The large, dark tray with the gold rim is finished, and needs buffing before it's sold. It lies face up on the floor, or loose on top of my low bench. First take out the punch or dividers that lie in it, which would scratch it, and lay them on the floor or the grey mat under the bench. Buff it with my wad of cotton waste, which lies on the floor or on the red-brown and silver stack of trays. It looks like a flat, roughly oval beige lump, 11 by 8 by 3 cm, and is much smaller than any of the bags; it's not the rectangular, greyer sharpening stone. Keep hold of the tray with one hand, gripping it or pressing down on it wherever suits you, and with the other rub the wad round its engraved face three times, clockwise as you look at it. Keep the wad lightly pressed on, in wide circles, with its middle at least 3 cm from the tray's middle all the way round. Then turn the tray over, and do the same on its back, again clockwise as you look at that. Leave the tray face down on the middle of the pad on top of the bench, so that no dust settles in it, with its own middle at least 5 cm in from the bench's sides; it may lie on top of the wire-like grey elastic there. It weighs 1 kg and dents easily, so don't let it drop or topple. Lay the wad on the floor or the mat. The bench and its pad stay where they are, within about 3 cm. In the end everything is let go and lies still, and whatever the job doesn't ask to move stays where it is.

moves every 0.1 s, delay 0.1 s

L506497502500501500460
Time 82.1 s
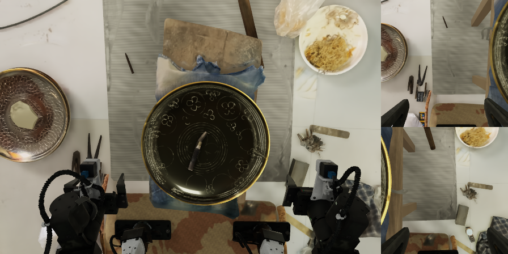C597 R570700194501589545600500498094 L441698193498588547600502501094

L511495504500502500460
L524492508501504501477
L534489511502505501500
L531488510503503501500
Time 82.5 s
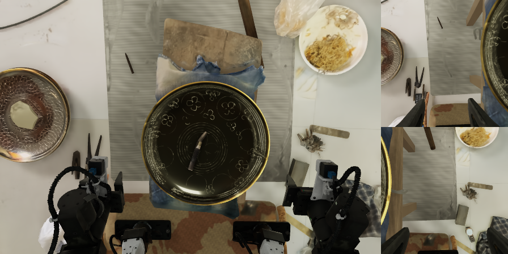C597 R570700194501589545600500498094 L447698195501588547600502494053

L530493509506502500500
L530498510508501499500
L534501513510502499500
L536500513512503498500
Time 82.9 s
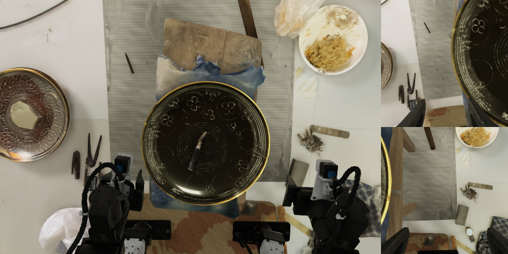C597 R570700194501589545600500498094 L459699197506588548599501485053

L536497515514503497500
L535496515515503496500
L537491517511502497500
L538488518508502497500
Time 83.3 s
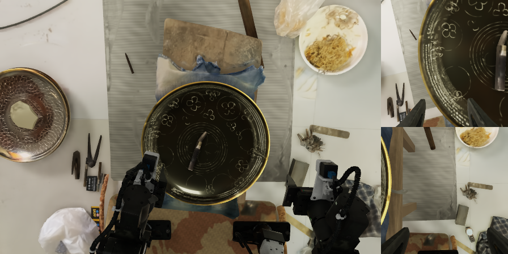C597 R570700194501589545600500498094 L471703198511585551597501477053

L538486520505502498500
L538486522500501499500
L536485521497500500500
L531487515494499502500
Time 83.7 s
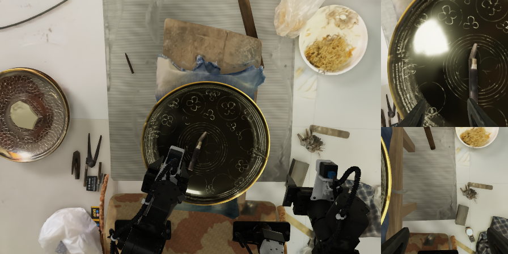C597 R570700194501589545600500498094 L487701204517584551595499469053

L518493505493498503500
L511499499492498504500
L507502497492498504500
L508502498493499504500
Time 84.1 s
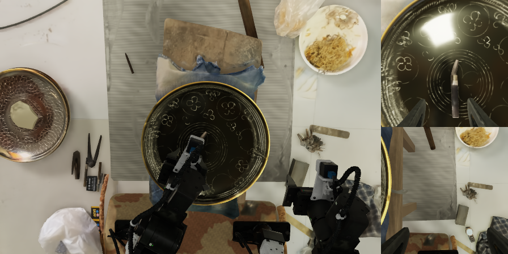C597 R570700194501589545600500498094 L496699208517587546595499467053

L507504498494499503500
L505503497494499503500
L503501497495498503500
L503501498497498502500
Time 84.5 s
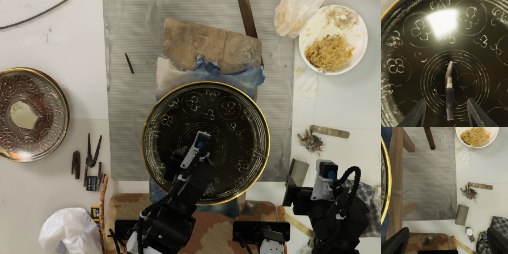C597 R570700194501589545600500498094 L499701209516590542594499466053

L503504497496499502500
L503506497496499502500
L503505498497499502500
L502503498498499502500
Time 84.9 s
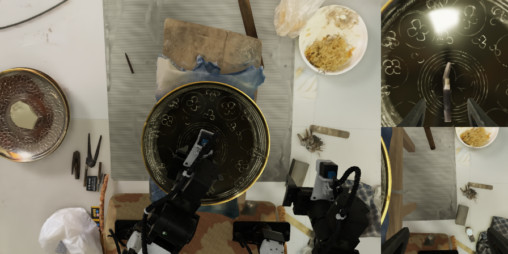C597 R570700194501589545600500498094 L500702209515591539594499466053

L501500497
L499499497
L499499498
L499499498
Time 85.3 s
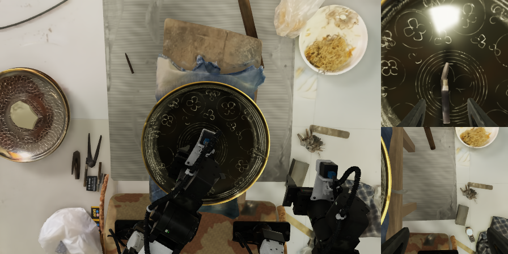C597 R570700194501589545600500498094 L501702209515591538594499466053

L499499498
L499500499
L498500499
hold
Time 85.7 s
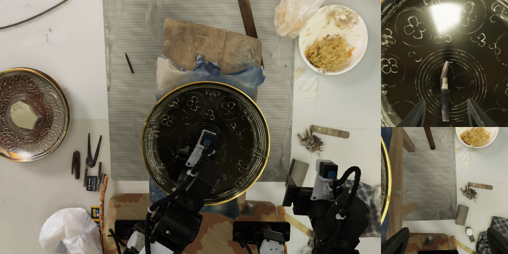C597 R570700194501589545600500498094 L501702208514592538594500467053

hold
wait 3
L500506500
L500511498
L499522497
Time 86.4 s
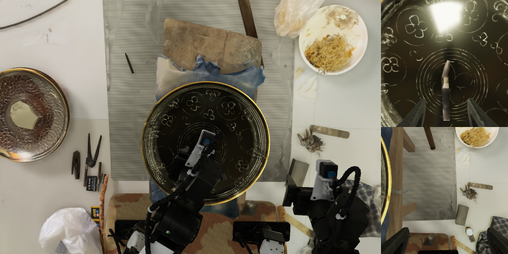C597 R570700194501589545600500498094 L500703208512592537594501467053

L499523497502500498500
L500516499506500496500
L502510503509500495500
L503507505509500494500
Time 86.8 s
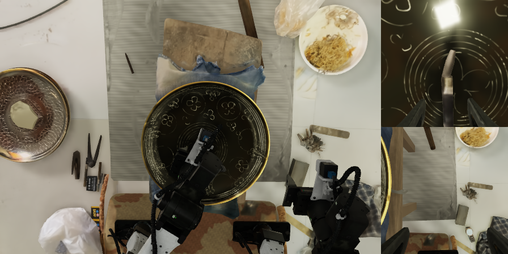C597 R570700194501589545600500498094 L499715205509595531594502467053

L504509506507500495500
L504509506505500497500
L503509505503500498500
L502509503
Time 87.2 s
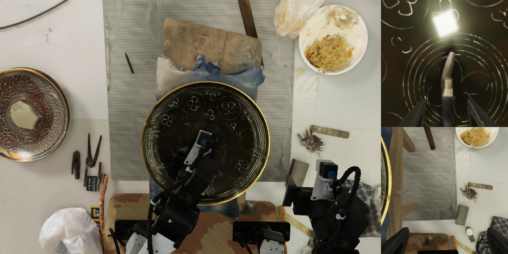C597 R570700194501589545600500498094 L499715206513592538594500467052

L501509501
L500508499499500500460
L500508499499500500460
L499508499499500500468
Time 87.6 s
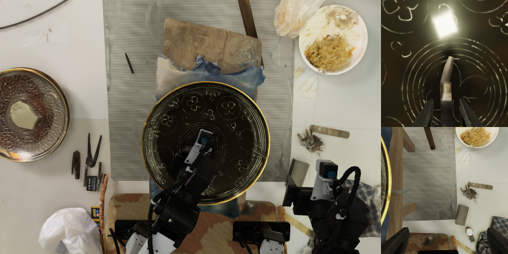C597 R570700194501589545600500498094 L500715207513591539595500467033

L499507498499500501487
L498507498499500501489
L498507498498500501489
L498499498498500501489
L498491498
L498476498
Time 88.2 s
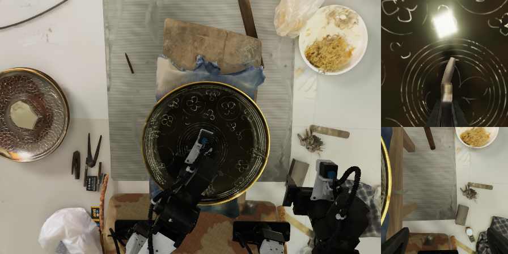C597 R570700194501589545600500498094 L500715207514591539595500467012

L499462498
L498455498
L496458494
L495473491
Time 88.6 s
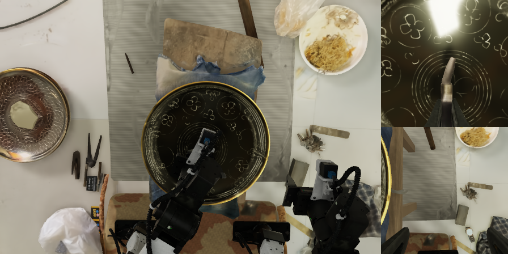C597 R570700194501589545600500498094 L501704209515590540595499467012

L494484490496500502490
L495495490496500502490
L496497493497500501490
L497497496
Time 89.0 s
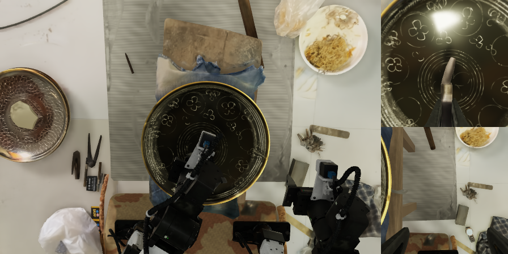C597 R570700194501589545600500498094 L501699208514591539595500467012

L498496498
L499495499
L500495499
L500495500
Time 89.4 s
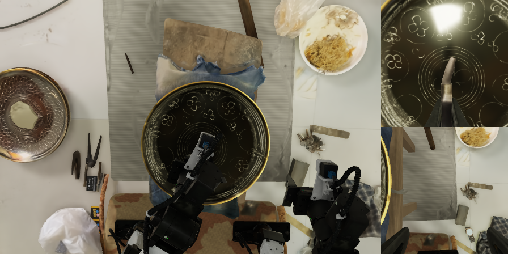C597 R570700194501589545600500498094 L500699207513592537595500467013

L500497500
hold
hold
hold
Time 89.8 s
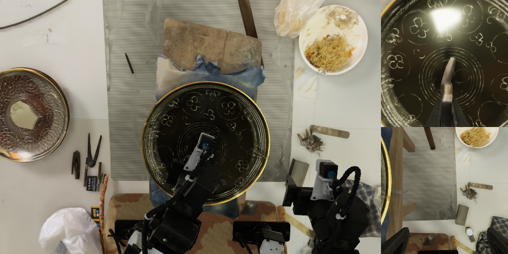C597 R570700194501589545600500498094 L500698207513591538595500467013

L493501502500498499490
L486501504500496498490
L473501508499494497490
L463499510499492495490
L461496510501492493490
L462495508501495492490
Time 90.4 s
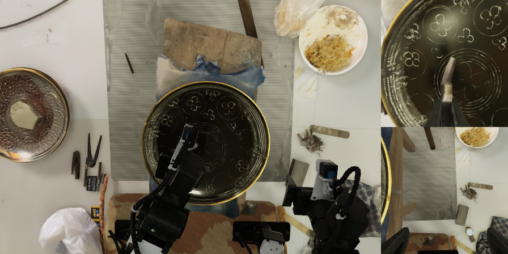C597 R570700194501589545600500498094 L492700210510592537597499476013

L465492507503497491490
L465488509505498490490
L477488506505501492490
L478489507506501493490
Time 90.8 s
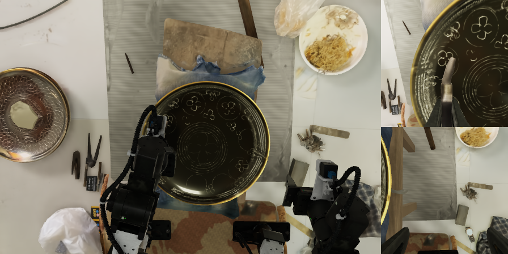C597 R570700194501589545600500498094 L475702215510594534599493489013

L476491508506501493490
L470493511505499492490
L475493510505500493490
L477498513505500494490
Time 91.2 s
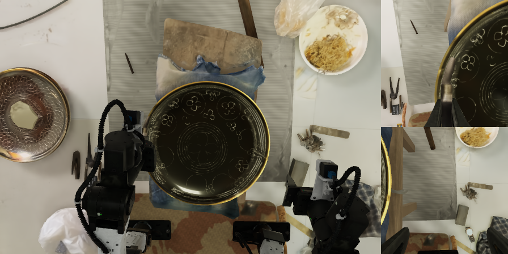C597 R570700194501589545600500498094 L466701217513593534599489495013

L478503516505500494490
L472507520504498494490
L477508519504499495490
R499500499501499499460 L479515520503498496490
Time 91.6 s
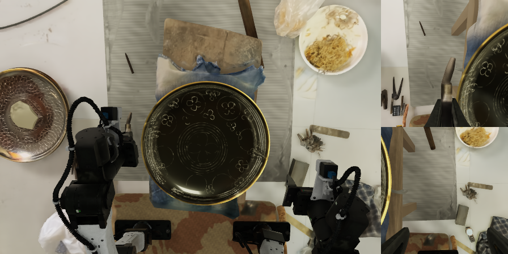C597 R570700194501589545600500498094 L456701219514592537599484501013

R498500499502497499460 L480518521504498497490
R497500498502496498472 L475523522503496497490
R497498498503496498491 L479517520504497497490
R494495496506493496500 L481522521504496498490
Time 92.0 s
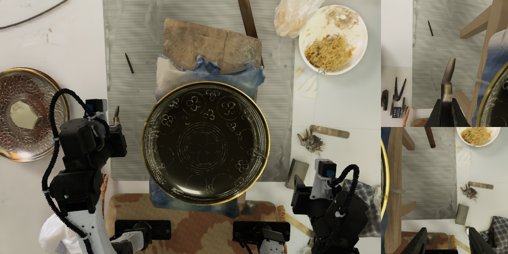C597 R570701194500590544600500499049 L446708224512592536598483510013

R492494494508490495500 L484527521504495499490
R490492492510487493500 L482534522504493500490
R493491495509490494500 L484523519505493501490
R492492496510489494500 L484524520506491503490
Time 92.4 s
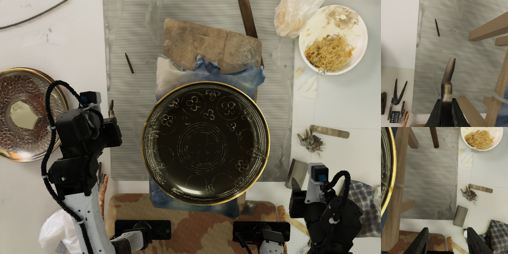C597 R568701192500588547600496507047 L441718227511593534597482516013

R491493496510488493500 L484527521506490504490
R489494494511486492500 L483537519504488505490
R491492496510488494500 L485525517505490505490
R491491496510488493500 L487525518506490506490
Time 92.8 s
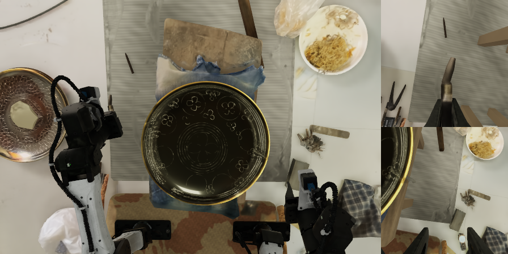C597 R565701190499585553598490518047 L438729230507594534596484525013

R490492496510487493500 L488529519506489507490
R487494494511485493500 L488539517504488507490
R491493495510489494500 L491530515504491506490
R489491495511488494500 L493531517504491506490
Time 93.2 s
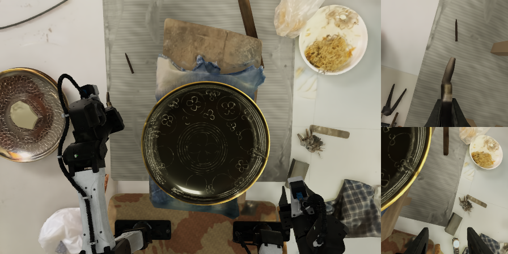C597 R562701188497582557594483528047 L435739232499594534593489534013

R487491496511487494500 L494535517504491507490
R486493495511486493500 L494543516503490507490
R490492496510489494500 L496535513503492506490
R490492496510489494500 L494535513503491506490
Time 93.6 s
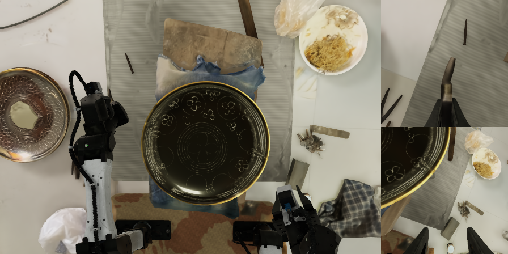C597 R558701185494578562589476538047 L434751234492594533591493541013

R489492496511488493500 L493534514505490507490
R487493495511486493500 L494541515504490507490
R491492497510490494500 L496535511503492506490
R490491497511489494500 L494536510503492505490
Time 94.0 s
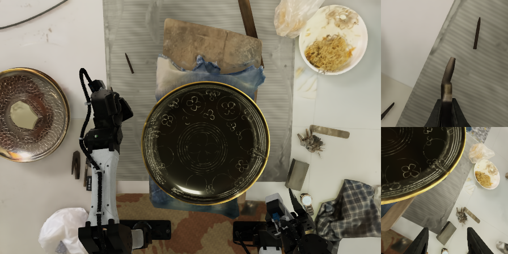C597 R554700183490574566582469547047 L433762236486594532588497548013

R488493496512488493500 L493535510504492505490
R486494494512486492500 L492539511504491505490
R484491492514484491500 L493545509503492505490
R483490492516483490500 L495545507503493505490
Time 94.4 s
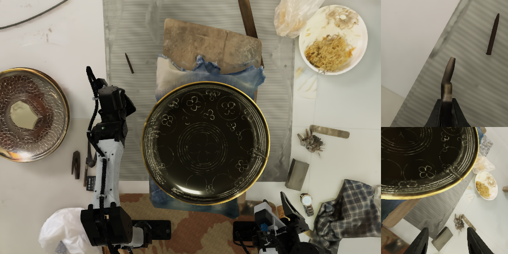C597 R549700180484570569573461556047 L432774238481593531584499554013

R481491492517481489500 L496534506503495504490
R481491492518481488500 L497523506504497504490
R482490492519481488500 L497511506504498504490
R482490493519482489500 L498505504504499504490
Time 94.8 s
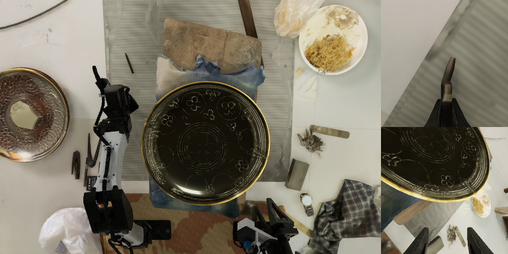C597 R542700176476565572557449565047 L431784238479593529582500558013

R483489493519482489500 L499504502503499503490
R483489493519483489500 L499505500502499503490
R482490493519483490500 L499505499
R482492493519483490500 L500505499
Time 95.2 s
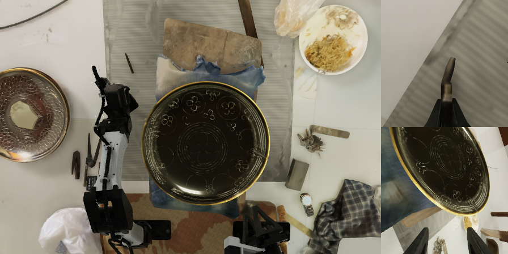C597 R534700171464557574534435567047 L431784240478592531581499558013

R483492494519484491500 L500504499
R484492494519484491500
R484495496519484492500
R485497498518486493500
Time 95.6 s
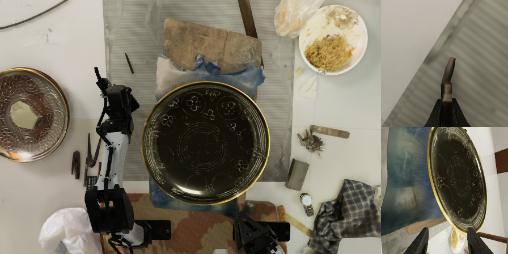C597 R526701166452553570507422563047 L431785240476591532581501558013

R488496500516489495500 L500501499
R490495502514491497500 L500502498
R492494503512494499500 L500501498
R493494503511494500500
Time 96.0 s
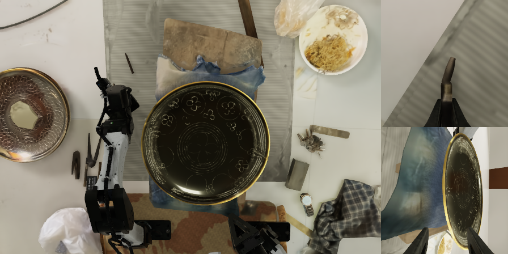C597 R522704165447550568491417554047 L431785240475591533581501559013

R493494502509494501500
R493494502509495502500
R493495501508495502500
R492496501507494502500
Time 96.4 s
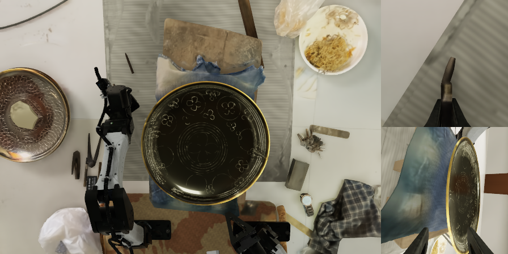C597 R521706166446549569485414549047 L431785239475591533581501559013

R494493501506495503500
R494491500505496504500
R496490500505498504500
R497490500504498504500
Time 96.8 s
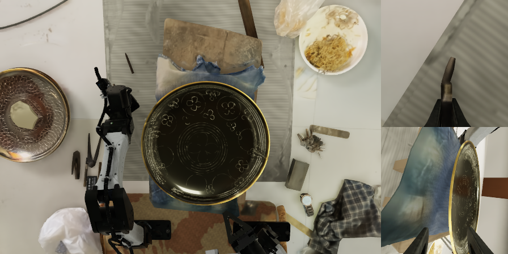C597 R519707166444548568482413546047 L431785239475591533581501559013

R498491500504499504500
R498491500503499504500
R498492500503499504500
R498495501502500503500
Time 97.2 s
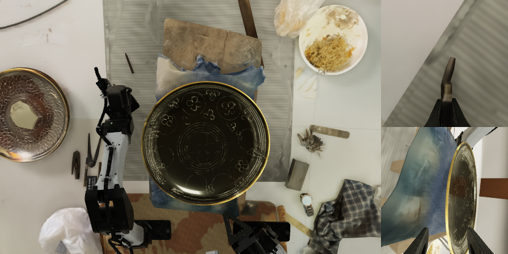C597 R519706166443545568483412544047 L431785239475591533581501559013

R498497500
hold
hold
hold
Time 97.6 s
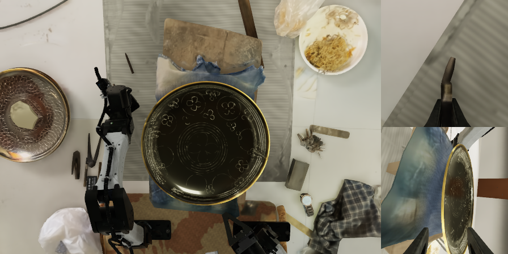C597 R519705166442543569485411543047 L431785239475591533581501559013

hold
L500500500499500499526
L500500500499500499526
L500500500499500500520
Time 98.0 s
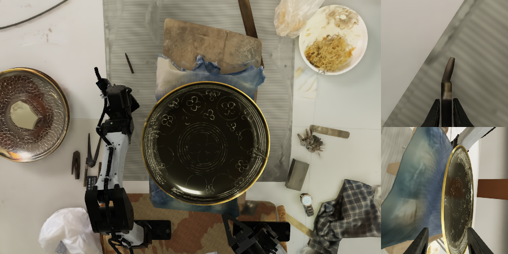C597 R518705166441543569485411543047 L431785239475591533581501559027

hold
hold
hold
L500496502
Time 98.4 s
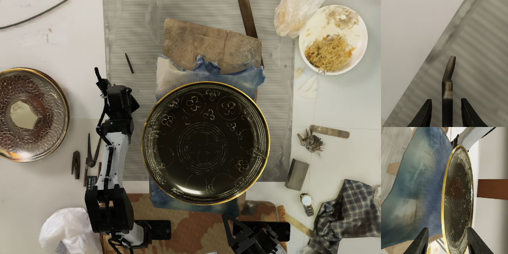C597 R518705166441543569485411543047 L431785239475592532581501559037

L499493502
L496478501502500500500
L492465499
L481450496504501502540
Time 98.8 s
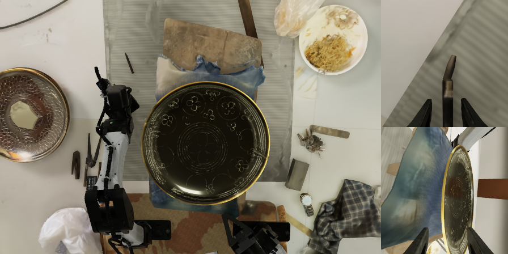C597 R518705166441543569485411543047 L431785239476592531581502559037

L470435496507501503540
L460436496510501504538
L458448494510502505518
L461463492508504504509
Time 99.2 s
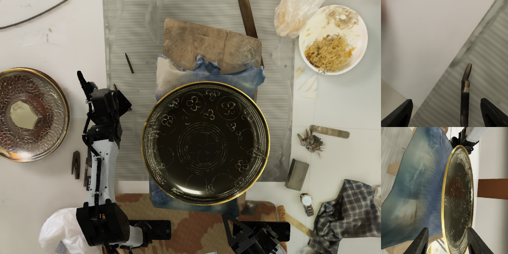C597 R518705166441543569485411543047 L421773236472591532579502561089

L463477489506505504500
L463483488507505504500
L462483491509505505500
L474480500510506504500
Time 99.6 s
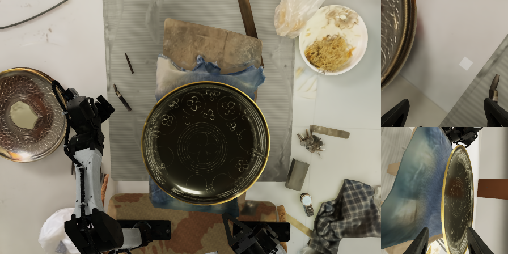C597 R518705166441543569485411543047 L407771230469590532578505562094

L473476503512506505500
L469475503513506506500
L462476499513506506500
L469476501512505506500
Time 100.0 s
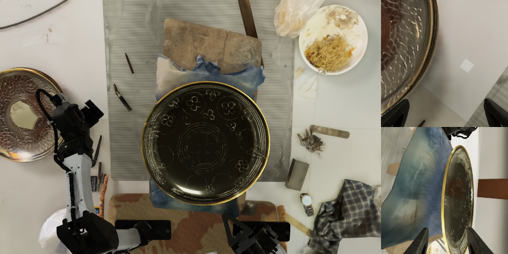C597 R518705166441543569485411543047 L397771227469588534579504562094

L469474502512505506500
L469473502512506506500
L464472500512506506500
L470474502511505506500
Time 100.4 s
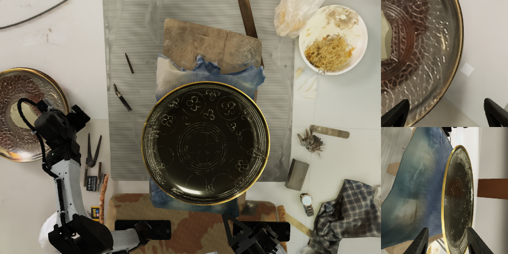C597 R518705166441543569485411543047 L387770224467586538579503562094

L467472502512505507500
L466470505512506508500
L460469504513507508500
L466470507512506508500
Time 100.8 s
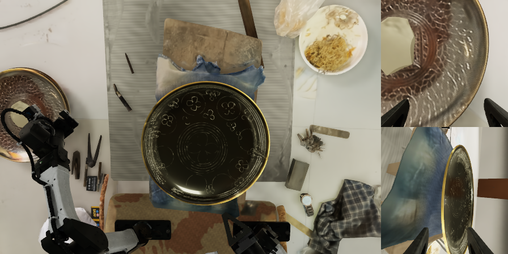C597 R518705166441543569485411543047 L377769220466585541578502562094

L463474507512505508500
L464481507512506508500
L463486506511506507500
L468489506510506507500
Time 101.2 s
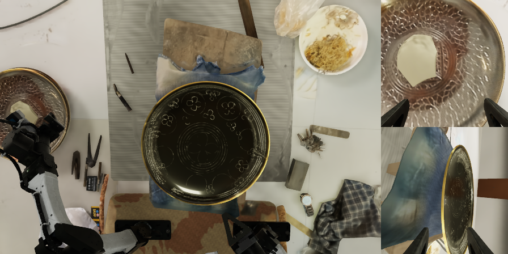C597 R518705166441543569485411543047 L368765218463581545578501562094

L472491507509505507500
L477491510509506507500
L478491511509506507500
L479491510509506507500
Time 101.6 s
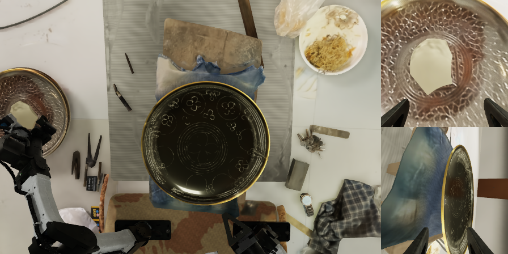C597 R518705166441543569485411543047 L360767216462580547578500562094

L480490509509505507500
L482489511509505507500
L484489512508505507500
L485489512508505507500
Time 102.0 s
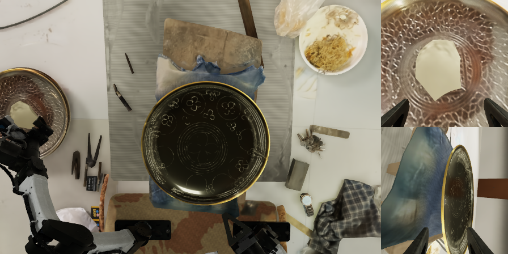C597 R518705166441543569485411543047 L356770215462579549579499562094

L486490511508504507500
L486490511508504506500
L488489511507504506500
L490488511507504506500
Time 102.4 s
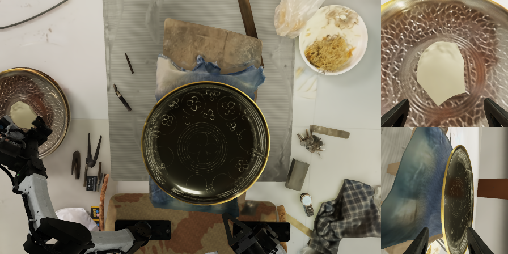C597 R518705166441543569485411543047 L354771215462578550579499561094

L491485511507504506500
L491485511507504506500
L492485511507504506500
L492485511506504506500
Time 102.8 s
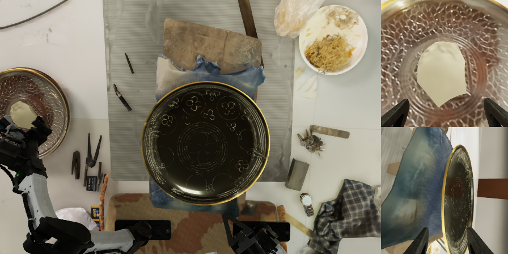C597 R518705166441543569485411543047 L354771215462577551579499561094

L492487509506503505500
L494490507504502504500
L496492505503501503500
L498495503
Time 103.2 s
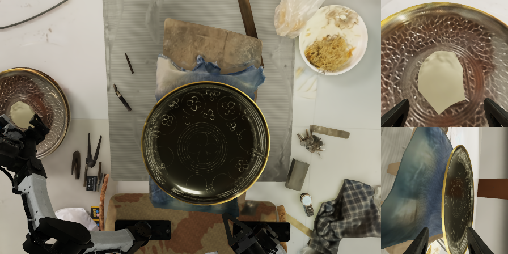C597 R518705166442543569485411543047 L352769217460573555581499559094

L499498501
hold
hold
hold
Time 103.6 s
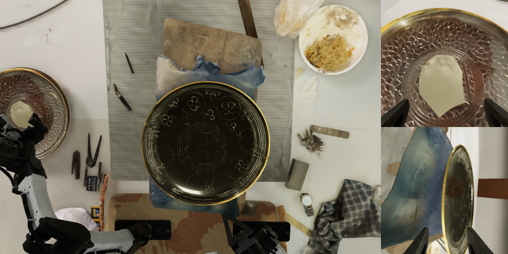C597 R518705166442543569485411543047 L351768218460572557581499559094

R498502504 L497503501
R496504507 L494506503
R492508514 L489513506
R487509520 L486522507499499498500
R483507523501497501500 L489527505
R480504523501495502500 L492527503
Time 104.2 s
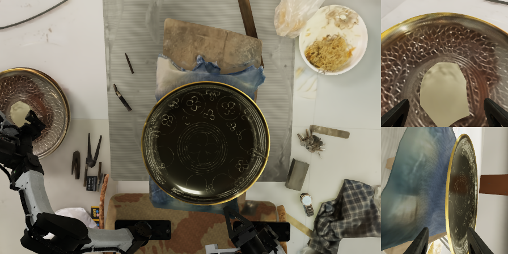C597 R519709170446546570485412545047 L348770221459571557581500559094

R480500523502494503500 L496524502
R481498521503494503500 L496520503
R483496515503494503500 L497514503
R485496513503494503500 L497511502
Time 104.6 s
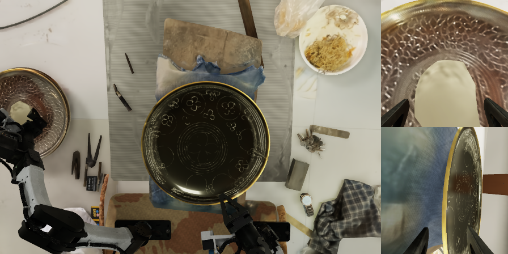C597 R517711176446547570485413547047 L346777221460573556581499559094

R487496512503495503500 L498508502
R488497512503496503500 L498508502
R489499509502496502500 L500508501
R491498506502496502500 L501508500
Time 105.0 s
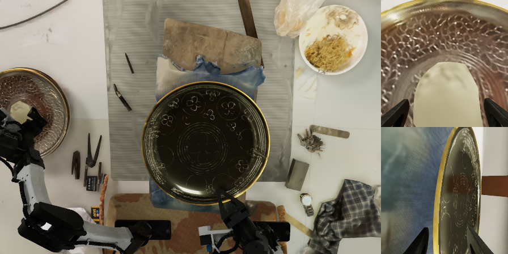C597 R515712180444546569484412546047 L345778222460572556581499559094

R493500504502497502460 L501507500
R494503503502497502460 L501507500
R494504502502497502476 L501507499
R494501502503497502495 L502507499
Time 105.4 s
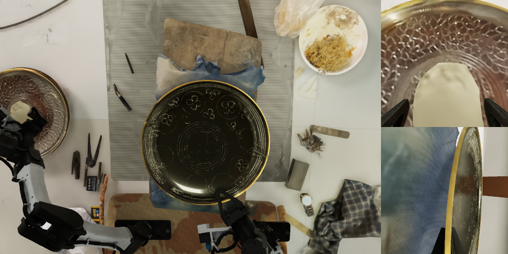C597 R514713180444546569484413546007 L345779222459572557581500559094

R495505501502497502495 L502505499
R495504501501497502495 L502505499
R494503501500497502495 L502505499
R494502500499497502495 L502505499
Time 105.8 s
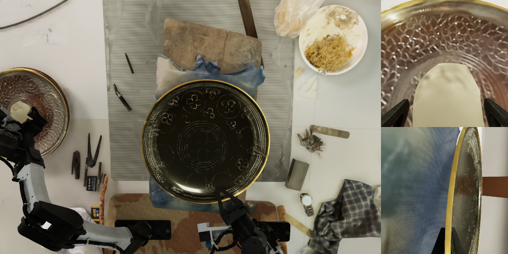C597 R514714181444545570484411544007 L345779223459571557581500559094

R494502500499497502495 L502505498
R494501500499497502495 L503505498
R494502500499497502495 L503505498
R495500500500497502495 L503505498
R495500499500497502495 L502505497
R495500499499497502495 L502505497
R495499498499498502495 L502505498
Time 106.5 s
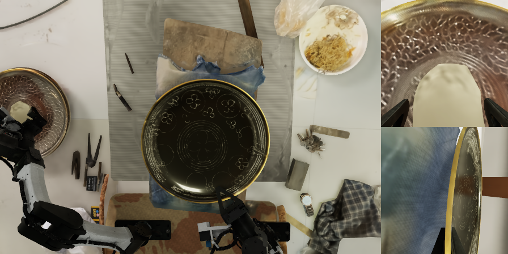C597 R514714181444544570484411543007 L345779223459571557581500559094

R495499498499498502495 L503504498
R495499498499498502495 L502505498
R496499499 L502505498
R496499499 L502505498
R496499499 L502504498
R496499499 L502504498
R496499499 L502504498
R497499499 L502504498
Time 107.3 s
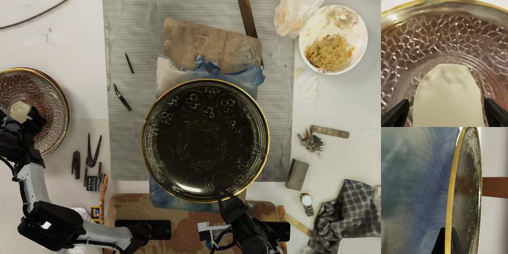C597 R514714181444544570484411543007 L345779223459571557581499559094

R497499499 L502504498
R498500498 L502504498
R498499498 L502504498
R498500498 L502500498
R498499498 L502495498
R498499498 L502495498
R498499498 L502496498
R498499498 L502496498
R498500498 L502496498
R498499498 L502496498499499499460
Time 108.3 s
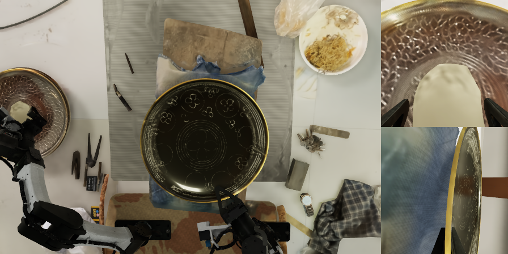C597 R514714181443544570484411543007 L345779223459571557581499559094

R499500499 L502496498499499499460
L503496498499500499460
L502496498499500499460
L502495499499500500460
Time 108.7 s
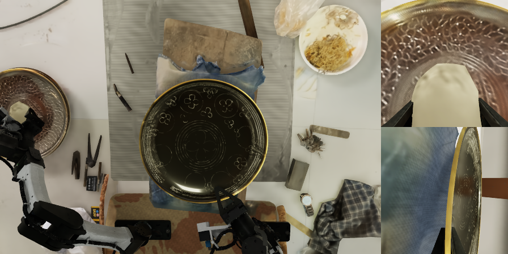C597 R513714181442544569484411543007 L345779222459571557580499560074

L501495499499500500460
L501495498
L501495498
L501495499
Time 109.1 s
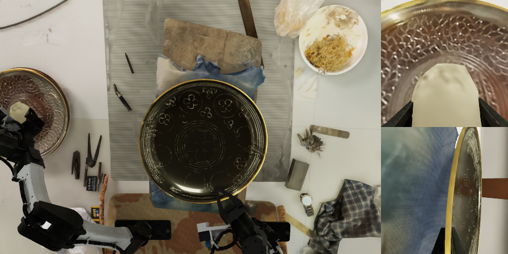C597 R513714181442544569484411543007 L345779222459572556580499560074

L500495499
L501486499500501501490
L502476500
L509460500501505502490
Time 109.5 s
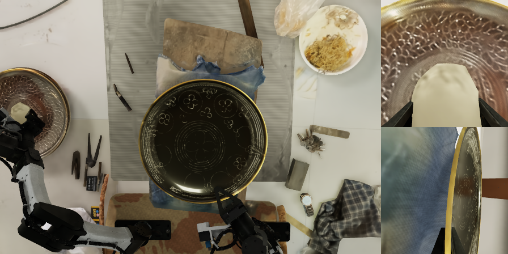C597 R513714181442544569485411543007 L346778222460573555580499560074

L514445501503509503490
L524429503506514506490
L531418508509519508490
L522434512510517509490
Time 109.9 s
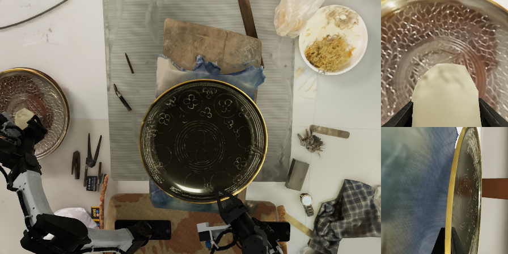C597 R513714181442544569485411543007 L354769217468579552582496557074

L529440513510519508490
L540447511509522507490
L555445509509525505490
L558434511512526507490
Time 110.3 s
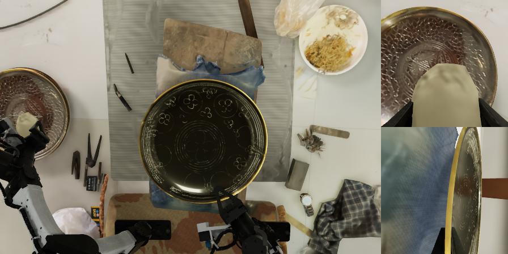C597 R513714181442544569485411543007 L364756214476578558589494546074

L559430513514527508490
L560433511513527507490
L562439509512526505490
L563443507511526504490
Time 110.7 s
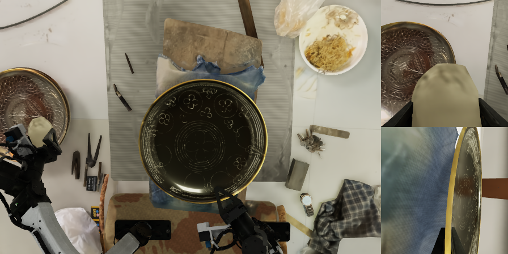C597 R513714181442544569485411543007 L380741213486575565595492529074

L565445506511526503490
L565445505512526503490
L566444504512526503490
L565441504513526504490
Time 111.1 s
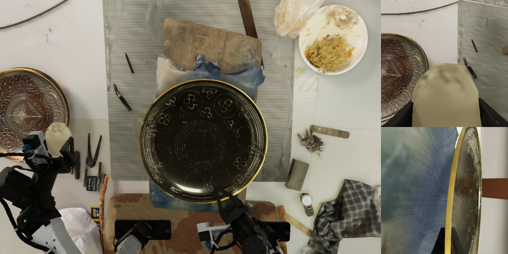C597 R513714181442544569485411543007 L402727210504572569599488507074

L566439504514526504490
L565436505515526504490
L559442505515524504490
L552449505514522504490
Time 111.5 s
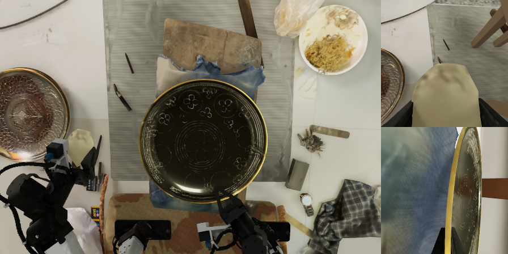C597 R513714181442544569485411543007 L422715208520570568598486486074

L547455504513520504490
L534462506513516504490
L535463506514516504490
L538462506515517504490
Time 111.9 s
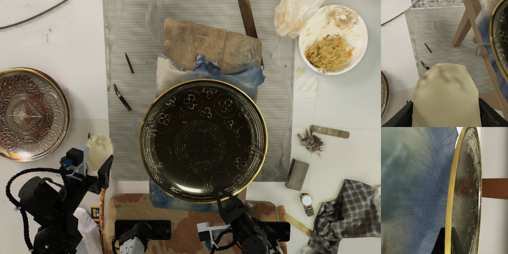C597 R513714181442544569485411543007 L435708205530570565595484473074

L545460506515519504490
L536461507516516504490
L536464506516516504490
L539467506516516504490
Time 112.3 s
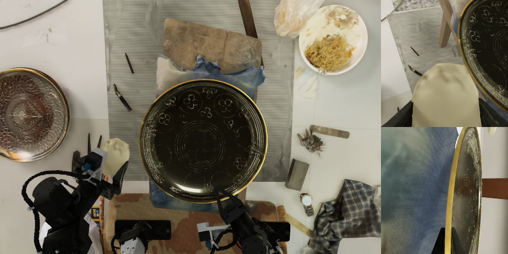C597 R513714181442544569485411543007 L446705204538569561591484462074

L546467506516518503490
L535469507516515503490
L534472506515514503490
L537475506515514502490
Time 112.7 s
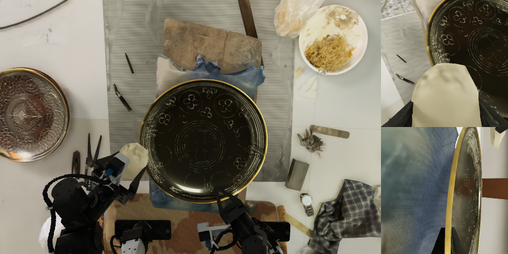C597 R513714181442544569485411543007 L459703202546568557584486448074

L546477505515516502490
L533478507514512502490
L531484509514511502490
L533490511513511502490
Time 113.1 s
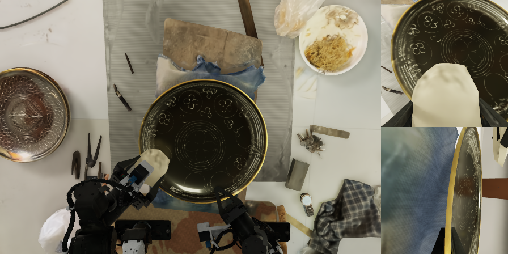C597 R513714181442544569485411543007 L472701198555567550576487436074

L542493510514513502490
L532488513515510501490
L530488515517509501490
L532490516518510500490
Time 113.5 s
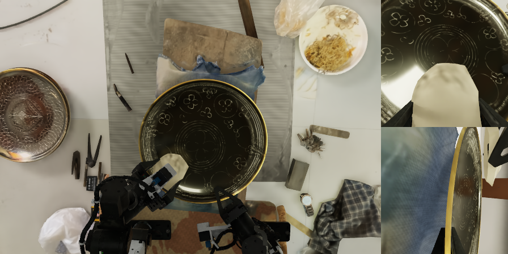C597 R513714181442544569485411543007 L482705195559569541567486427074

L540495514517513500490
L539498515517513499490
L534498518518511498490
L525496520517508497490
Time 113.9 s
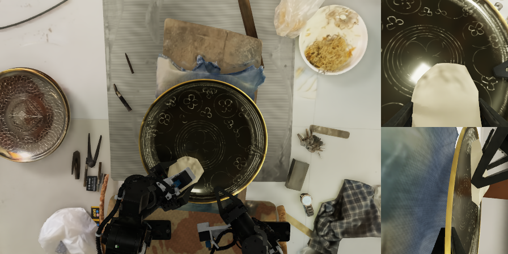C597 R513714181442544569485411543007 L493710192563570534557488419074

L518496522517505496490
L513495523517504496490
L511496520515503496490
L510499516512503497490
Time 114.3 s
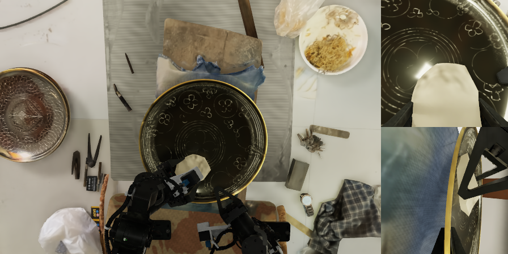C597 R513714181442544569484411543007 L497714194565568535554492416074

L509502514510503497490
L508505512508502498490
L507508511507502498490
L506509509505502499490
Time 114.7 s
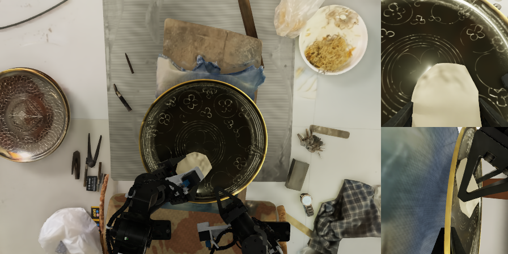C597 R513714181442544569484411543007 L498714195566565538553496415074

L506512508504502499490
L506515507502502499490
L505516506
L505515505
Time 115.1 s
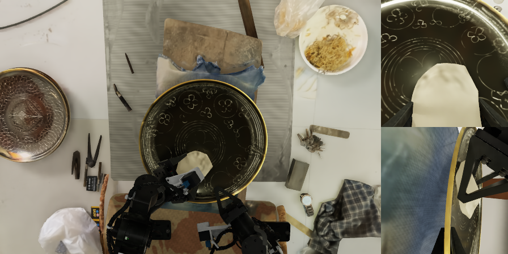C597 R513714181442544569484411543007 L498714196567562540553499415074

L504515505
L504515504
L504515504
L504515504
L504515504
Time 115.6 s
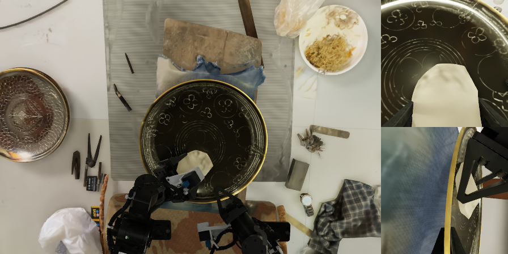C597 R513714181442544569484411543007 L498714196567562541553499415074

L504514504
L504514504
L495514506
L486515509
L477514518
L468514527
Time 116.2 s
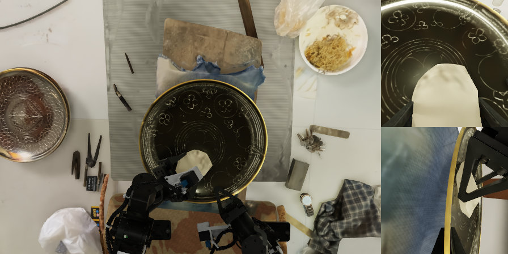C597 R513714181442544569484411543007 L498714197568561540552498415074

L473515525500502503490
L480513529501503504490
L483512536501503504490
L484512540501502504490
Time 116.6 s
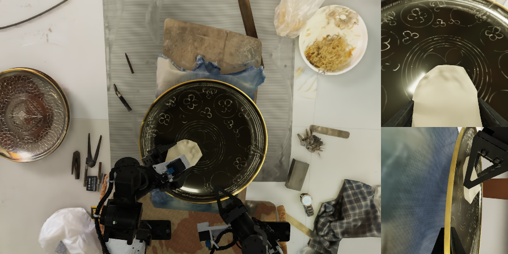C597 R513714181442544569484411544007 L490714204570560539552496414074

L493510544502501504490
L502510545502501504490
L506510544501500504490
L516510542502500504490
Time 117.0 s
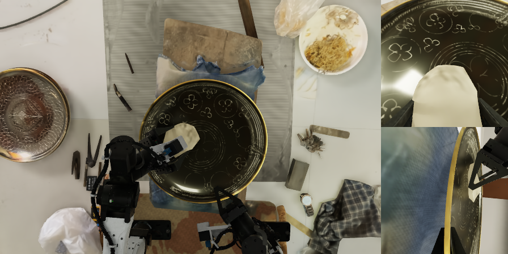C597 R513714181442544569485411544007 L489714216570560538551496414074

L527510537502500504490
L528510534501498503490
L535511527501498503490
L539512521501497502490
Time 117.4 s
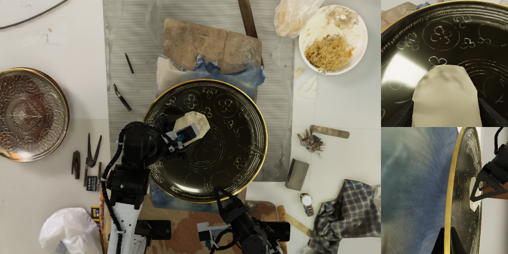C597 R513714181442544569485411544007 L496714222570561537549497413074

L538512517500497502490
L539512506
L538512498
L535513493
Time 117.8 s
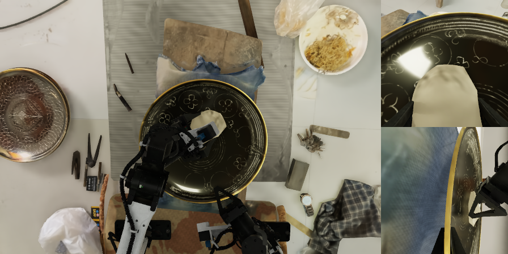C597 R513714181442544569485411544007 L508713223568562538550499413074

L529513480
L522513470
L517513468
L508513465
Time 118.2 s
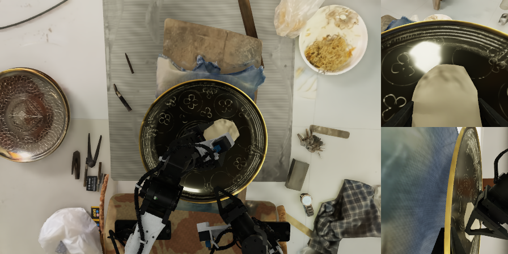C597 R513714181442544569485411544007 L516714216568562540551501414074

L499513465
L495513467
L485513469
L477513473
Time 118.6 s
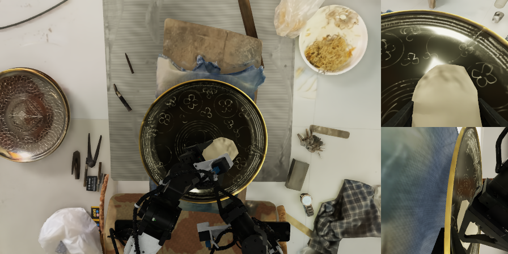C597 R513714181442544569485411544007 L515714205568561541551501414074

L475513476
L470513480497502500490
L466513487498504500490
L467513490499506501490
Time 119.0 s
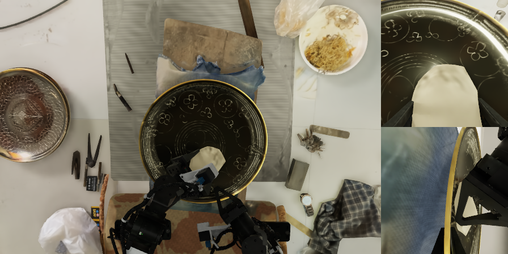C597 R513714181442544569485411544007 L505714199566561544556499417074

L468512499499507502490
L469512507500508502490
L470513512499506502490
L475513523499505503490
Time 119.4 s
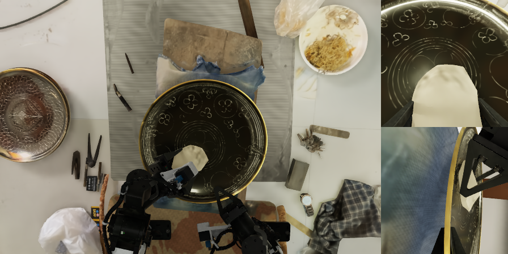C597 R513714181442544568484411544007 L494714200568560543554498416074

L479513532499505503490
L481513536500503504490
L489512541501503504490
L498510544502502504490
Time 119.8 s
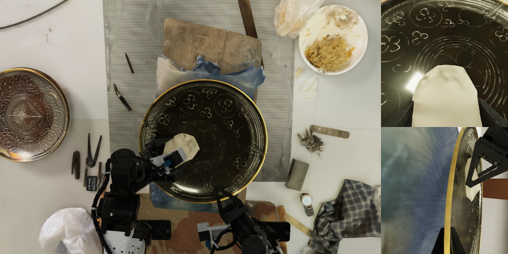C597 R513714181442544568484411544007 L489714208570560539552495415074

L501510545502501504490
L511510543502500503490
L520509541502500503490
L523509539502499504490
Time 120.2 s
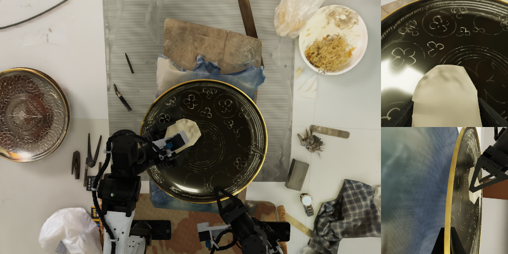C597 R513714181442544568484411544007 L491714218570561537550495414074

L532510533502498503490
L538510527502497502490
L537510522501497502490
L539511513
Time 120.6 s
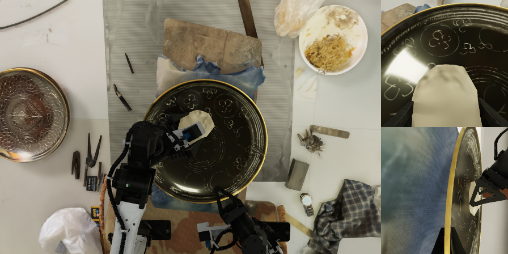C597 R513714181442544568484411544007 L500714223569562538550497413074

L540511504
L537512499
L533513486
L526512476
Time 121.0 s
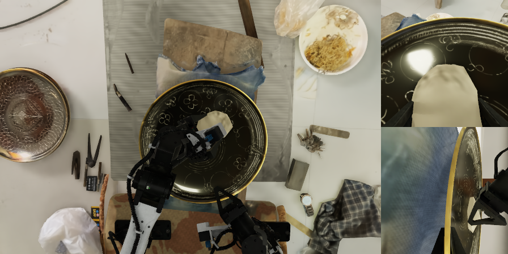C597 R513714181442544568484411544007 L512714223568562539550500414074

L522512471
L514512466
L506513465
L500513466
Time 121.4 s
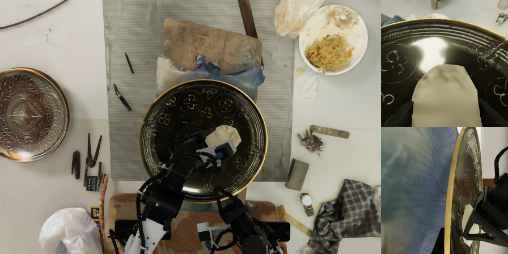C597 R513714181442544568484411544007 L517714212568562540551500414074

L491513468
L482513470
L479513474
L473513478
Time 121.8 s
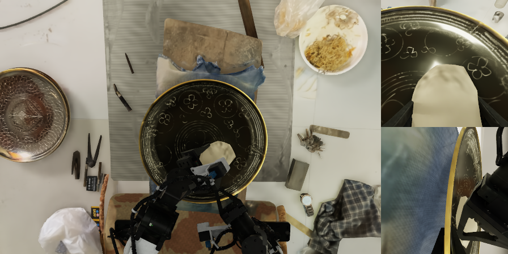C597 R513714181442544568484411544007 L512714202567561542553501415074

L468513482498503500490
L469513485498505501490
L467512494499506501490
L467513502499507502490
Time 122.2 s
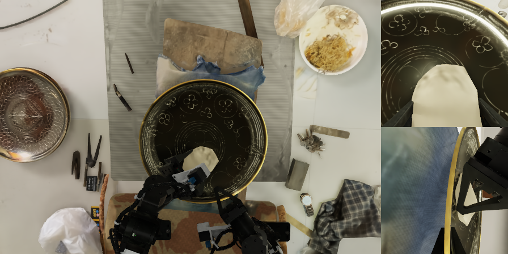C597 R513714181442544568484411544007 L501714199566561544556499417074

L469513506499507502490
L473512517499507503490
L476512527499506503490
L478512532500505503490
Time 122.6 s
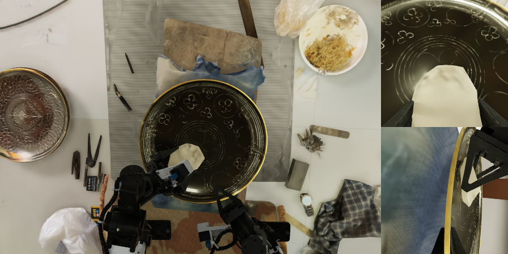C597 R513714181442544568484411544007 L492714202569560541553497416074

L486511538501503503490
L493511543501503504490
L496510543501502504490
L505510544502501504490
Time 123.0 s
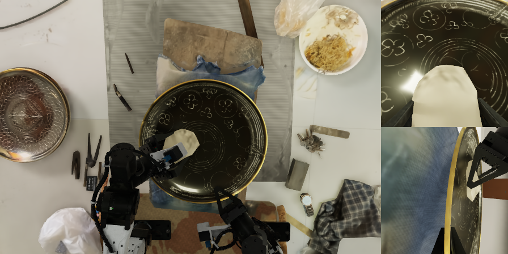C597 R513714181442544568484411544007 L489714212570560538551496414074

L514510542502500504490
L518509539502499503490
L528510535501498503490
L535510530501498503490
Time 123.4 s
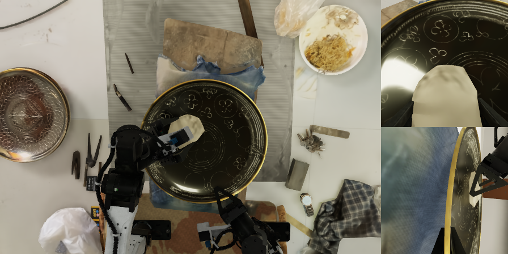C597 R513714181442544568484411544007 L493714221570561537549496413074

L535510527501498502490
L538511518501498502490
L540511509501497501490
L539512505
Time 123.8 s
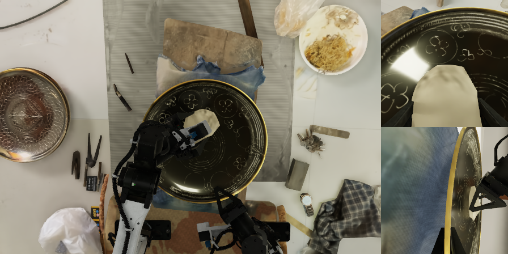C597 R513714181442544568484411544007 L504714224569562538550498413074

L536512493
L531513483
L526511479
L520512470
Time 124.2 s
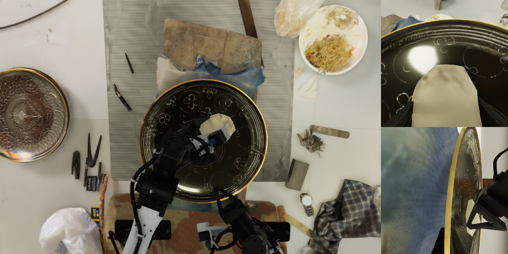C597 R513714181442544568484411544007 L514714220568562540551500414074

L512513466
L506513467
L496513467
L487513469
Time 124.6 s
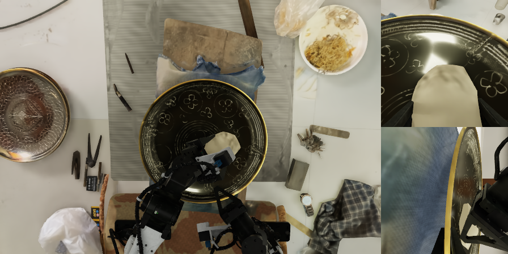C597 R513714181442544568484411544007 L517714209568561540551500414074

L484513471
L475513477
L469513479497502501490
L470513481497504501490
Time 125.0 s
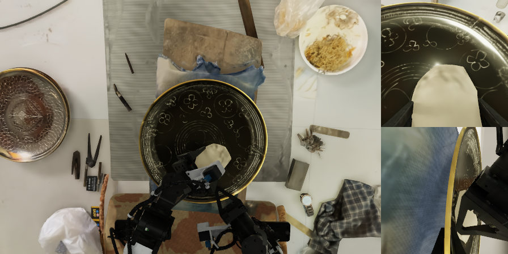C597 R513714181442544568484411544007 L509714200567561543554501416074

L467513489498505501490
L467513496499507502490
L468513500499507502490
L471512510500507502490
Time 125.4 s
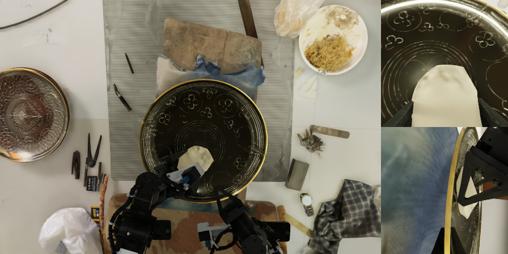C597 R513714181442544568484411544007 L497715199567560544556498417074

L473512520499506502490
L475513526499505503490
L482512535500504504490
L487511541501503504490
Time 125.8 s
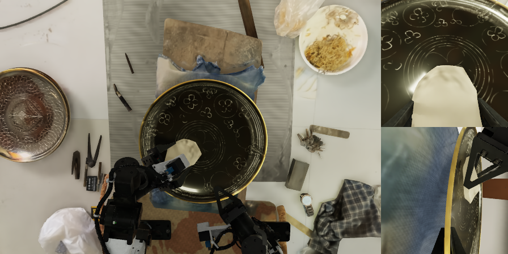C597 R513714181442544568484411544007 L490714205570560540553496415074

L491511542501502504490
L492499543502501504490
L493487542501501503490
L483472535502500503490
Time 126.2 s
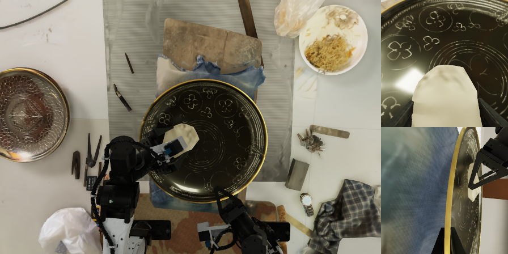C597 R513714181442544568484411544007 L489714215569562537551495414074

L474458527505501502490
L478463515507502502490
L490474509508503501490
L502490505506505500490
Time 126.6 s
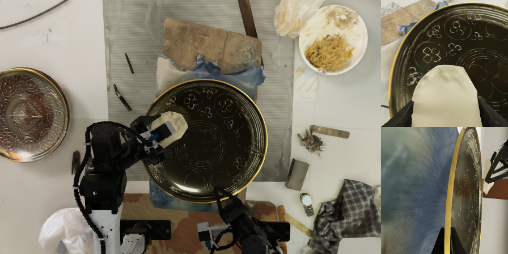C597 R513714181442544569484411544007 L481705222566565538555494417074

L504494508507505499490
L504492512509505499490
L504491514510505499490
L504490513510504499490
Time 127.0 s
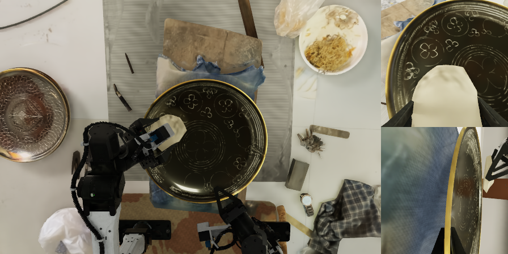C597 R513714181442544569484411544007 L480706221565566536554492416074

L504489512509503498490
L504487510509502498490
L503489508507502498490
L502493505504501499490
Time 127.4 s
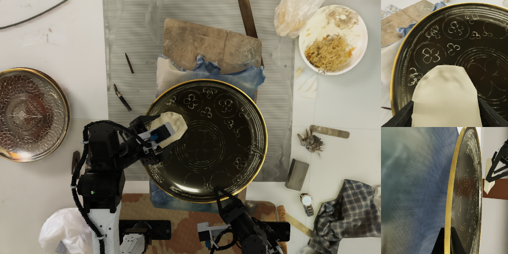C597 R513714181442544569484411544007 L481705222567564537552495415074

L501496503
hold
L500502500
L500503499
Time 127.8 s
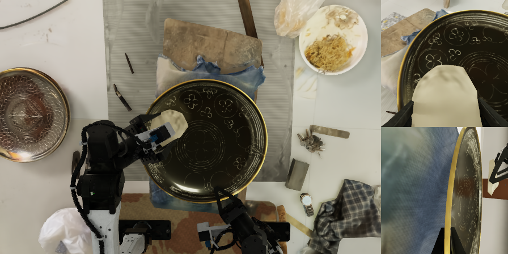C597 R513714181442544569484411544007 L481703224568562539551498414074

L500503499
L500502499
L500502499
L500502499
L500502499
L500502499
L500502499
L500502499
L500502499
L500502499
L493496497499497500490
L486490494499495500490
L473485489499491500490
L462480484499488500490
L458476481500487501490
L459475475502487501490
L460476472503488501490
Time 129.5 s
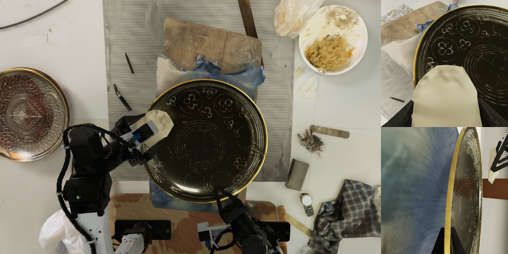C597 R513714181442544569484411544007 L472703224564563543559495419074

L459482471502488501490
L459488471500489500490
L461493471499490500490
L464494472498490499490
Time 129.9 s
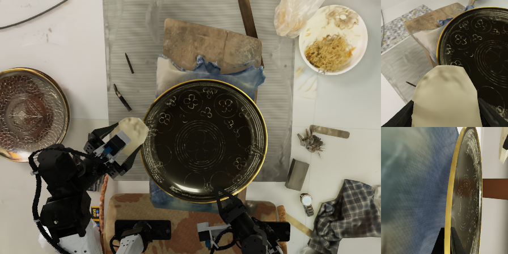C597 R513714181442544569484411544007 L458696219556562555570499429074

R500497500501500500495 L465489471500490499490
R500494500 L467485470501491499490
R501486501504500502495 L476483474501493500490
R502477501507500502495 L486482478502496500490
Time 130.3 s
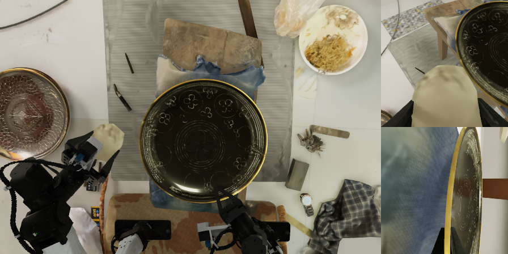C597 R513714181442544569484411544007 L442696214548564561580496440074

R503464502510500504495 L498483484
R504450503514500505495 L503487487
R508436505515501507495 L504488488
R513423508518502510495 L503488489
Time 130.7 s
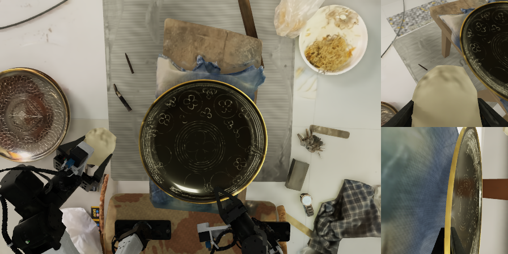C597 R513714181442545568484412545007 L439695212546564562582496442074

R511426509519503510495 L503488490
R508427510522503509495 L503488491
R513418513522505512495 L504490493
R512418513522505512495 L502495496
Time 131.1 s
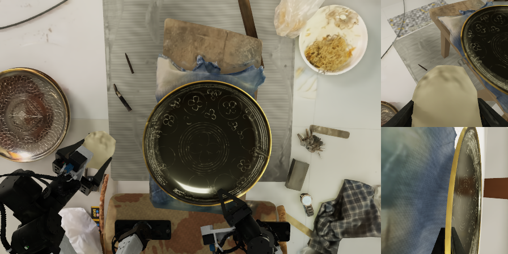C597 R515712180442547566485414549007 L439693210546563562582497442074

R509421513523504511495 L501500499
R505425512526503509495 L499503501
R501427510527501509495 L499503502
R501428510527501508495 L499503502
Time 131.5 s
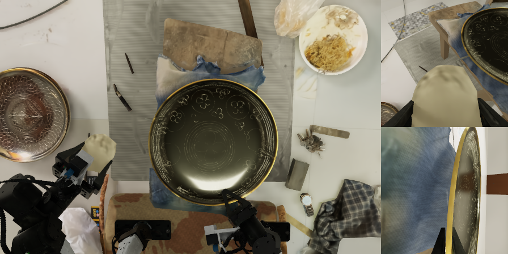C597 R518710181443548566489415552007 L440691209547562563581498442074

R502427510527501508495 L499503502
R501428510526501509495 L499503502
R509420514525504511495 L499503501
R506422514525502512495 L499503501
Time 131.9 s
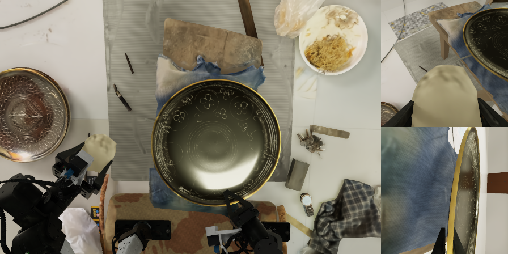C597 R520708180444549567490416553007 L440691209547562563581498442074

R501425514526501512495 L499503501
R493429513527498511495 L499503501
R500424514523499513495 L499503501
R498425513523498513495 L499503501
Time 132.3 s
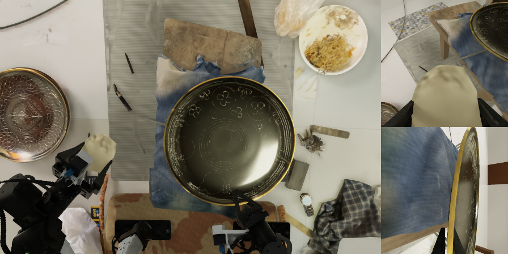C597 R525705182450550571495417555007 L440691209547562563581498442074

R495426513525497513495 L499503501
R502423516524499513495 L499503501
R498427515524497512495 L499503501
R495429514525496511495 L499502501
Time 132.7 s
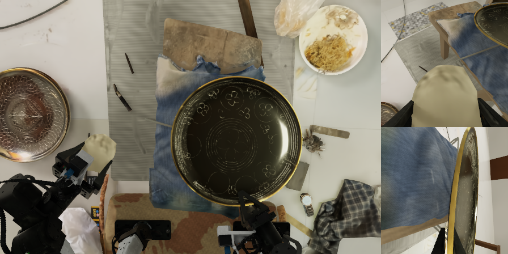C597 R529701183451550571504420559007 L440691209547562563581498442074

R493431513526495509495 L499502501
R501427515522496511495 L499502501
R499427514522495510495 L499501501
R508423518521499512495 L499501501
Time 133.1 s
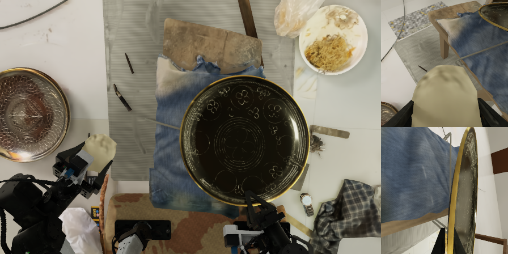C597 R532698184452550572511422562007 L440691209547562563581498442074

R506427516521498510495
R510427516517498512495
R514428518514499512495
R506436515515495510495
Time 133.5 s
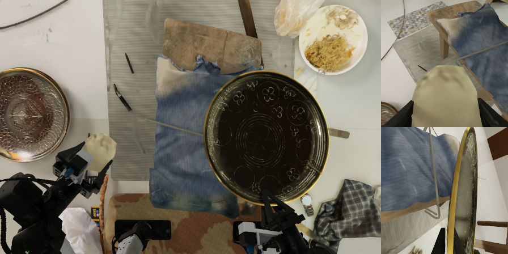C597 R542689188459550576530428563007 L440692209547562563581498442074

R505442515513496509495
R505447514510496510495
R505451515507497512495
R507456518506500513495
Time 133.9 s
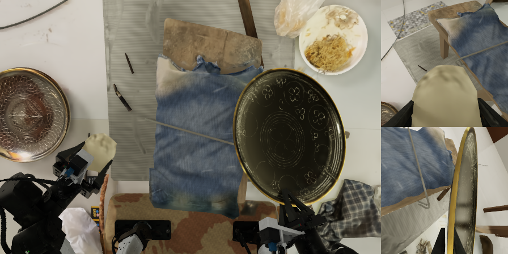C597 R550683190464552578544436563007 L440692209547562563581498442074

R506463519505502512495
R504468518503503512495
R505471519502504512495
R508474520502505511495
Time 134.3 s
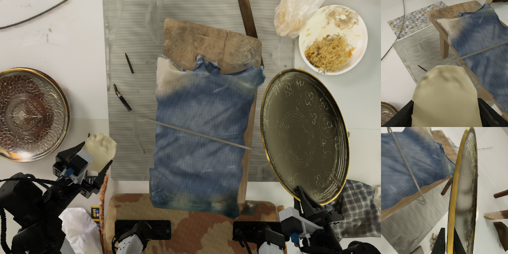C597 R557679194469558575564454562007 L440692209547562563581498442074

R511476522501507510495
R513478523500508510495
R512479523501508511495
R511480522501509512495
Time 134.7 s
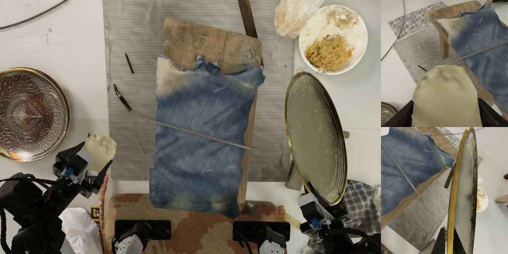C597 R564679197474565572579471554007 L440692209547562563581498442074

R508482520502509514495
R507482518503510515495
R505483517505510517495
R505483516506511518495
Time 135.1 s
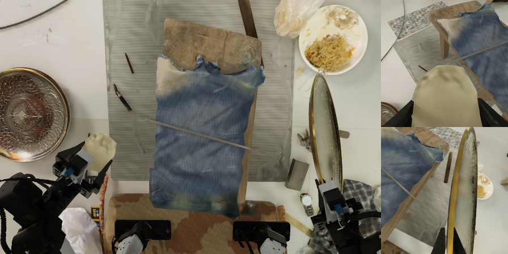C597 R570679199479568570591488540007 L440692209547562563581498442074

R504483516507511519495
R504484517508511519495
R503483518509510520495
R502483519509510521495
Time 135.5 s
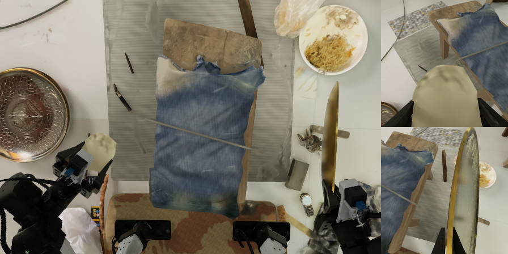C597 R574679198482568571598505519007 L440692209547562563581498442074

R499478520511507522495
R496474521513504523495
R493467521515500525495
R491460521518497526495
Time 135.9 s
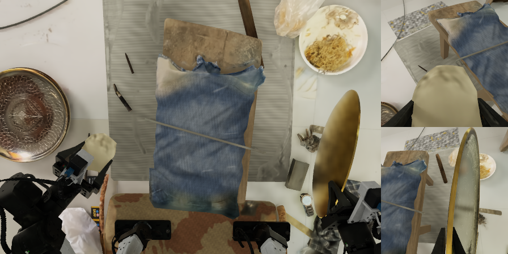C597 R577679197484567573597524499007 L440692209547562563581498442074

R487451520520494528495
R483443516522491528495
R479438514524489529495
R475438511524487531495
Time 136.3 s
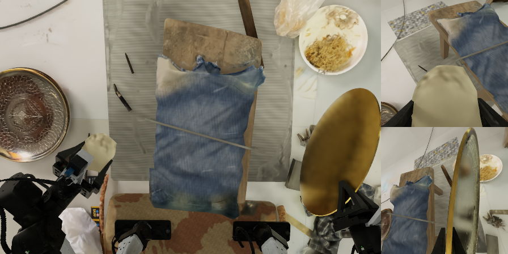C597 R581671200480557579589545491007 L440692209547562563581498442074

R473440508523485533495
R473440508522484534495
R474438507523484533495
R475436506524483532495
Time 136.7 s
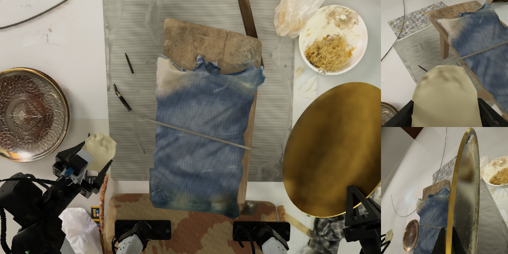C597 R580661201472541587574567492007 L440692209547562563581498442074

R470439502523482531495
R464445497521481530495
R450455490517480528495
R439462486515478526495
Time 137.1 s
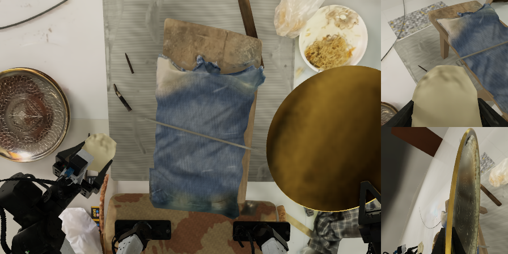C597 R581653205468523592554584498007 L440692209547562563581498442074

R430474485511476522495
R428485486508476519495
R438491487505479516495
R446498490503483514495
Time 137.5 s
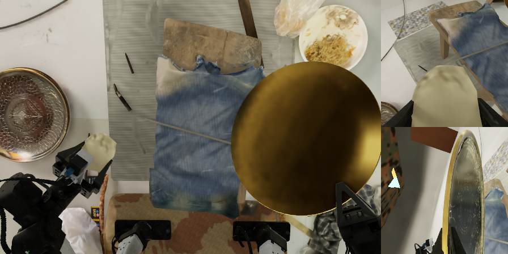C597 R568650205456507590530595507007 L440692209547562563581498442074

R453503493502487512495
R455508496501490512495
R468503497502494509495
R470502497503496510495
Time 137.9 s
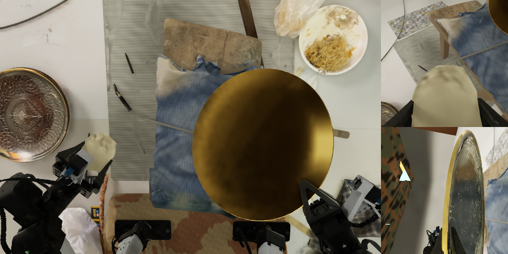C597 R550657204442504581513599505007 L440692209547562563581498442074

R472498497504497509495
R473497497505498509495
R476492496506497508495
R479488495508496508495
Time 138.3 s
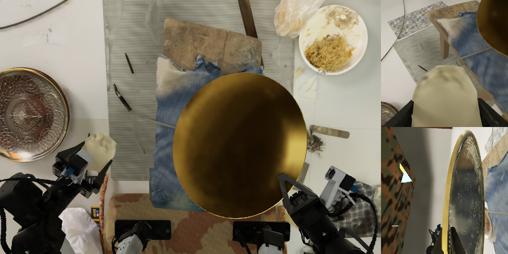C597 R542664206440506579505600497007 L440692209547562563581498442074

R481484493509497507495
R483480492511497507495
R484477490512497506495
R484476489513496506495
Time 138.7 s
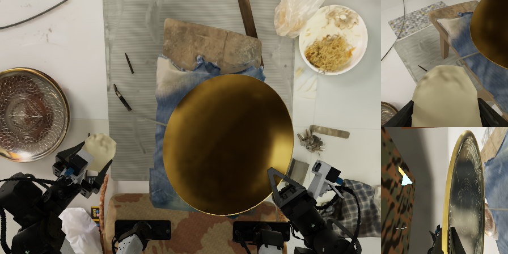C597 R538668207439507579501600492007 L440692209547562563581498442074

R486474489513496506495
R485473489514496506495
R485473489514496506495
R486471488514496506495
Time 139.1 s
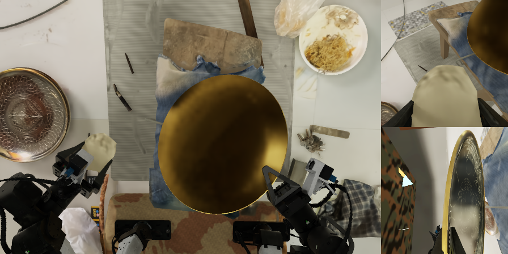C597 R535671207439508579499599489007 L440692209547562563581498442074

R488469488515495506495
R491467487516496505495
R492466487516496505495
R492466487516496504495
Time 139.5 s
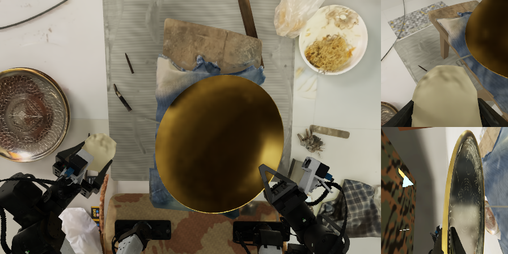C597 R534672208439508579497599488007 L440692209547562563581498442074

R491466487516496504495
R491466488516495504495
R493468491515496503495
R496472495514497502495
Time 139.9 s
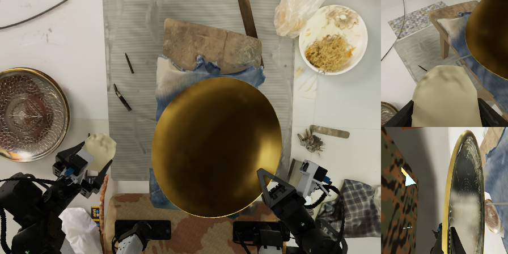C597 R533670205437504578495599490007 L440692209547562563581498442074

R498477498513499500495
R500482500511500499495
R501486501509501499495
R502488501508501499495
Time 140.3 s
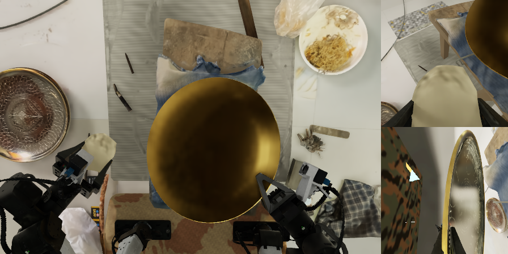C597 R532666204435499576493600495007 L440692209547562563581498442074

R502488502508501499495
R502487501508501499495
R502486501508501499495
R501486501508501499495
R500491501508501499495
R499496502508502499495
R498508502508503499495
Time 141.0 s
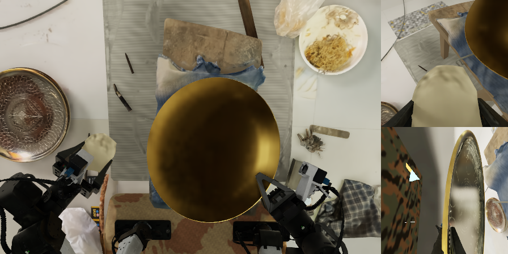C597 R532667204435499576493600495007 L440692209547562563581498442074

R497517501507504499495
R500521500508504499495
R504518499509505499495
R510511498511505499495 L507500500
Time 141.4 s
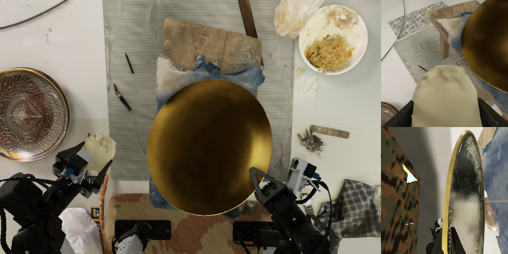C597 R530678204436501576493599492007 L440692209547562563581498442074

R513516497509504498495 L515500499
R514520499505504497495 L528501497
R515524501503503497495 L541501494500499500490
R514527503501503496495 L545498492
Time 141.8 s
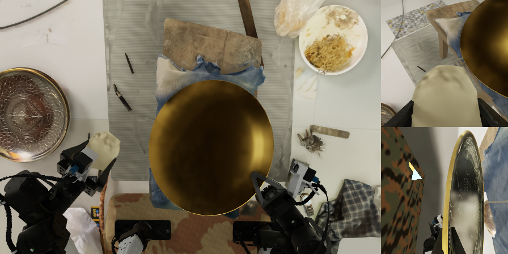C597 R531681201436495577492600500007 L442693210547563562581497442074

R513532504499503496495 L544496493502496501490
R512537504496503495495 L541499495502495500490
R512542505495503495495 L541503497501495500490
R510540506493503495495 L526502499501494500490
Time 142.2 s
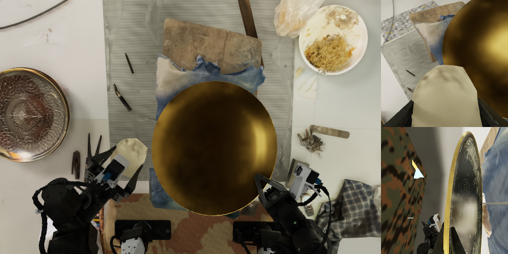C597 R534683199436491577493600506007 L460693206548563561580497440074

R510545507492503495514 L526501500502494500490
R510549507491503494509 L529500500502493501490
R510555506490502494506 L538501497502495501490
R507550506490501494500 L527498498503495501490
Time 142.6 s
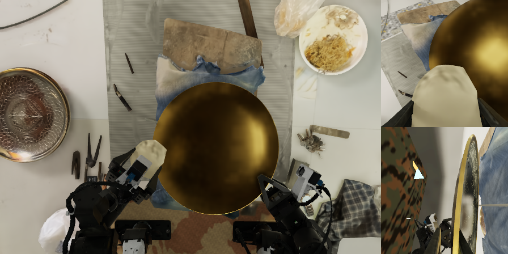C597 R537688199438490578494600508017 L472695205548565560580496440074

R505549506490501494500 L523497499504493500490
R505549504491500494500 L527497500504493500490
R505554504491500494500 L537497499504494500490
R505551504490500495500 L527495500504494500490
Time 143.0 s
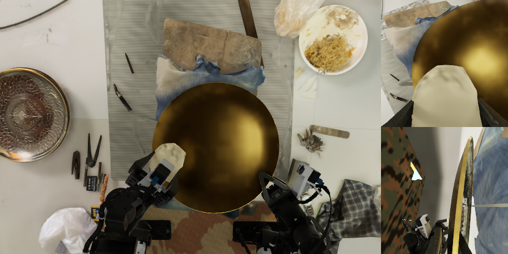C597 R538693199439492579497600507016 L484696203547566559580497440074

R503550504490500495508 L523495502504492500490
R502549504490499495508 L525496502504492500490
R502552503490499495505 L532496501504493500490
R502550503489499495500 L526497503504494499490
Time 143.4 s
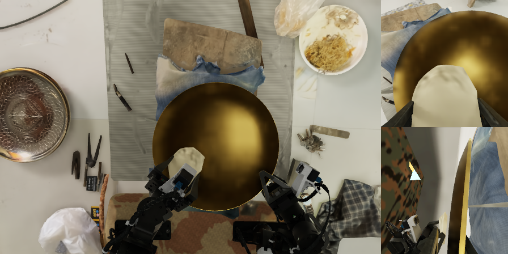C597 R539698199439493579498600507024 L493695201546566560581498441074

R501548504489499496500 L519500507504492499490
R501546504489499496500 L514501509505492499490
R501546504489499496500 L515502507505494499490
R501546504488499497500 L513504507504494500490
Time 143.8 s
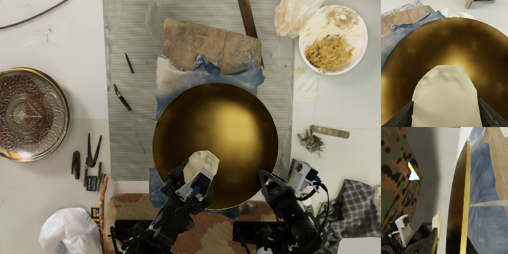C597 R540702198439494579500600508024 L503696199545565561581498441074

R501545505488499497500 L511505507503495500490
R501545505488499497500 L509505507503495500490
R501545505487499497500 L507505506503496500490
R501545505487499497500 L507506505503496500490
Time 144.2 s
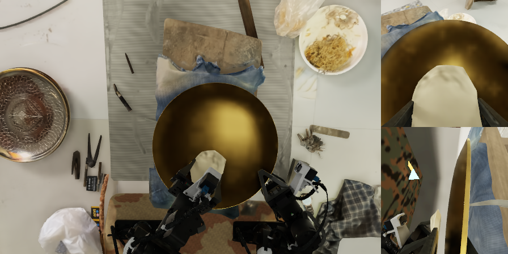C597 R540703198439493579500600509024 L507697199544565562582499443074

R501545505487499497500 L507508505503497500490
R501545505487499497500 L506508505503497500490
R501544505486499498500 L504505505503497499490
R501543505486499498500 L503502505503497499490
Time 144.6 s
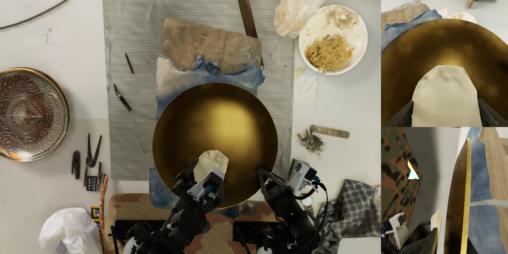C597 R540704198439494579501600509024 L509699199543566562582499443074

R500542505486499498500 L502501505503497499490
R501542505487499498500 L501501505503497500490
R501542505487499498500 L501501505503498500490
R500538504487499498500 L501501504503498500490
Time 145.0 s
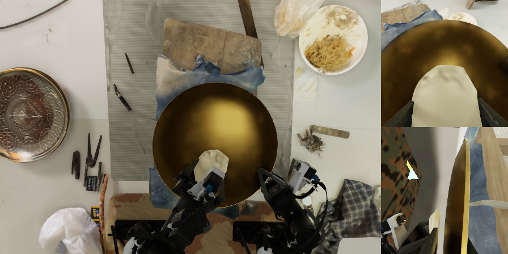C597 R540707199439496579501600507024 L509699199543565562583499444074

R499526501491499499500 L501501504503498500490
R499515500494499499500 L501500502
R499511499495499500500 L500498502
R499509500495499501500 L499498501
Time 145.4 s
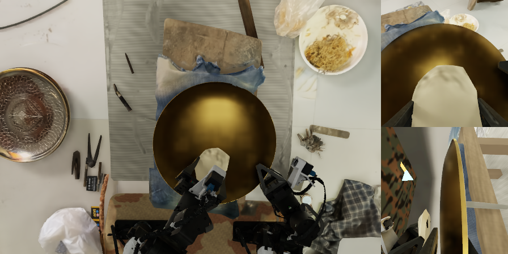C597 R540713199439501579503600501024 L509700200542564564584500445074

R499506499496500501500
R499504500
R500502500
L499499498
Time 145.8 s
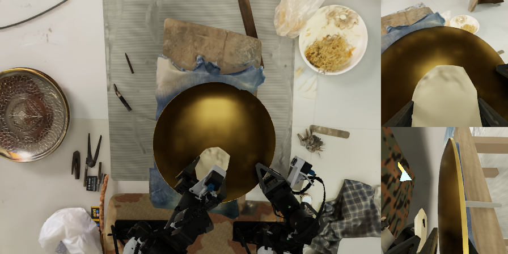C597 R540715199439503579504600499024 L510700200542563565584500446074

L499499499
L499499499
L499499499
L499499499
L499499499
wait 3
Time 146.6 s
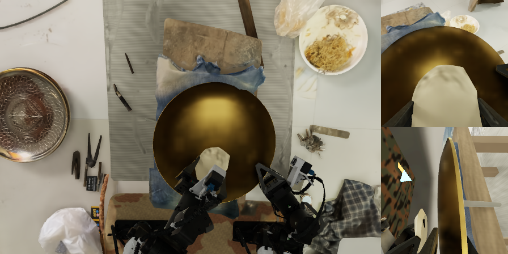C597 R540715199439503579503600498024 L510700200542563565584500446074

hold
hold
hold
hold
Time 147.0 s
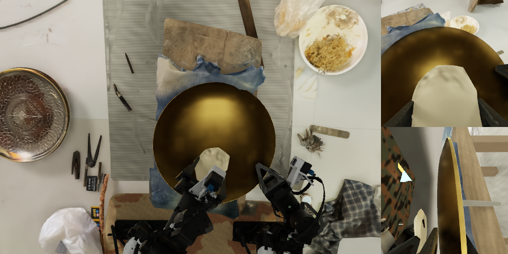C597 R540715199439504579502600497024 L509699200542563565584500446074

hold
R500500500500500500495 L500503497499501500505
R500500500500500500495 L500506495
R500499500501500500490 L499513492
R500500500501500500495 L499518491
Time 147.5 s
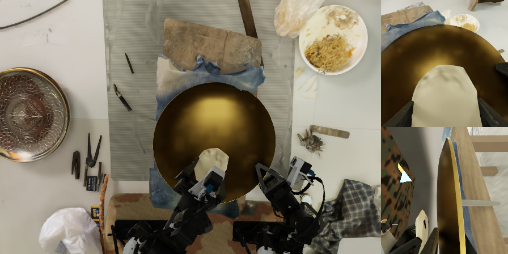C597 R540715199439504579502600497022 L509701199542564565584500446074

R500501500500500500490 L501519493
R500503500499500500495 L504514497502501498500
R500503500499500500495 L506507501503501497500
R500503500499500500495 L505506502502501498500
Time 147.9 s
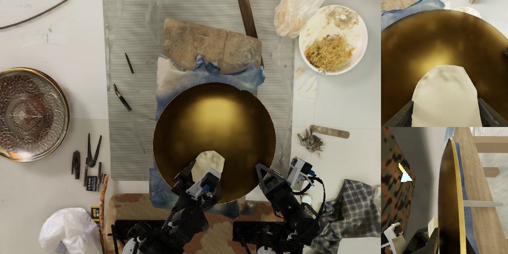C597 R540714199439503579503600499021 L507708197541565564584500445074

R500503500499500500505 L505509501
R500503500 L504512501
R500503500 L504514500
R500503500 L503514499
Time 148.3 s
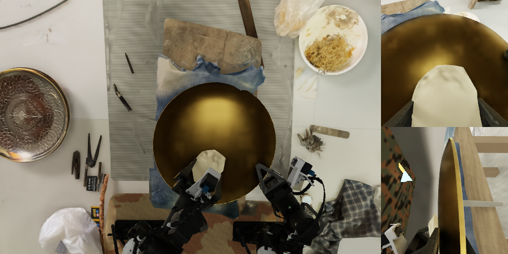C597 R540714199439503579503600499021 L508708197543561566584500445074

R500503500 L503517498497501502500
R500503500 L503520498497501502500
R500503500 L502520498496501503500
R500503500 L502520497495501503500
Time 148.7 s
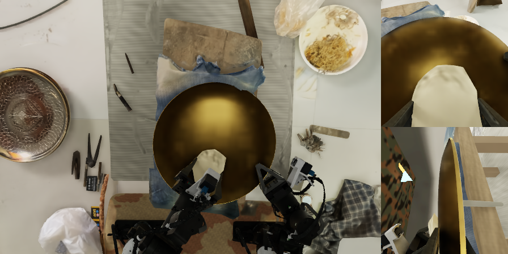C597 R540714199439503579503600499021 L508708198544559568584500445074

R500503500 L502521497494501504500
R500503500 L502521497494501504500
R500503500 L502521497494501504500
R500503500 L502521497494501504500
R500503500 L502520497494501504500
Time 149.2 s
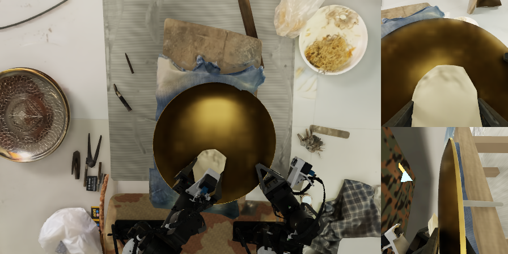C597 R540714199439503579503600499021 L508708198545558568584499445074

R500502500 L501520497494501504500
R500502500 L501520497494501504500
R500502500 L501520497494501504500
R500502500 L501520496494501504500
R500502500 L501520496494501504500
R500502500 L501520496494501504500
R500502500 L501520496494501505500
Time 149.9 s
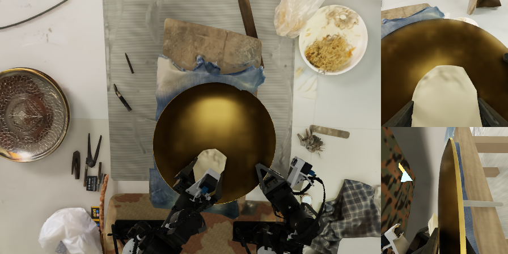C597 R540714199439503579503600499021 L508708198545558568584499445074

R500502500 L500520496494501505500
R500502500 L500520496494501505500
R500502500 L500520496494501505500
R500502500 L500520496494501504500
L500520496494501504500
L500520496494501505500
L500519496494501505500
L500519496494501505500
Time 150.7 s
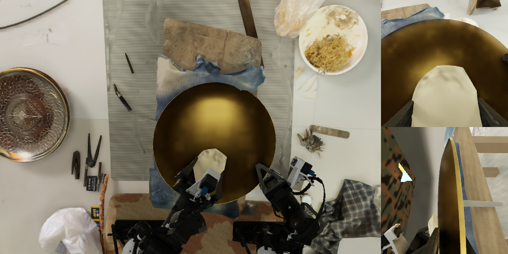C597 R540714199439503579503600499021 L508708198545558568584499445074

L492519499494501505500
L483519501494501505500
L473518511494501505500
L465518519494501505500
L471518516494502505500
L483517521494504505500
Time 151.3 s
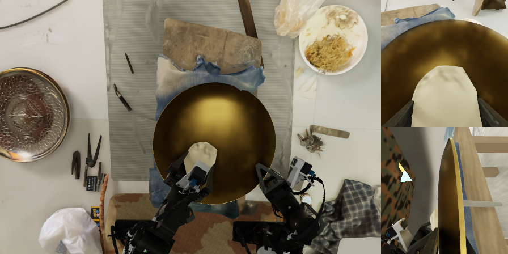C597 R540714199439503579503600499021 L501708203543557570585498448074

L490517528493505506500
L490516532493504505500
L498515534494504505500
L506517533494504505500
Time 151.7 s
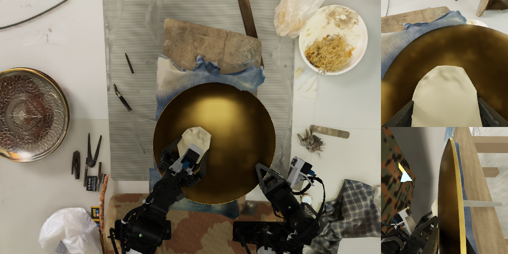C597 R540714199439503579503600498021 L498708213544558569585499447074

L510517532494503505500
L518517529494503504500
L525518525494502504500
L526518522495502504500
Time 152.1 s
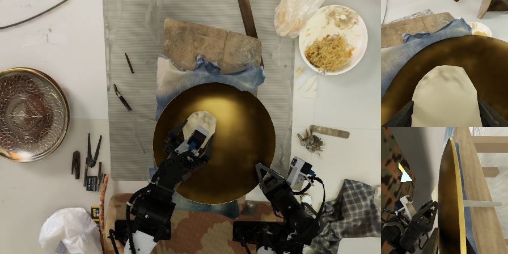C597 R540715199439503579503600498021 L501708223544558568584499446074

L535518512495501504500
L538518505494500504500
L536519501494499504500
L535519492493499504500
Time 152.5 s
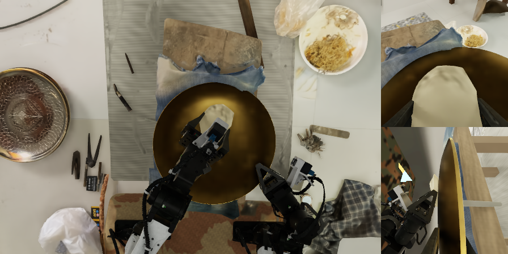C597 R540715199439503579503600498021 L514708227547558567582499443074

L532520483493498504500
L529520480493498504500
L523520472493498504500
L516520466494498505500
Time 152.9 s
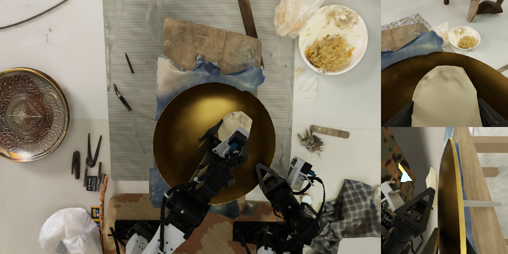C597 R540715199439503579503600498021 L525708222547558567582499443074

L509520465494498505500
L498520457493499505500
L489520455493499506500
L483520458493498506500
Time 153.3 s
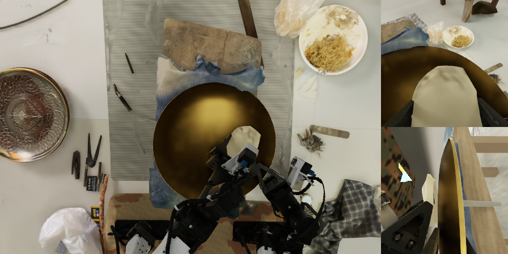C597 R540715199439503579503600498021 L530708213547557567582499443074

L474520461493498506500
L465519465493498506500
L463519469493498506500
L457519478492498507500
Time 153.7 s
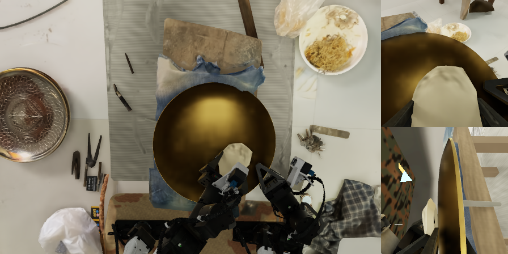C597 R540715199439503579503600498021 L524708201548556568582499443074

L453518486492498507500
L454518491493499507500
L455517499493501506500
L459517505493503506500
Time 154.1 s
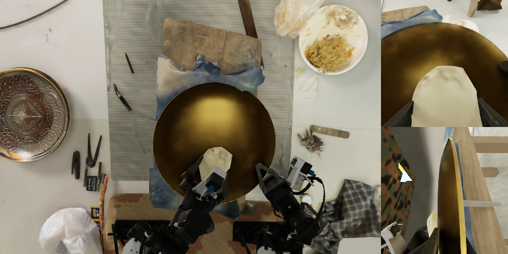C597 R540715199439503579503600498021 L511708199544557570585499447074

L464517509493504506500
L473517515493505505500
L480516521493506505500
L485516524493506505500
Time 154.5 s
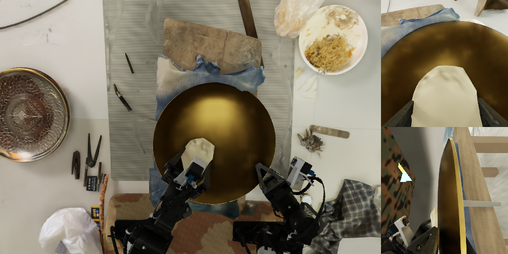C597 R540715199439503579503600498022 L500709206543557570586499448074

L494516531493505505500
L502516534494505504500
L506516533494504504500
L514517531494503504500
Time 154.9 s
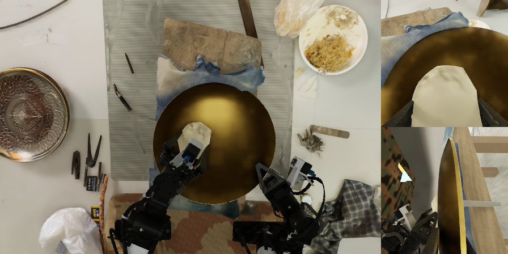C597 R540715199439503579503600498022 L499708217544558569585499447074

L522517529494503504500
L524517525494502504500
L532517517494502504500
L538518509494501504500
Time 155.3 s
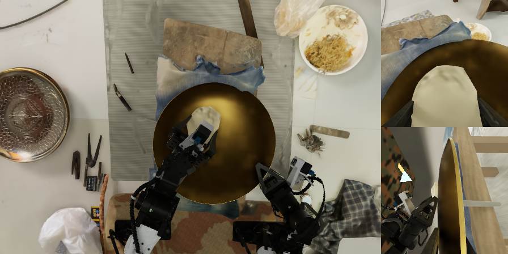C597 R540715199439503579503600498022 L505708226545558568583499445074

L536518506494500504500
L536518497494499504500
L534519489494498504500
L532519485494498504500
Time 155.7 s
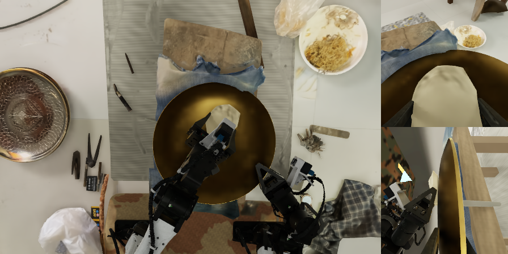C597 R540715199439503579503600498022 L517708227546558567583500444074

L528519477494498504500
L522519471494498504500
L516520469494498504500
L505520461493498504500
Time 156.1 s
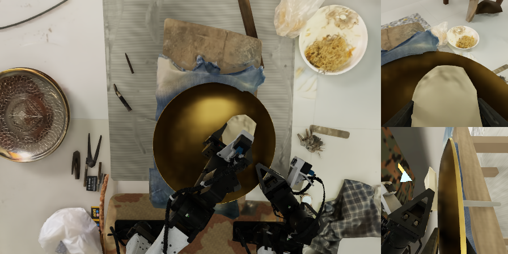C597 R540715199439503579503600498022 L528708219546558567583500444074

L495520455493499505500
L490519457493499506500
L480519459493499506500
L470519462493498506500
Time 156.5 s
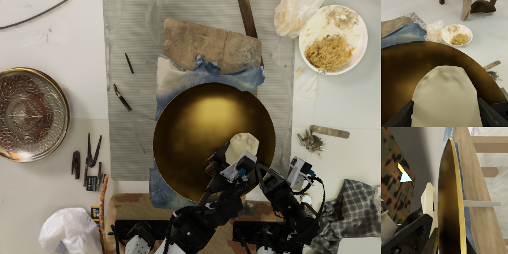C597 R540715199439503579503600498022 L529708208547557567582499443074

L467519465493498506500
L460518472493498506500
L456518479493498506500
L456517484493498506500
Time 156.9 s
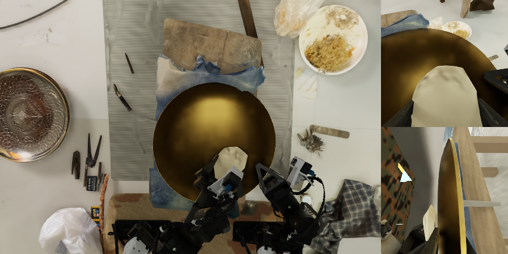C597 R540715199439503579503600498022 L520708199547556568582499443074

L453517495493499507500
L455517502493502506500
L461516505493503506500
L468516511493505506500
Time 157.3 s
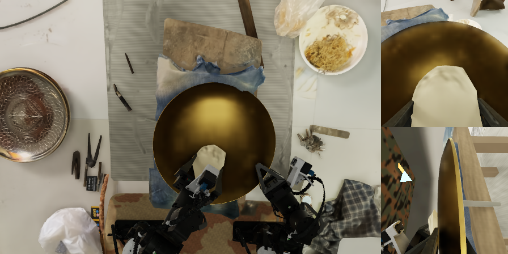C597 R540715199439503579503600498022 L506709201543557570586499449074

L476516518493506505500
L479516520493506505500
L488515529493505505500
L497516533493505505500
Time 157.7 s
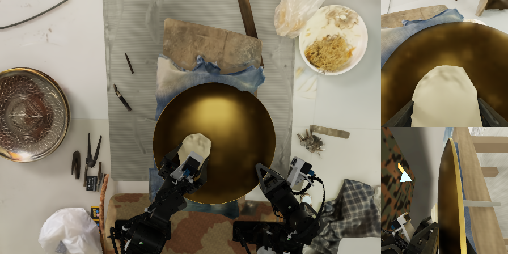C597 R540715199439503579503600498022 L498709209543558570585499448074

L501516533494504504500
L509516532494504504500
L517516531494503504500
L520516529494503504500
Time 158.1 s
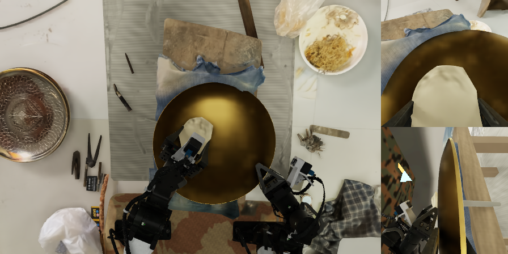C597 R540715199439503579503600498022 L500709220544558568585499447074

L527517522495502504500
L535517514495502504500
L536517510494501503500
L537518502494500503500
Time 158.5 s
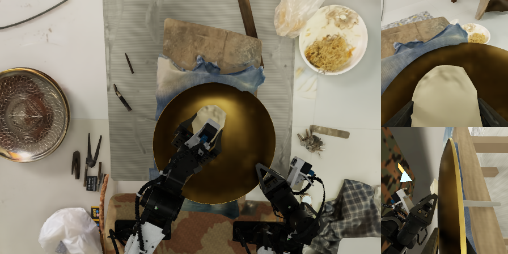C597 R540715199439503579503600498022 L507708227545558567583500444074

L537518495494498504500
L534518491494498504500
L532519482494498504500
L525519474494498504500
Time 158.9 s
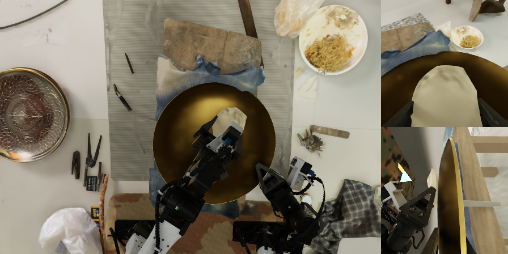C597 R540715199439503579503600498022 L522708225547558567582500443074

L520519472494498504500
L511519464494498504500
L501519457493498505500
L496519457493499505500
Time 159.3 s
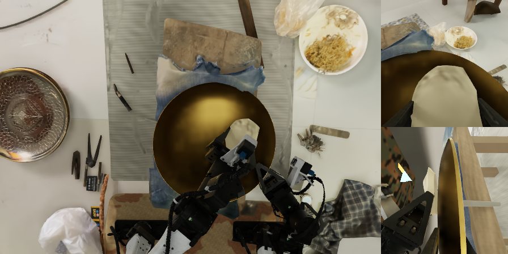C597 R540715199439503579503600498022 L529708218547557568583499444074

L486519457493499506500
L475519458493498506500
L472518462493498506500
L464518468493498506500
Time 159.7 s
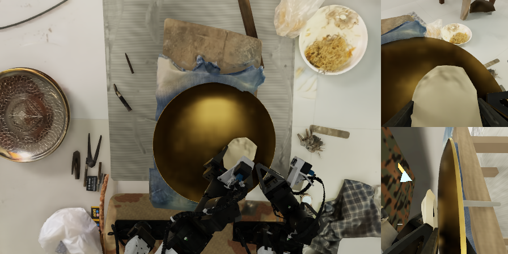C597 R540715199439503579503600498022 L527708204547557567582499443074

L458517475493498506500
L457517479493498506500
L453517489493499506500
L453517497493500506500
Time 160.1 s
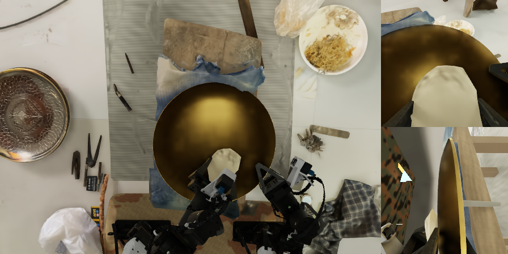C597 R540715199439503579503600498022 L516709198545557569584499445074

L458516500493502506500
L464516508493504506500
L470516514493506505500
L474516516493505505500
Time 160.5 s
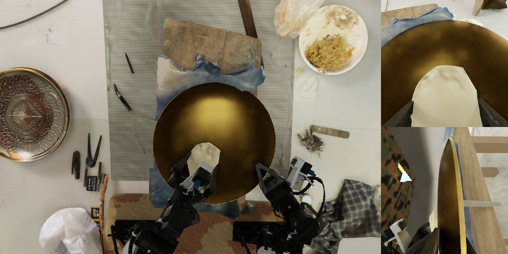C597 R540715199439503579503600498022 L503709203543557570586499448074

L484515524493505505500
L492515532493505505500
L495515532494505504500
L497504532494504504500
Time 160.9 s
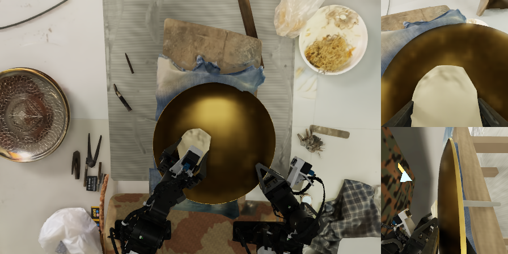C597 R540715199439503579503600498022 L498709213543558569585499448074

L498492530494504504500
L488475524494504504500
L476460514496504502500
L480463503499504501500
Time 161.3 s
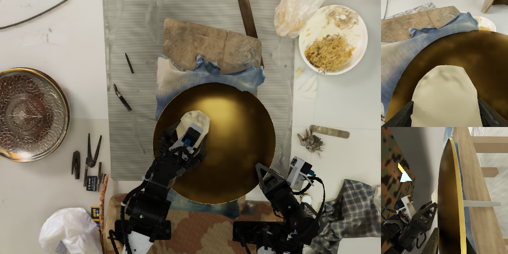C597 R540715199439503579503600498022 L496707224541563566585499448074

L492474497501505500500
L503492494499506500500
L505496495499506500500
L505493497500505499500
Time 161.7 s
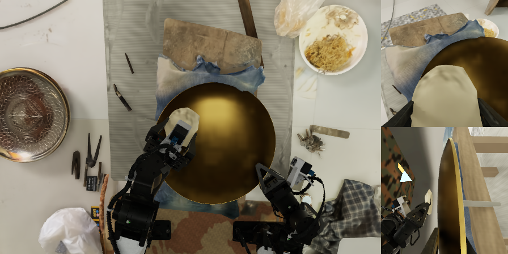C597 R540715199439503579503600498022 L490700225540564566586500449074

L505492499501505499500
L504491500502504499500
L503491502502503499500
L501495502
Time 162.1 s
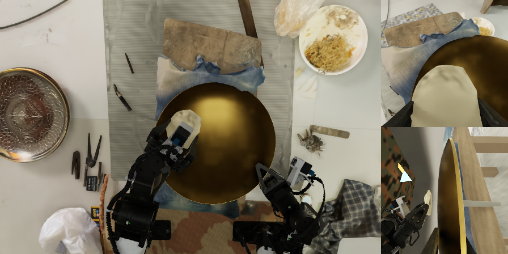C597 R540715199439503579503600498022 L492699224543564564584499445074

L500497501
hold
hold
hold
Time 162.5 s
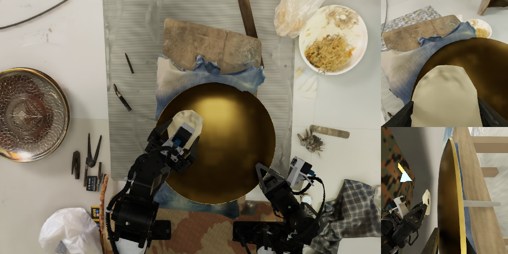C597 R540715199439503579503600498022 L492698224544563564583499444074

hold
R500501500500500500540 L491498501500497500500
R500502500500500500540 L483496500500494500500
R500500501502500499540 L470495499500491500500
R500497501504500498521 L460493497500489500500
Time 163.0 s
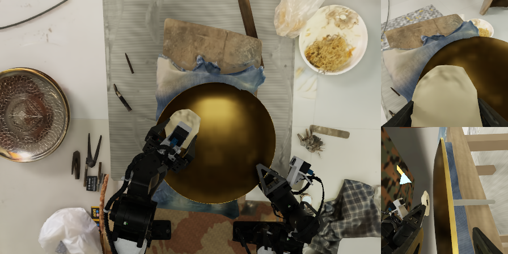C597 R540717199439505579501600494064 L490699224542564564584498446074

R500497501505500498512 L455491495501488500500
R500497500506500498500 L455491491502489500500
R500497500506500497500 L456492488503491500500
R500497500506500497500 L457496487502492500500
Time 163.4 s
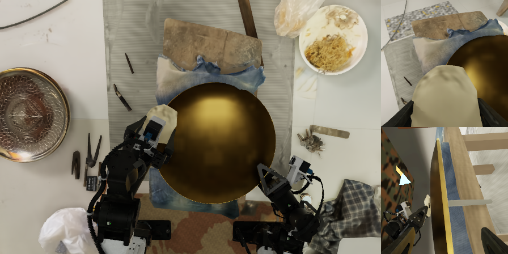C597 R540717199439506579500600492080 L475698226533564569591498458074

R500497500507500497500 L470502488500495500500
R500498500506500497500 L472509489499495500500
R500499500507500497500 L470514488499495501500
R500499500507500497500 L462516488500493501500
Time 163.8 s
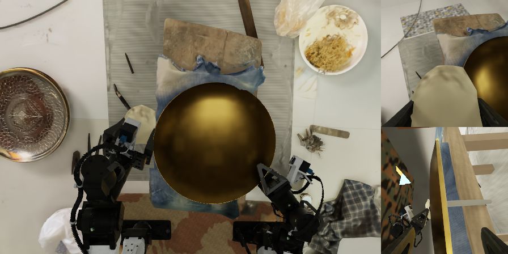C597 R540717199439506579500600492080 L463698226527564572594498466074

R500499500507500497500 L470509490501495501500
R500498499507500497500 L474509491503496501500
R500497499508500497500 L475511493504496502500
R500498499508500497500 L468517492504494502500
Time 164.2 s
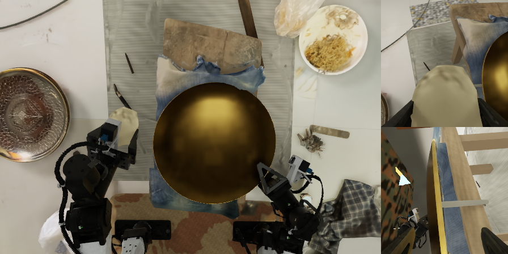C597 R540718199439507579500600491080 L451704223521567571596498473074

R500497500508500497500 L475510495505495502500
R500497500508500497500 L478512496505495503500
R500497500508500497500 L480515496506495503500
R500497499509500497500 L475522494505493503500
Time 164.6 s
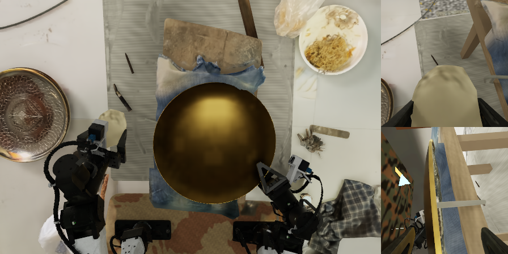C597 R540719199439508579500600490080 L443711222516569571598498480074

R500497499509500497500 L479516495505494503500
R500496499509500497500 L483517496505494504500
R500496500508500497500 L486520496506493504500
R500496500508500497500 L483529494504491504500
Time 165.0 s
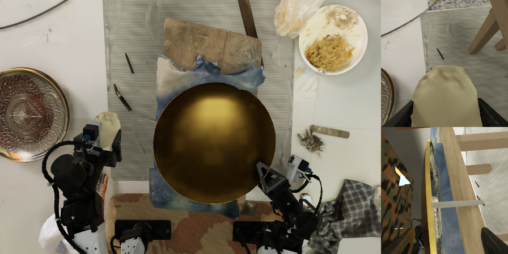C597 R540720199439507579499600490080 L436721220512570571599498486074

R500496499508500497500 L483521496504491504500
R502496499509500496500 L484521497504490505500
R503495499509500496500 L487524497505488505500
R504495499509499496500 L488534493503487504500
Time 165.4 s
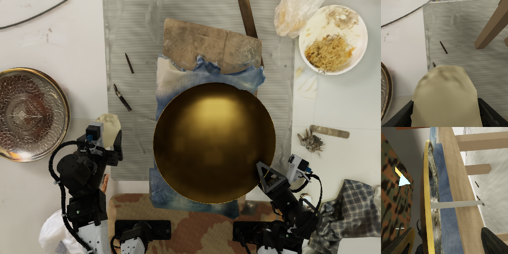C597 R540720199439507579499600490080 L434732217508571570600499490074

R504495498509499496500 L489524495504488503500
R504495498509499496500 L491520497505488503500
R504493497509498496500 L493522499506487503500
R505493497509498496500 L496532496504486503500
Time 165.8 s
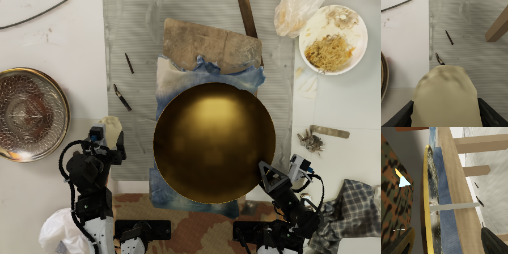C597 R542721200440508579499599490080 L432744214502572569600499498074

R503493497509498496500 L497525497503488503500
R504493496509500496500 L496525499504488502500
R507493495510502495500 L496530500504488502500
R511493494509504495500 L498542496502487501500
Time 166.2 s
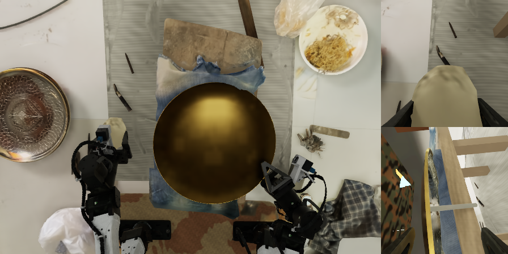C597 R544721199440507580498599489080 L434753213497572569600499505074

R508493493509503495500 L498534496501488501500
R510494490509507495500 L495530498503488502500
R514497488507510495500 L493528501506488502500
R518499488506514496500 L494535499505489502500
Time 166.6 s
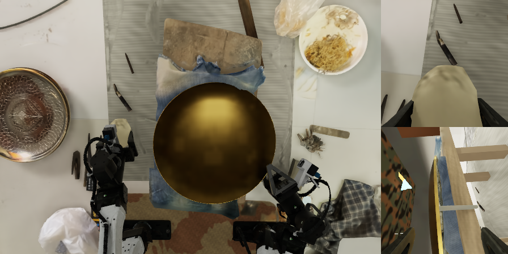C597 R547719198444506583499600492080 L435765211494575566599498511074

R525499491505519496500 L494538498504490502500
R529503493503523497500 L493532501505490503500
R534505496502526497500 L492521504507492503500
R536505499501528498500 L493513504507493504500
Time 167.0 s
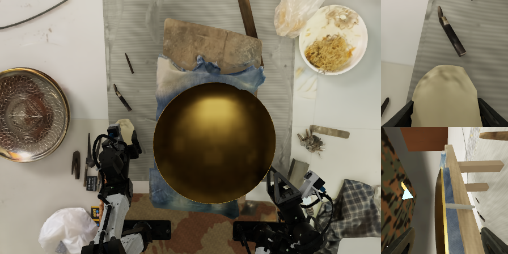C597 R553718194459503591500600496080 L435781209491577564599498517074

R535506501500527498500 L494503503507494504500
R533505501501526498500 L494499501506494503500
R527504501501520497500 L496498498504495502521
R520503501502515497500 L496500495502495502521
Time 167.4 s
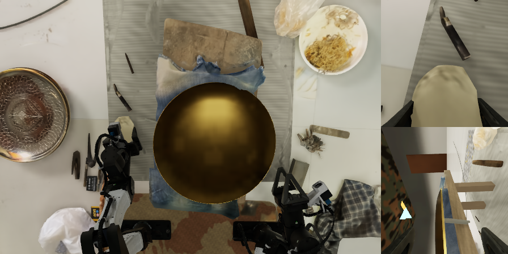C597 R561719193482505598499600495080 L434782211489573567598498518078

R514501501503510497500 L497502493501495502513
R508499501504507496500 L497503492500495502500
R505497500504504496500 L499496492500496501500
R503496500505503496500 L499488493
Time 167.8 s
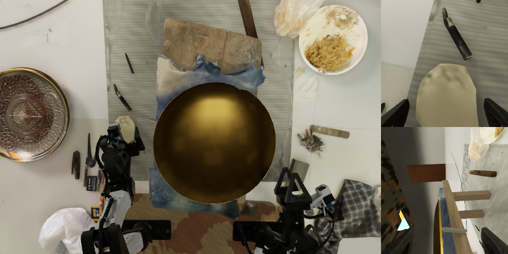C597 R565720193491507599498600493080 L434783210487573567598499520094

R503495500505502496500 L501473490
R503494500505502496500 L502464487
R501491500506501496500 L503468484
R500489500506500496500 L505479480496499499500
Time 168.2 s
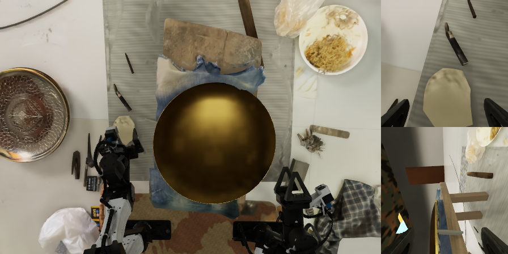C597 R566722193493508599498600491080 L433775210485570570598499522094

R499492500504500497500 L506491477492499498500
R499495500502499498500 L505494478492500499500
R499498500 L505494481493500499500
L504494484494500499500
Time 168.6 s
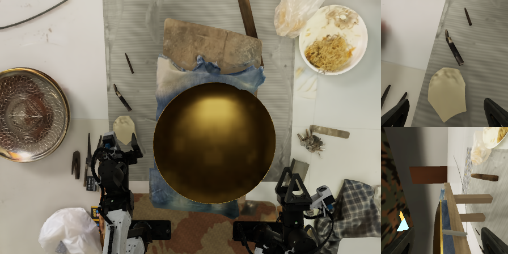C597 R566719193493504600501600496080 L434767207485569571598499522094

L503495487495500499500
L503493489496500500500
L502492491
L502489492
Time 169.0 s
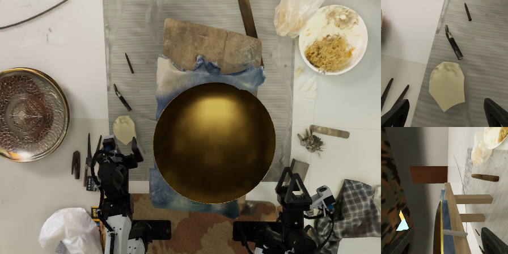C597 R566719193493503600501600497080 L435766204485571568597499522094

L502489493
L501491495
L501493497
L500494498
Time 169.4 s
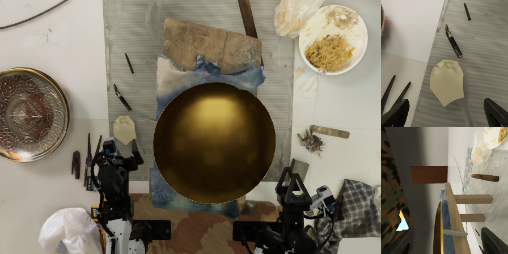C597 R566719193493503600501600497080 L435764202485572568597499522094

L500493499
L500493499
L500492501
L500493502
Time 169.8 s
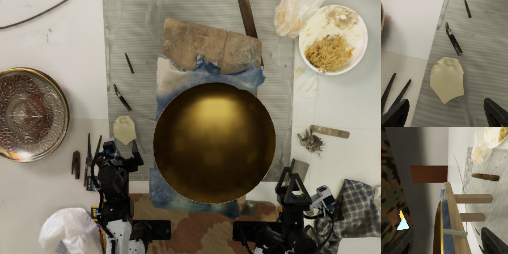C597 R565719193493503600501600497080 L435764201485573567597500522094

L500496502
hold
hold
hold
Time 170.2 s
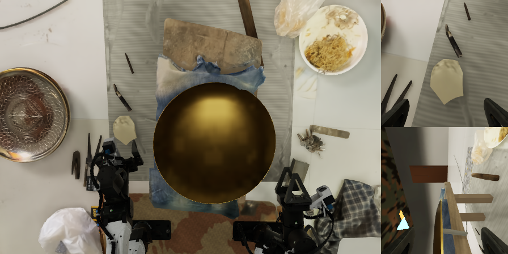C597 R565719193493503600501600497080 L435763201485573567597500522094

hold
hold
hold
hold
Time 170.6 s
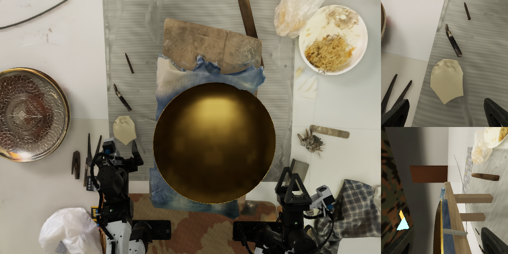C597 R565719193493503600501600497080 L435763201485573567597500522094

hold
hold
hold
hold
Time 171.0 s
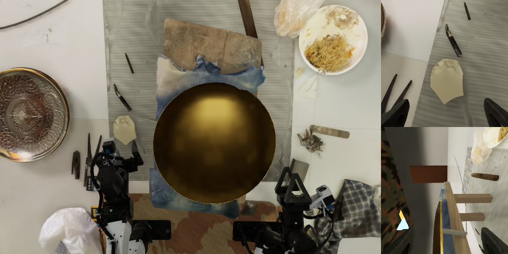C597 R565719193493504600501600496080 L435763201485573567597500522094

hold
hold
hold
hold
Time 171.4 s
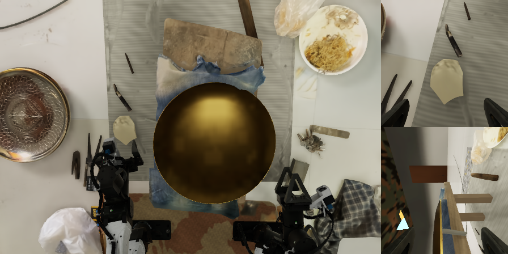C597 R565719193493504600501600496080 L435763201485573567597500522094

done
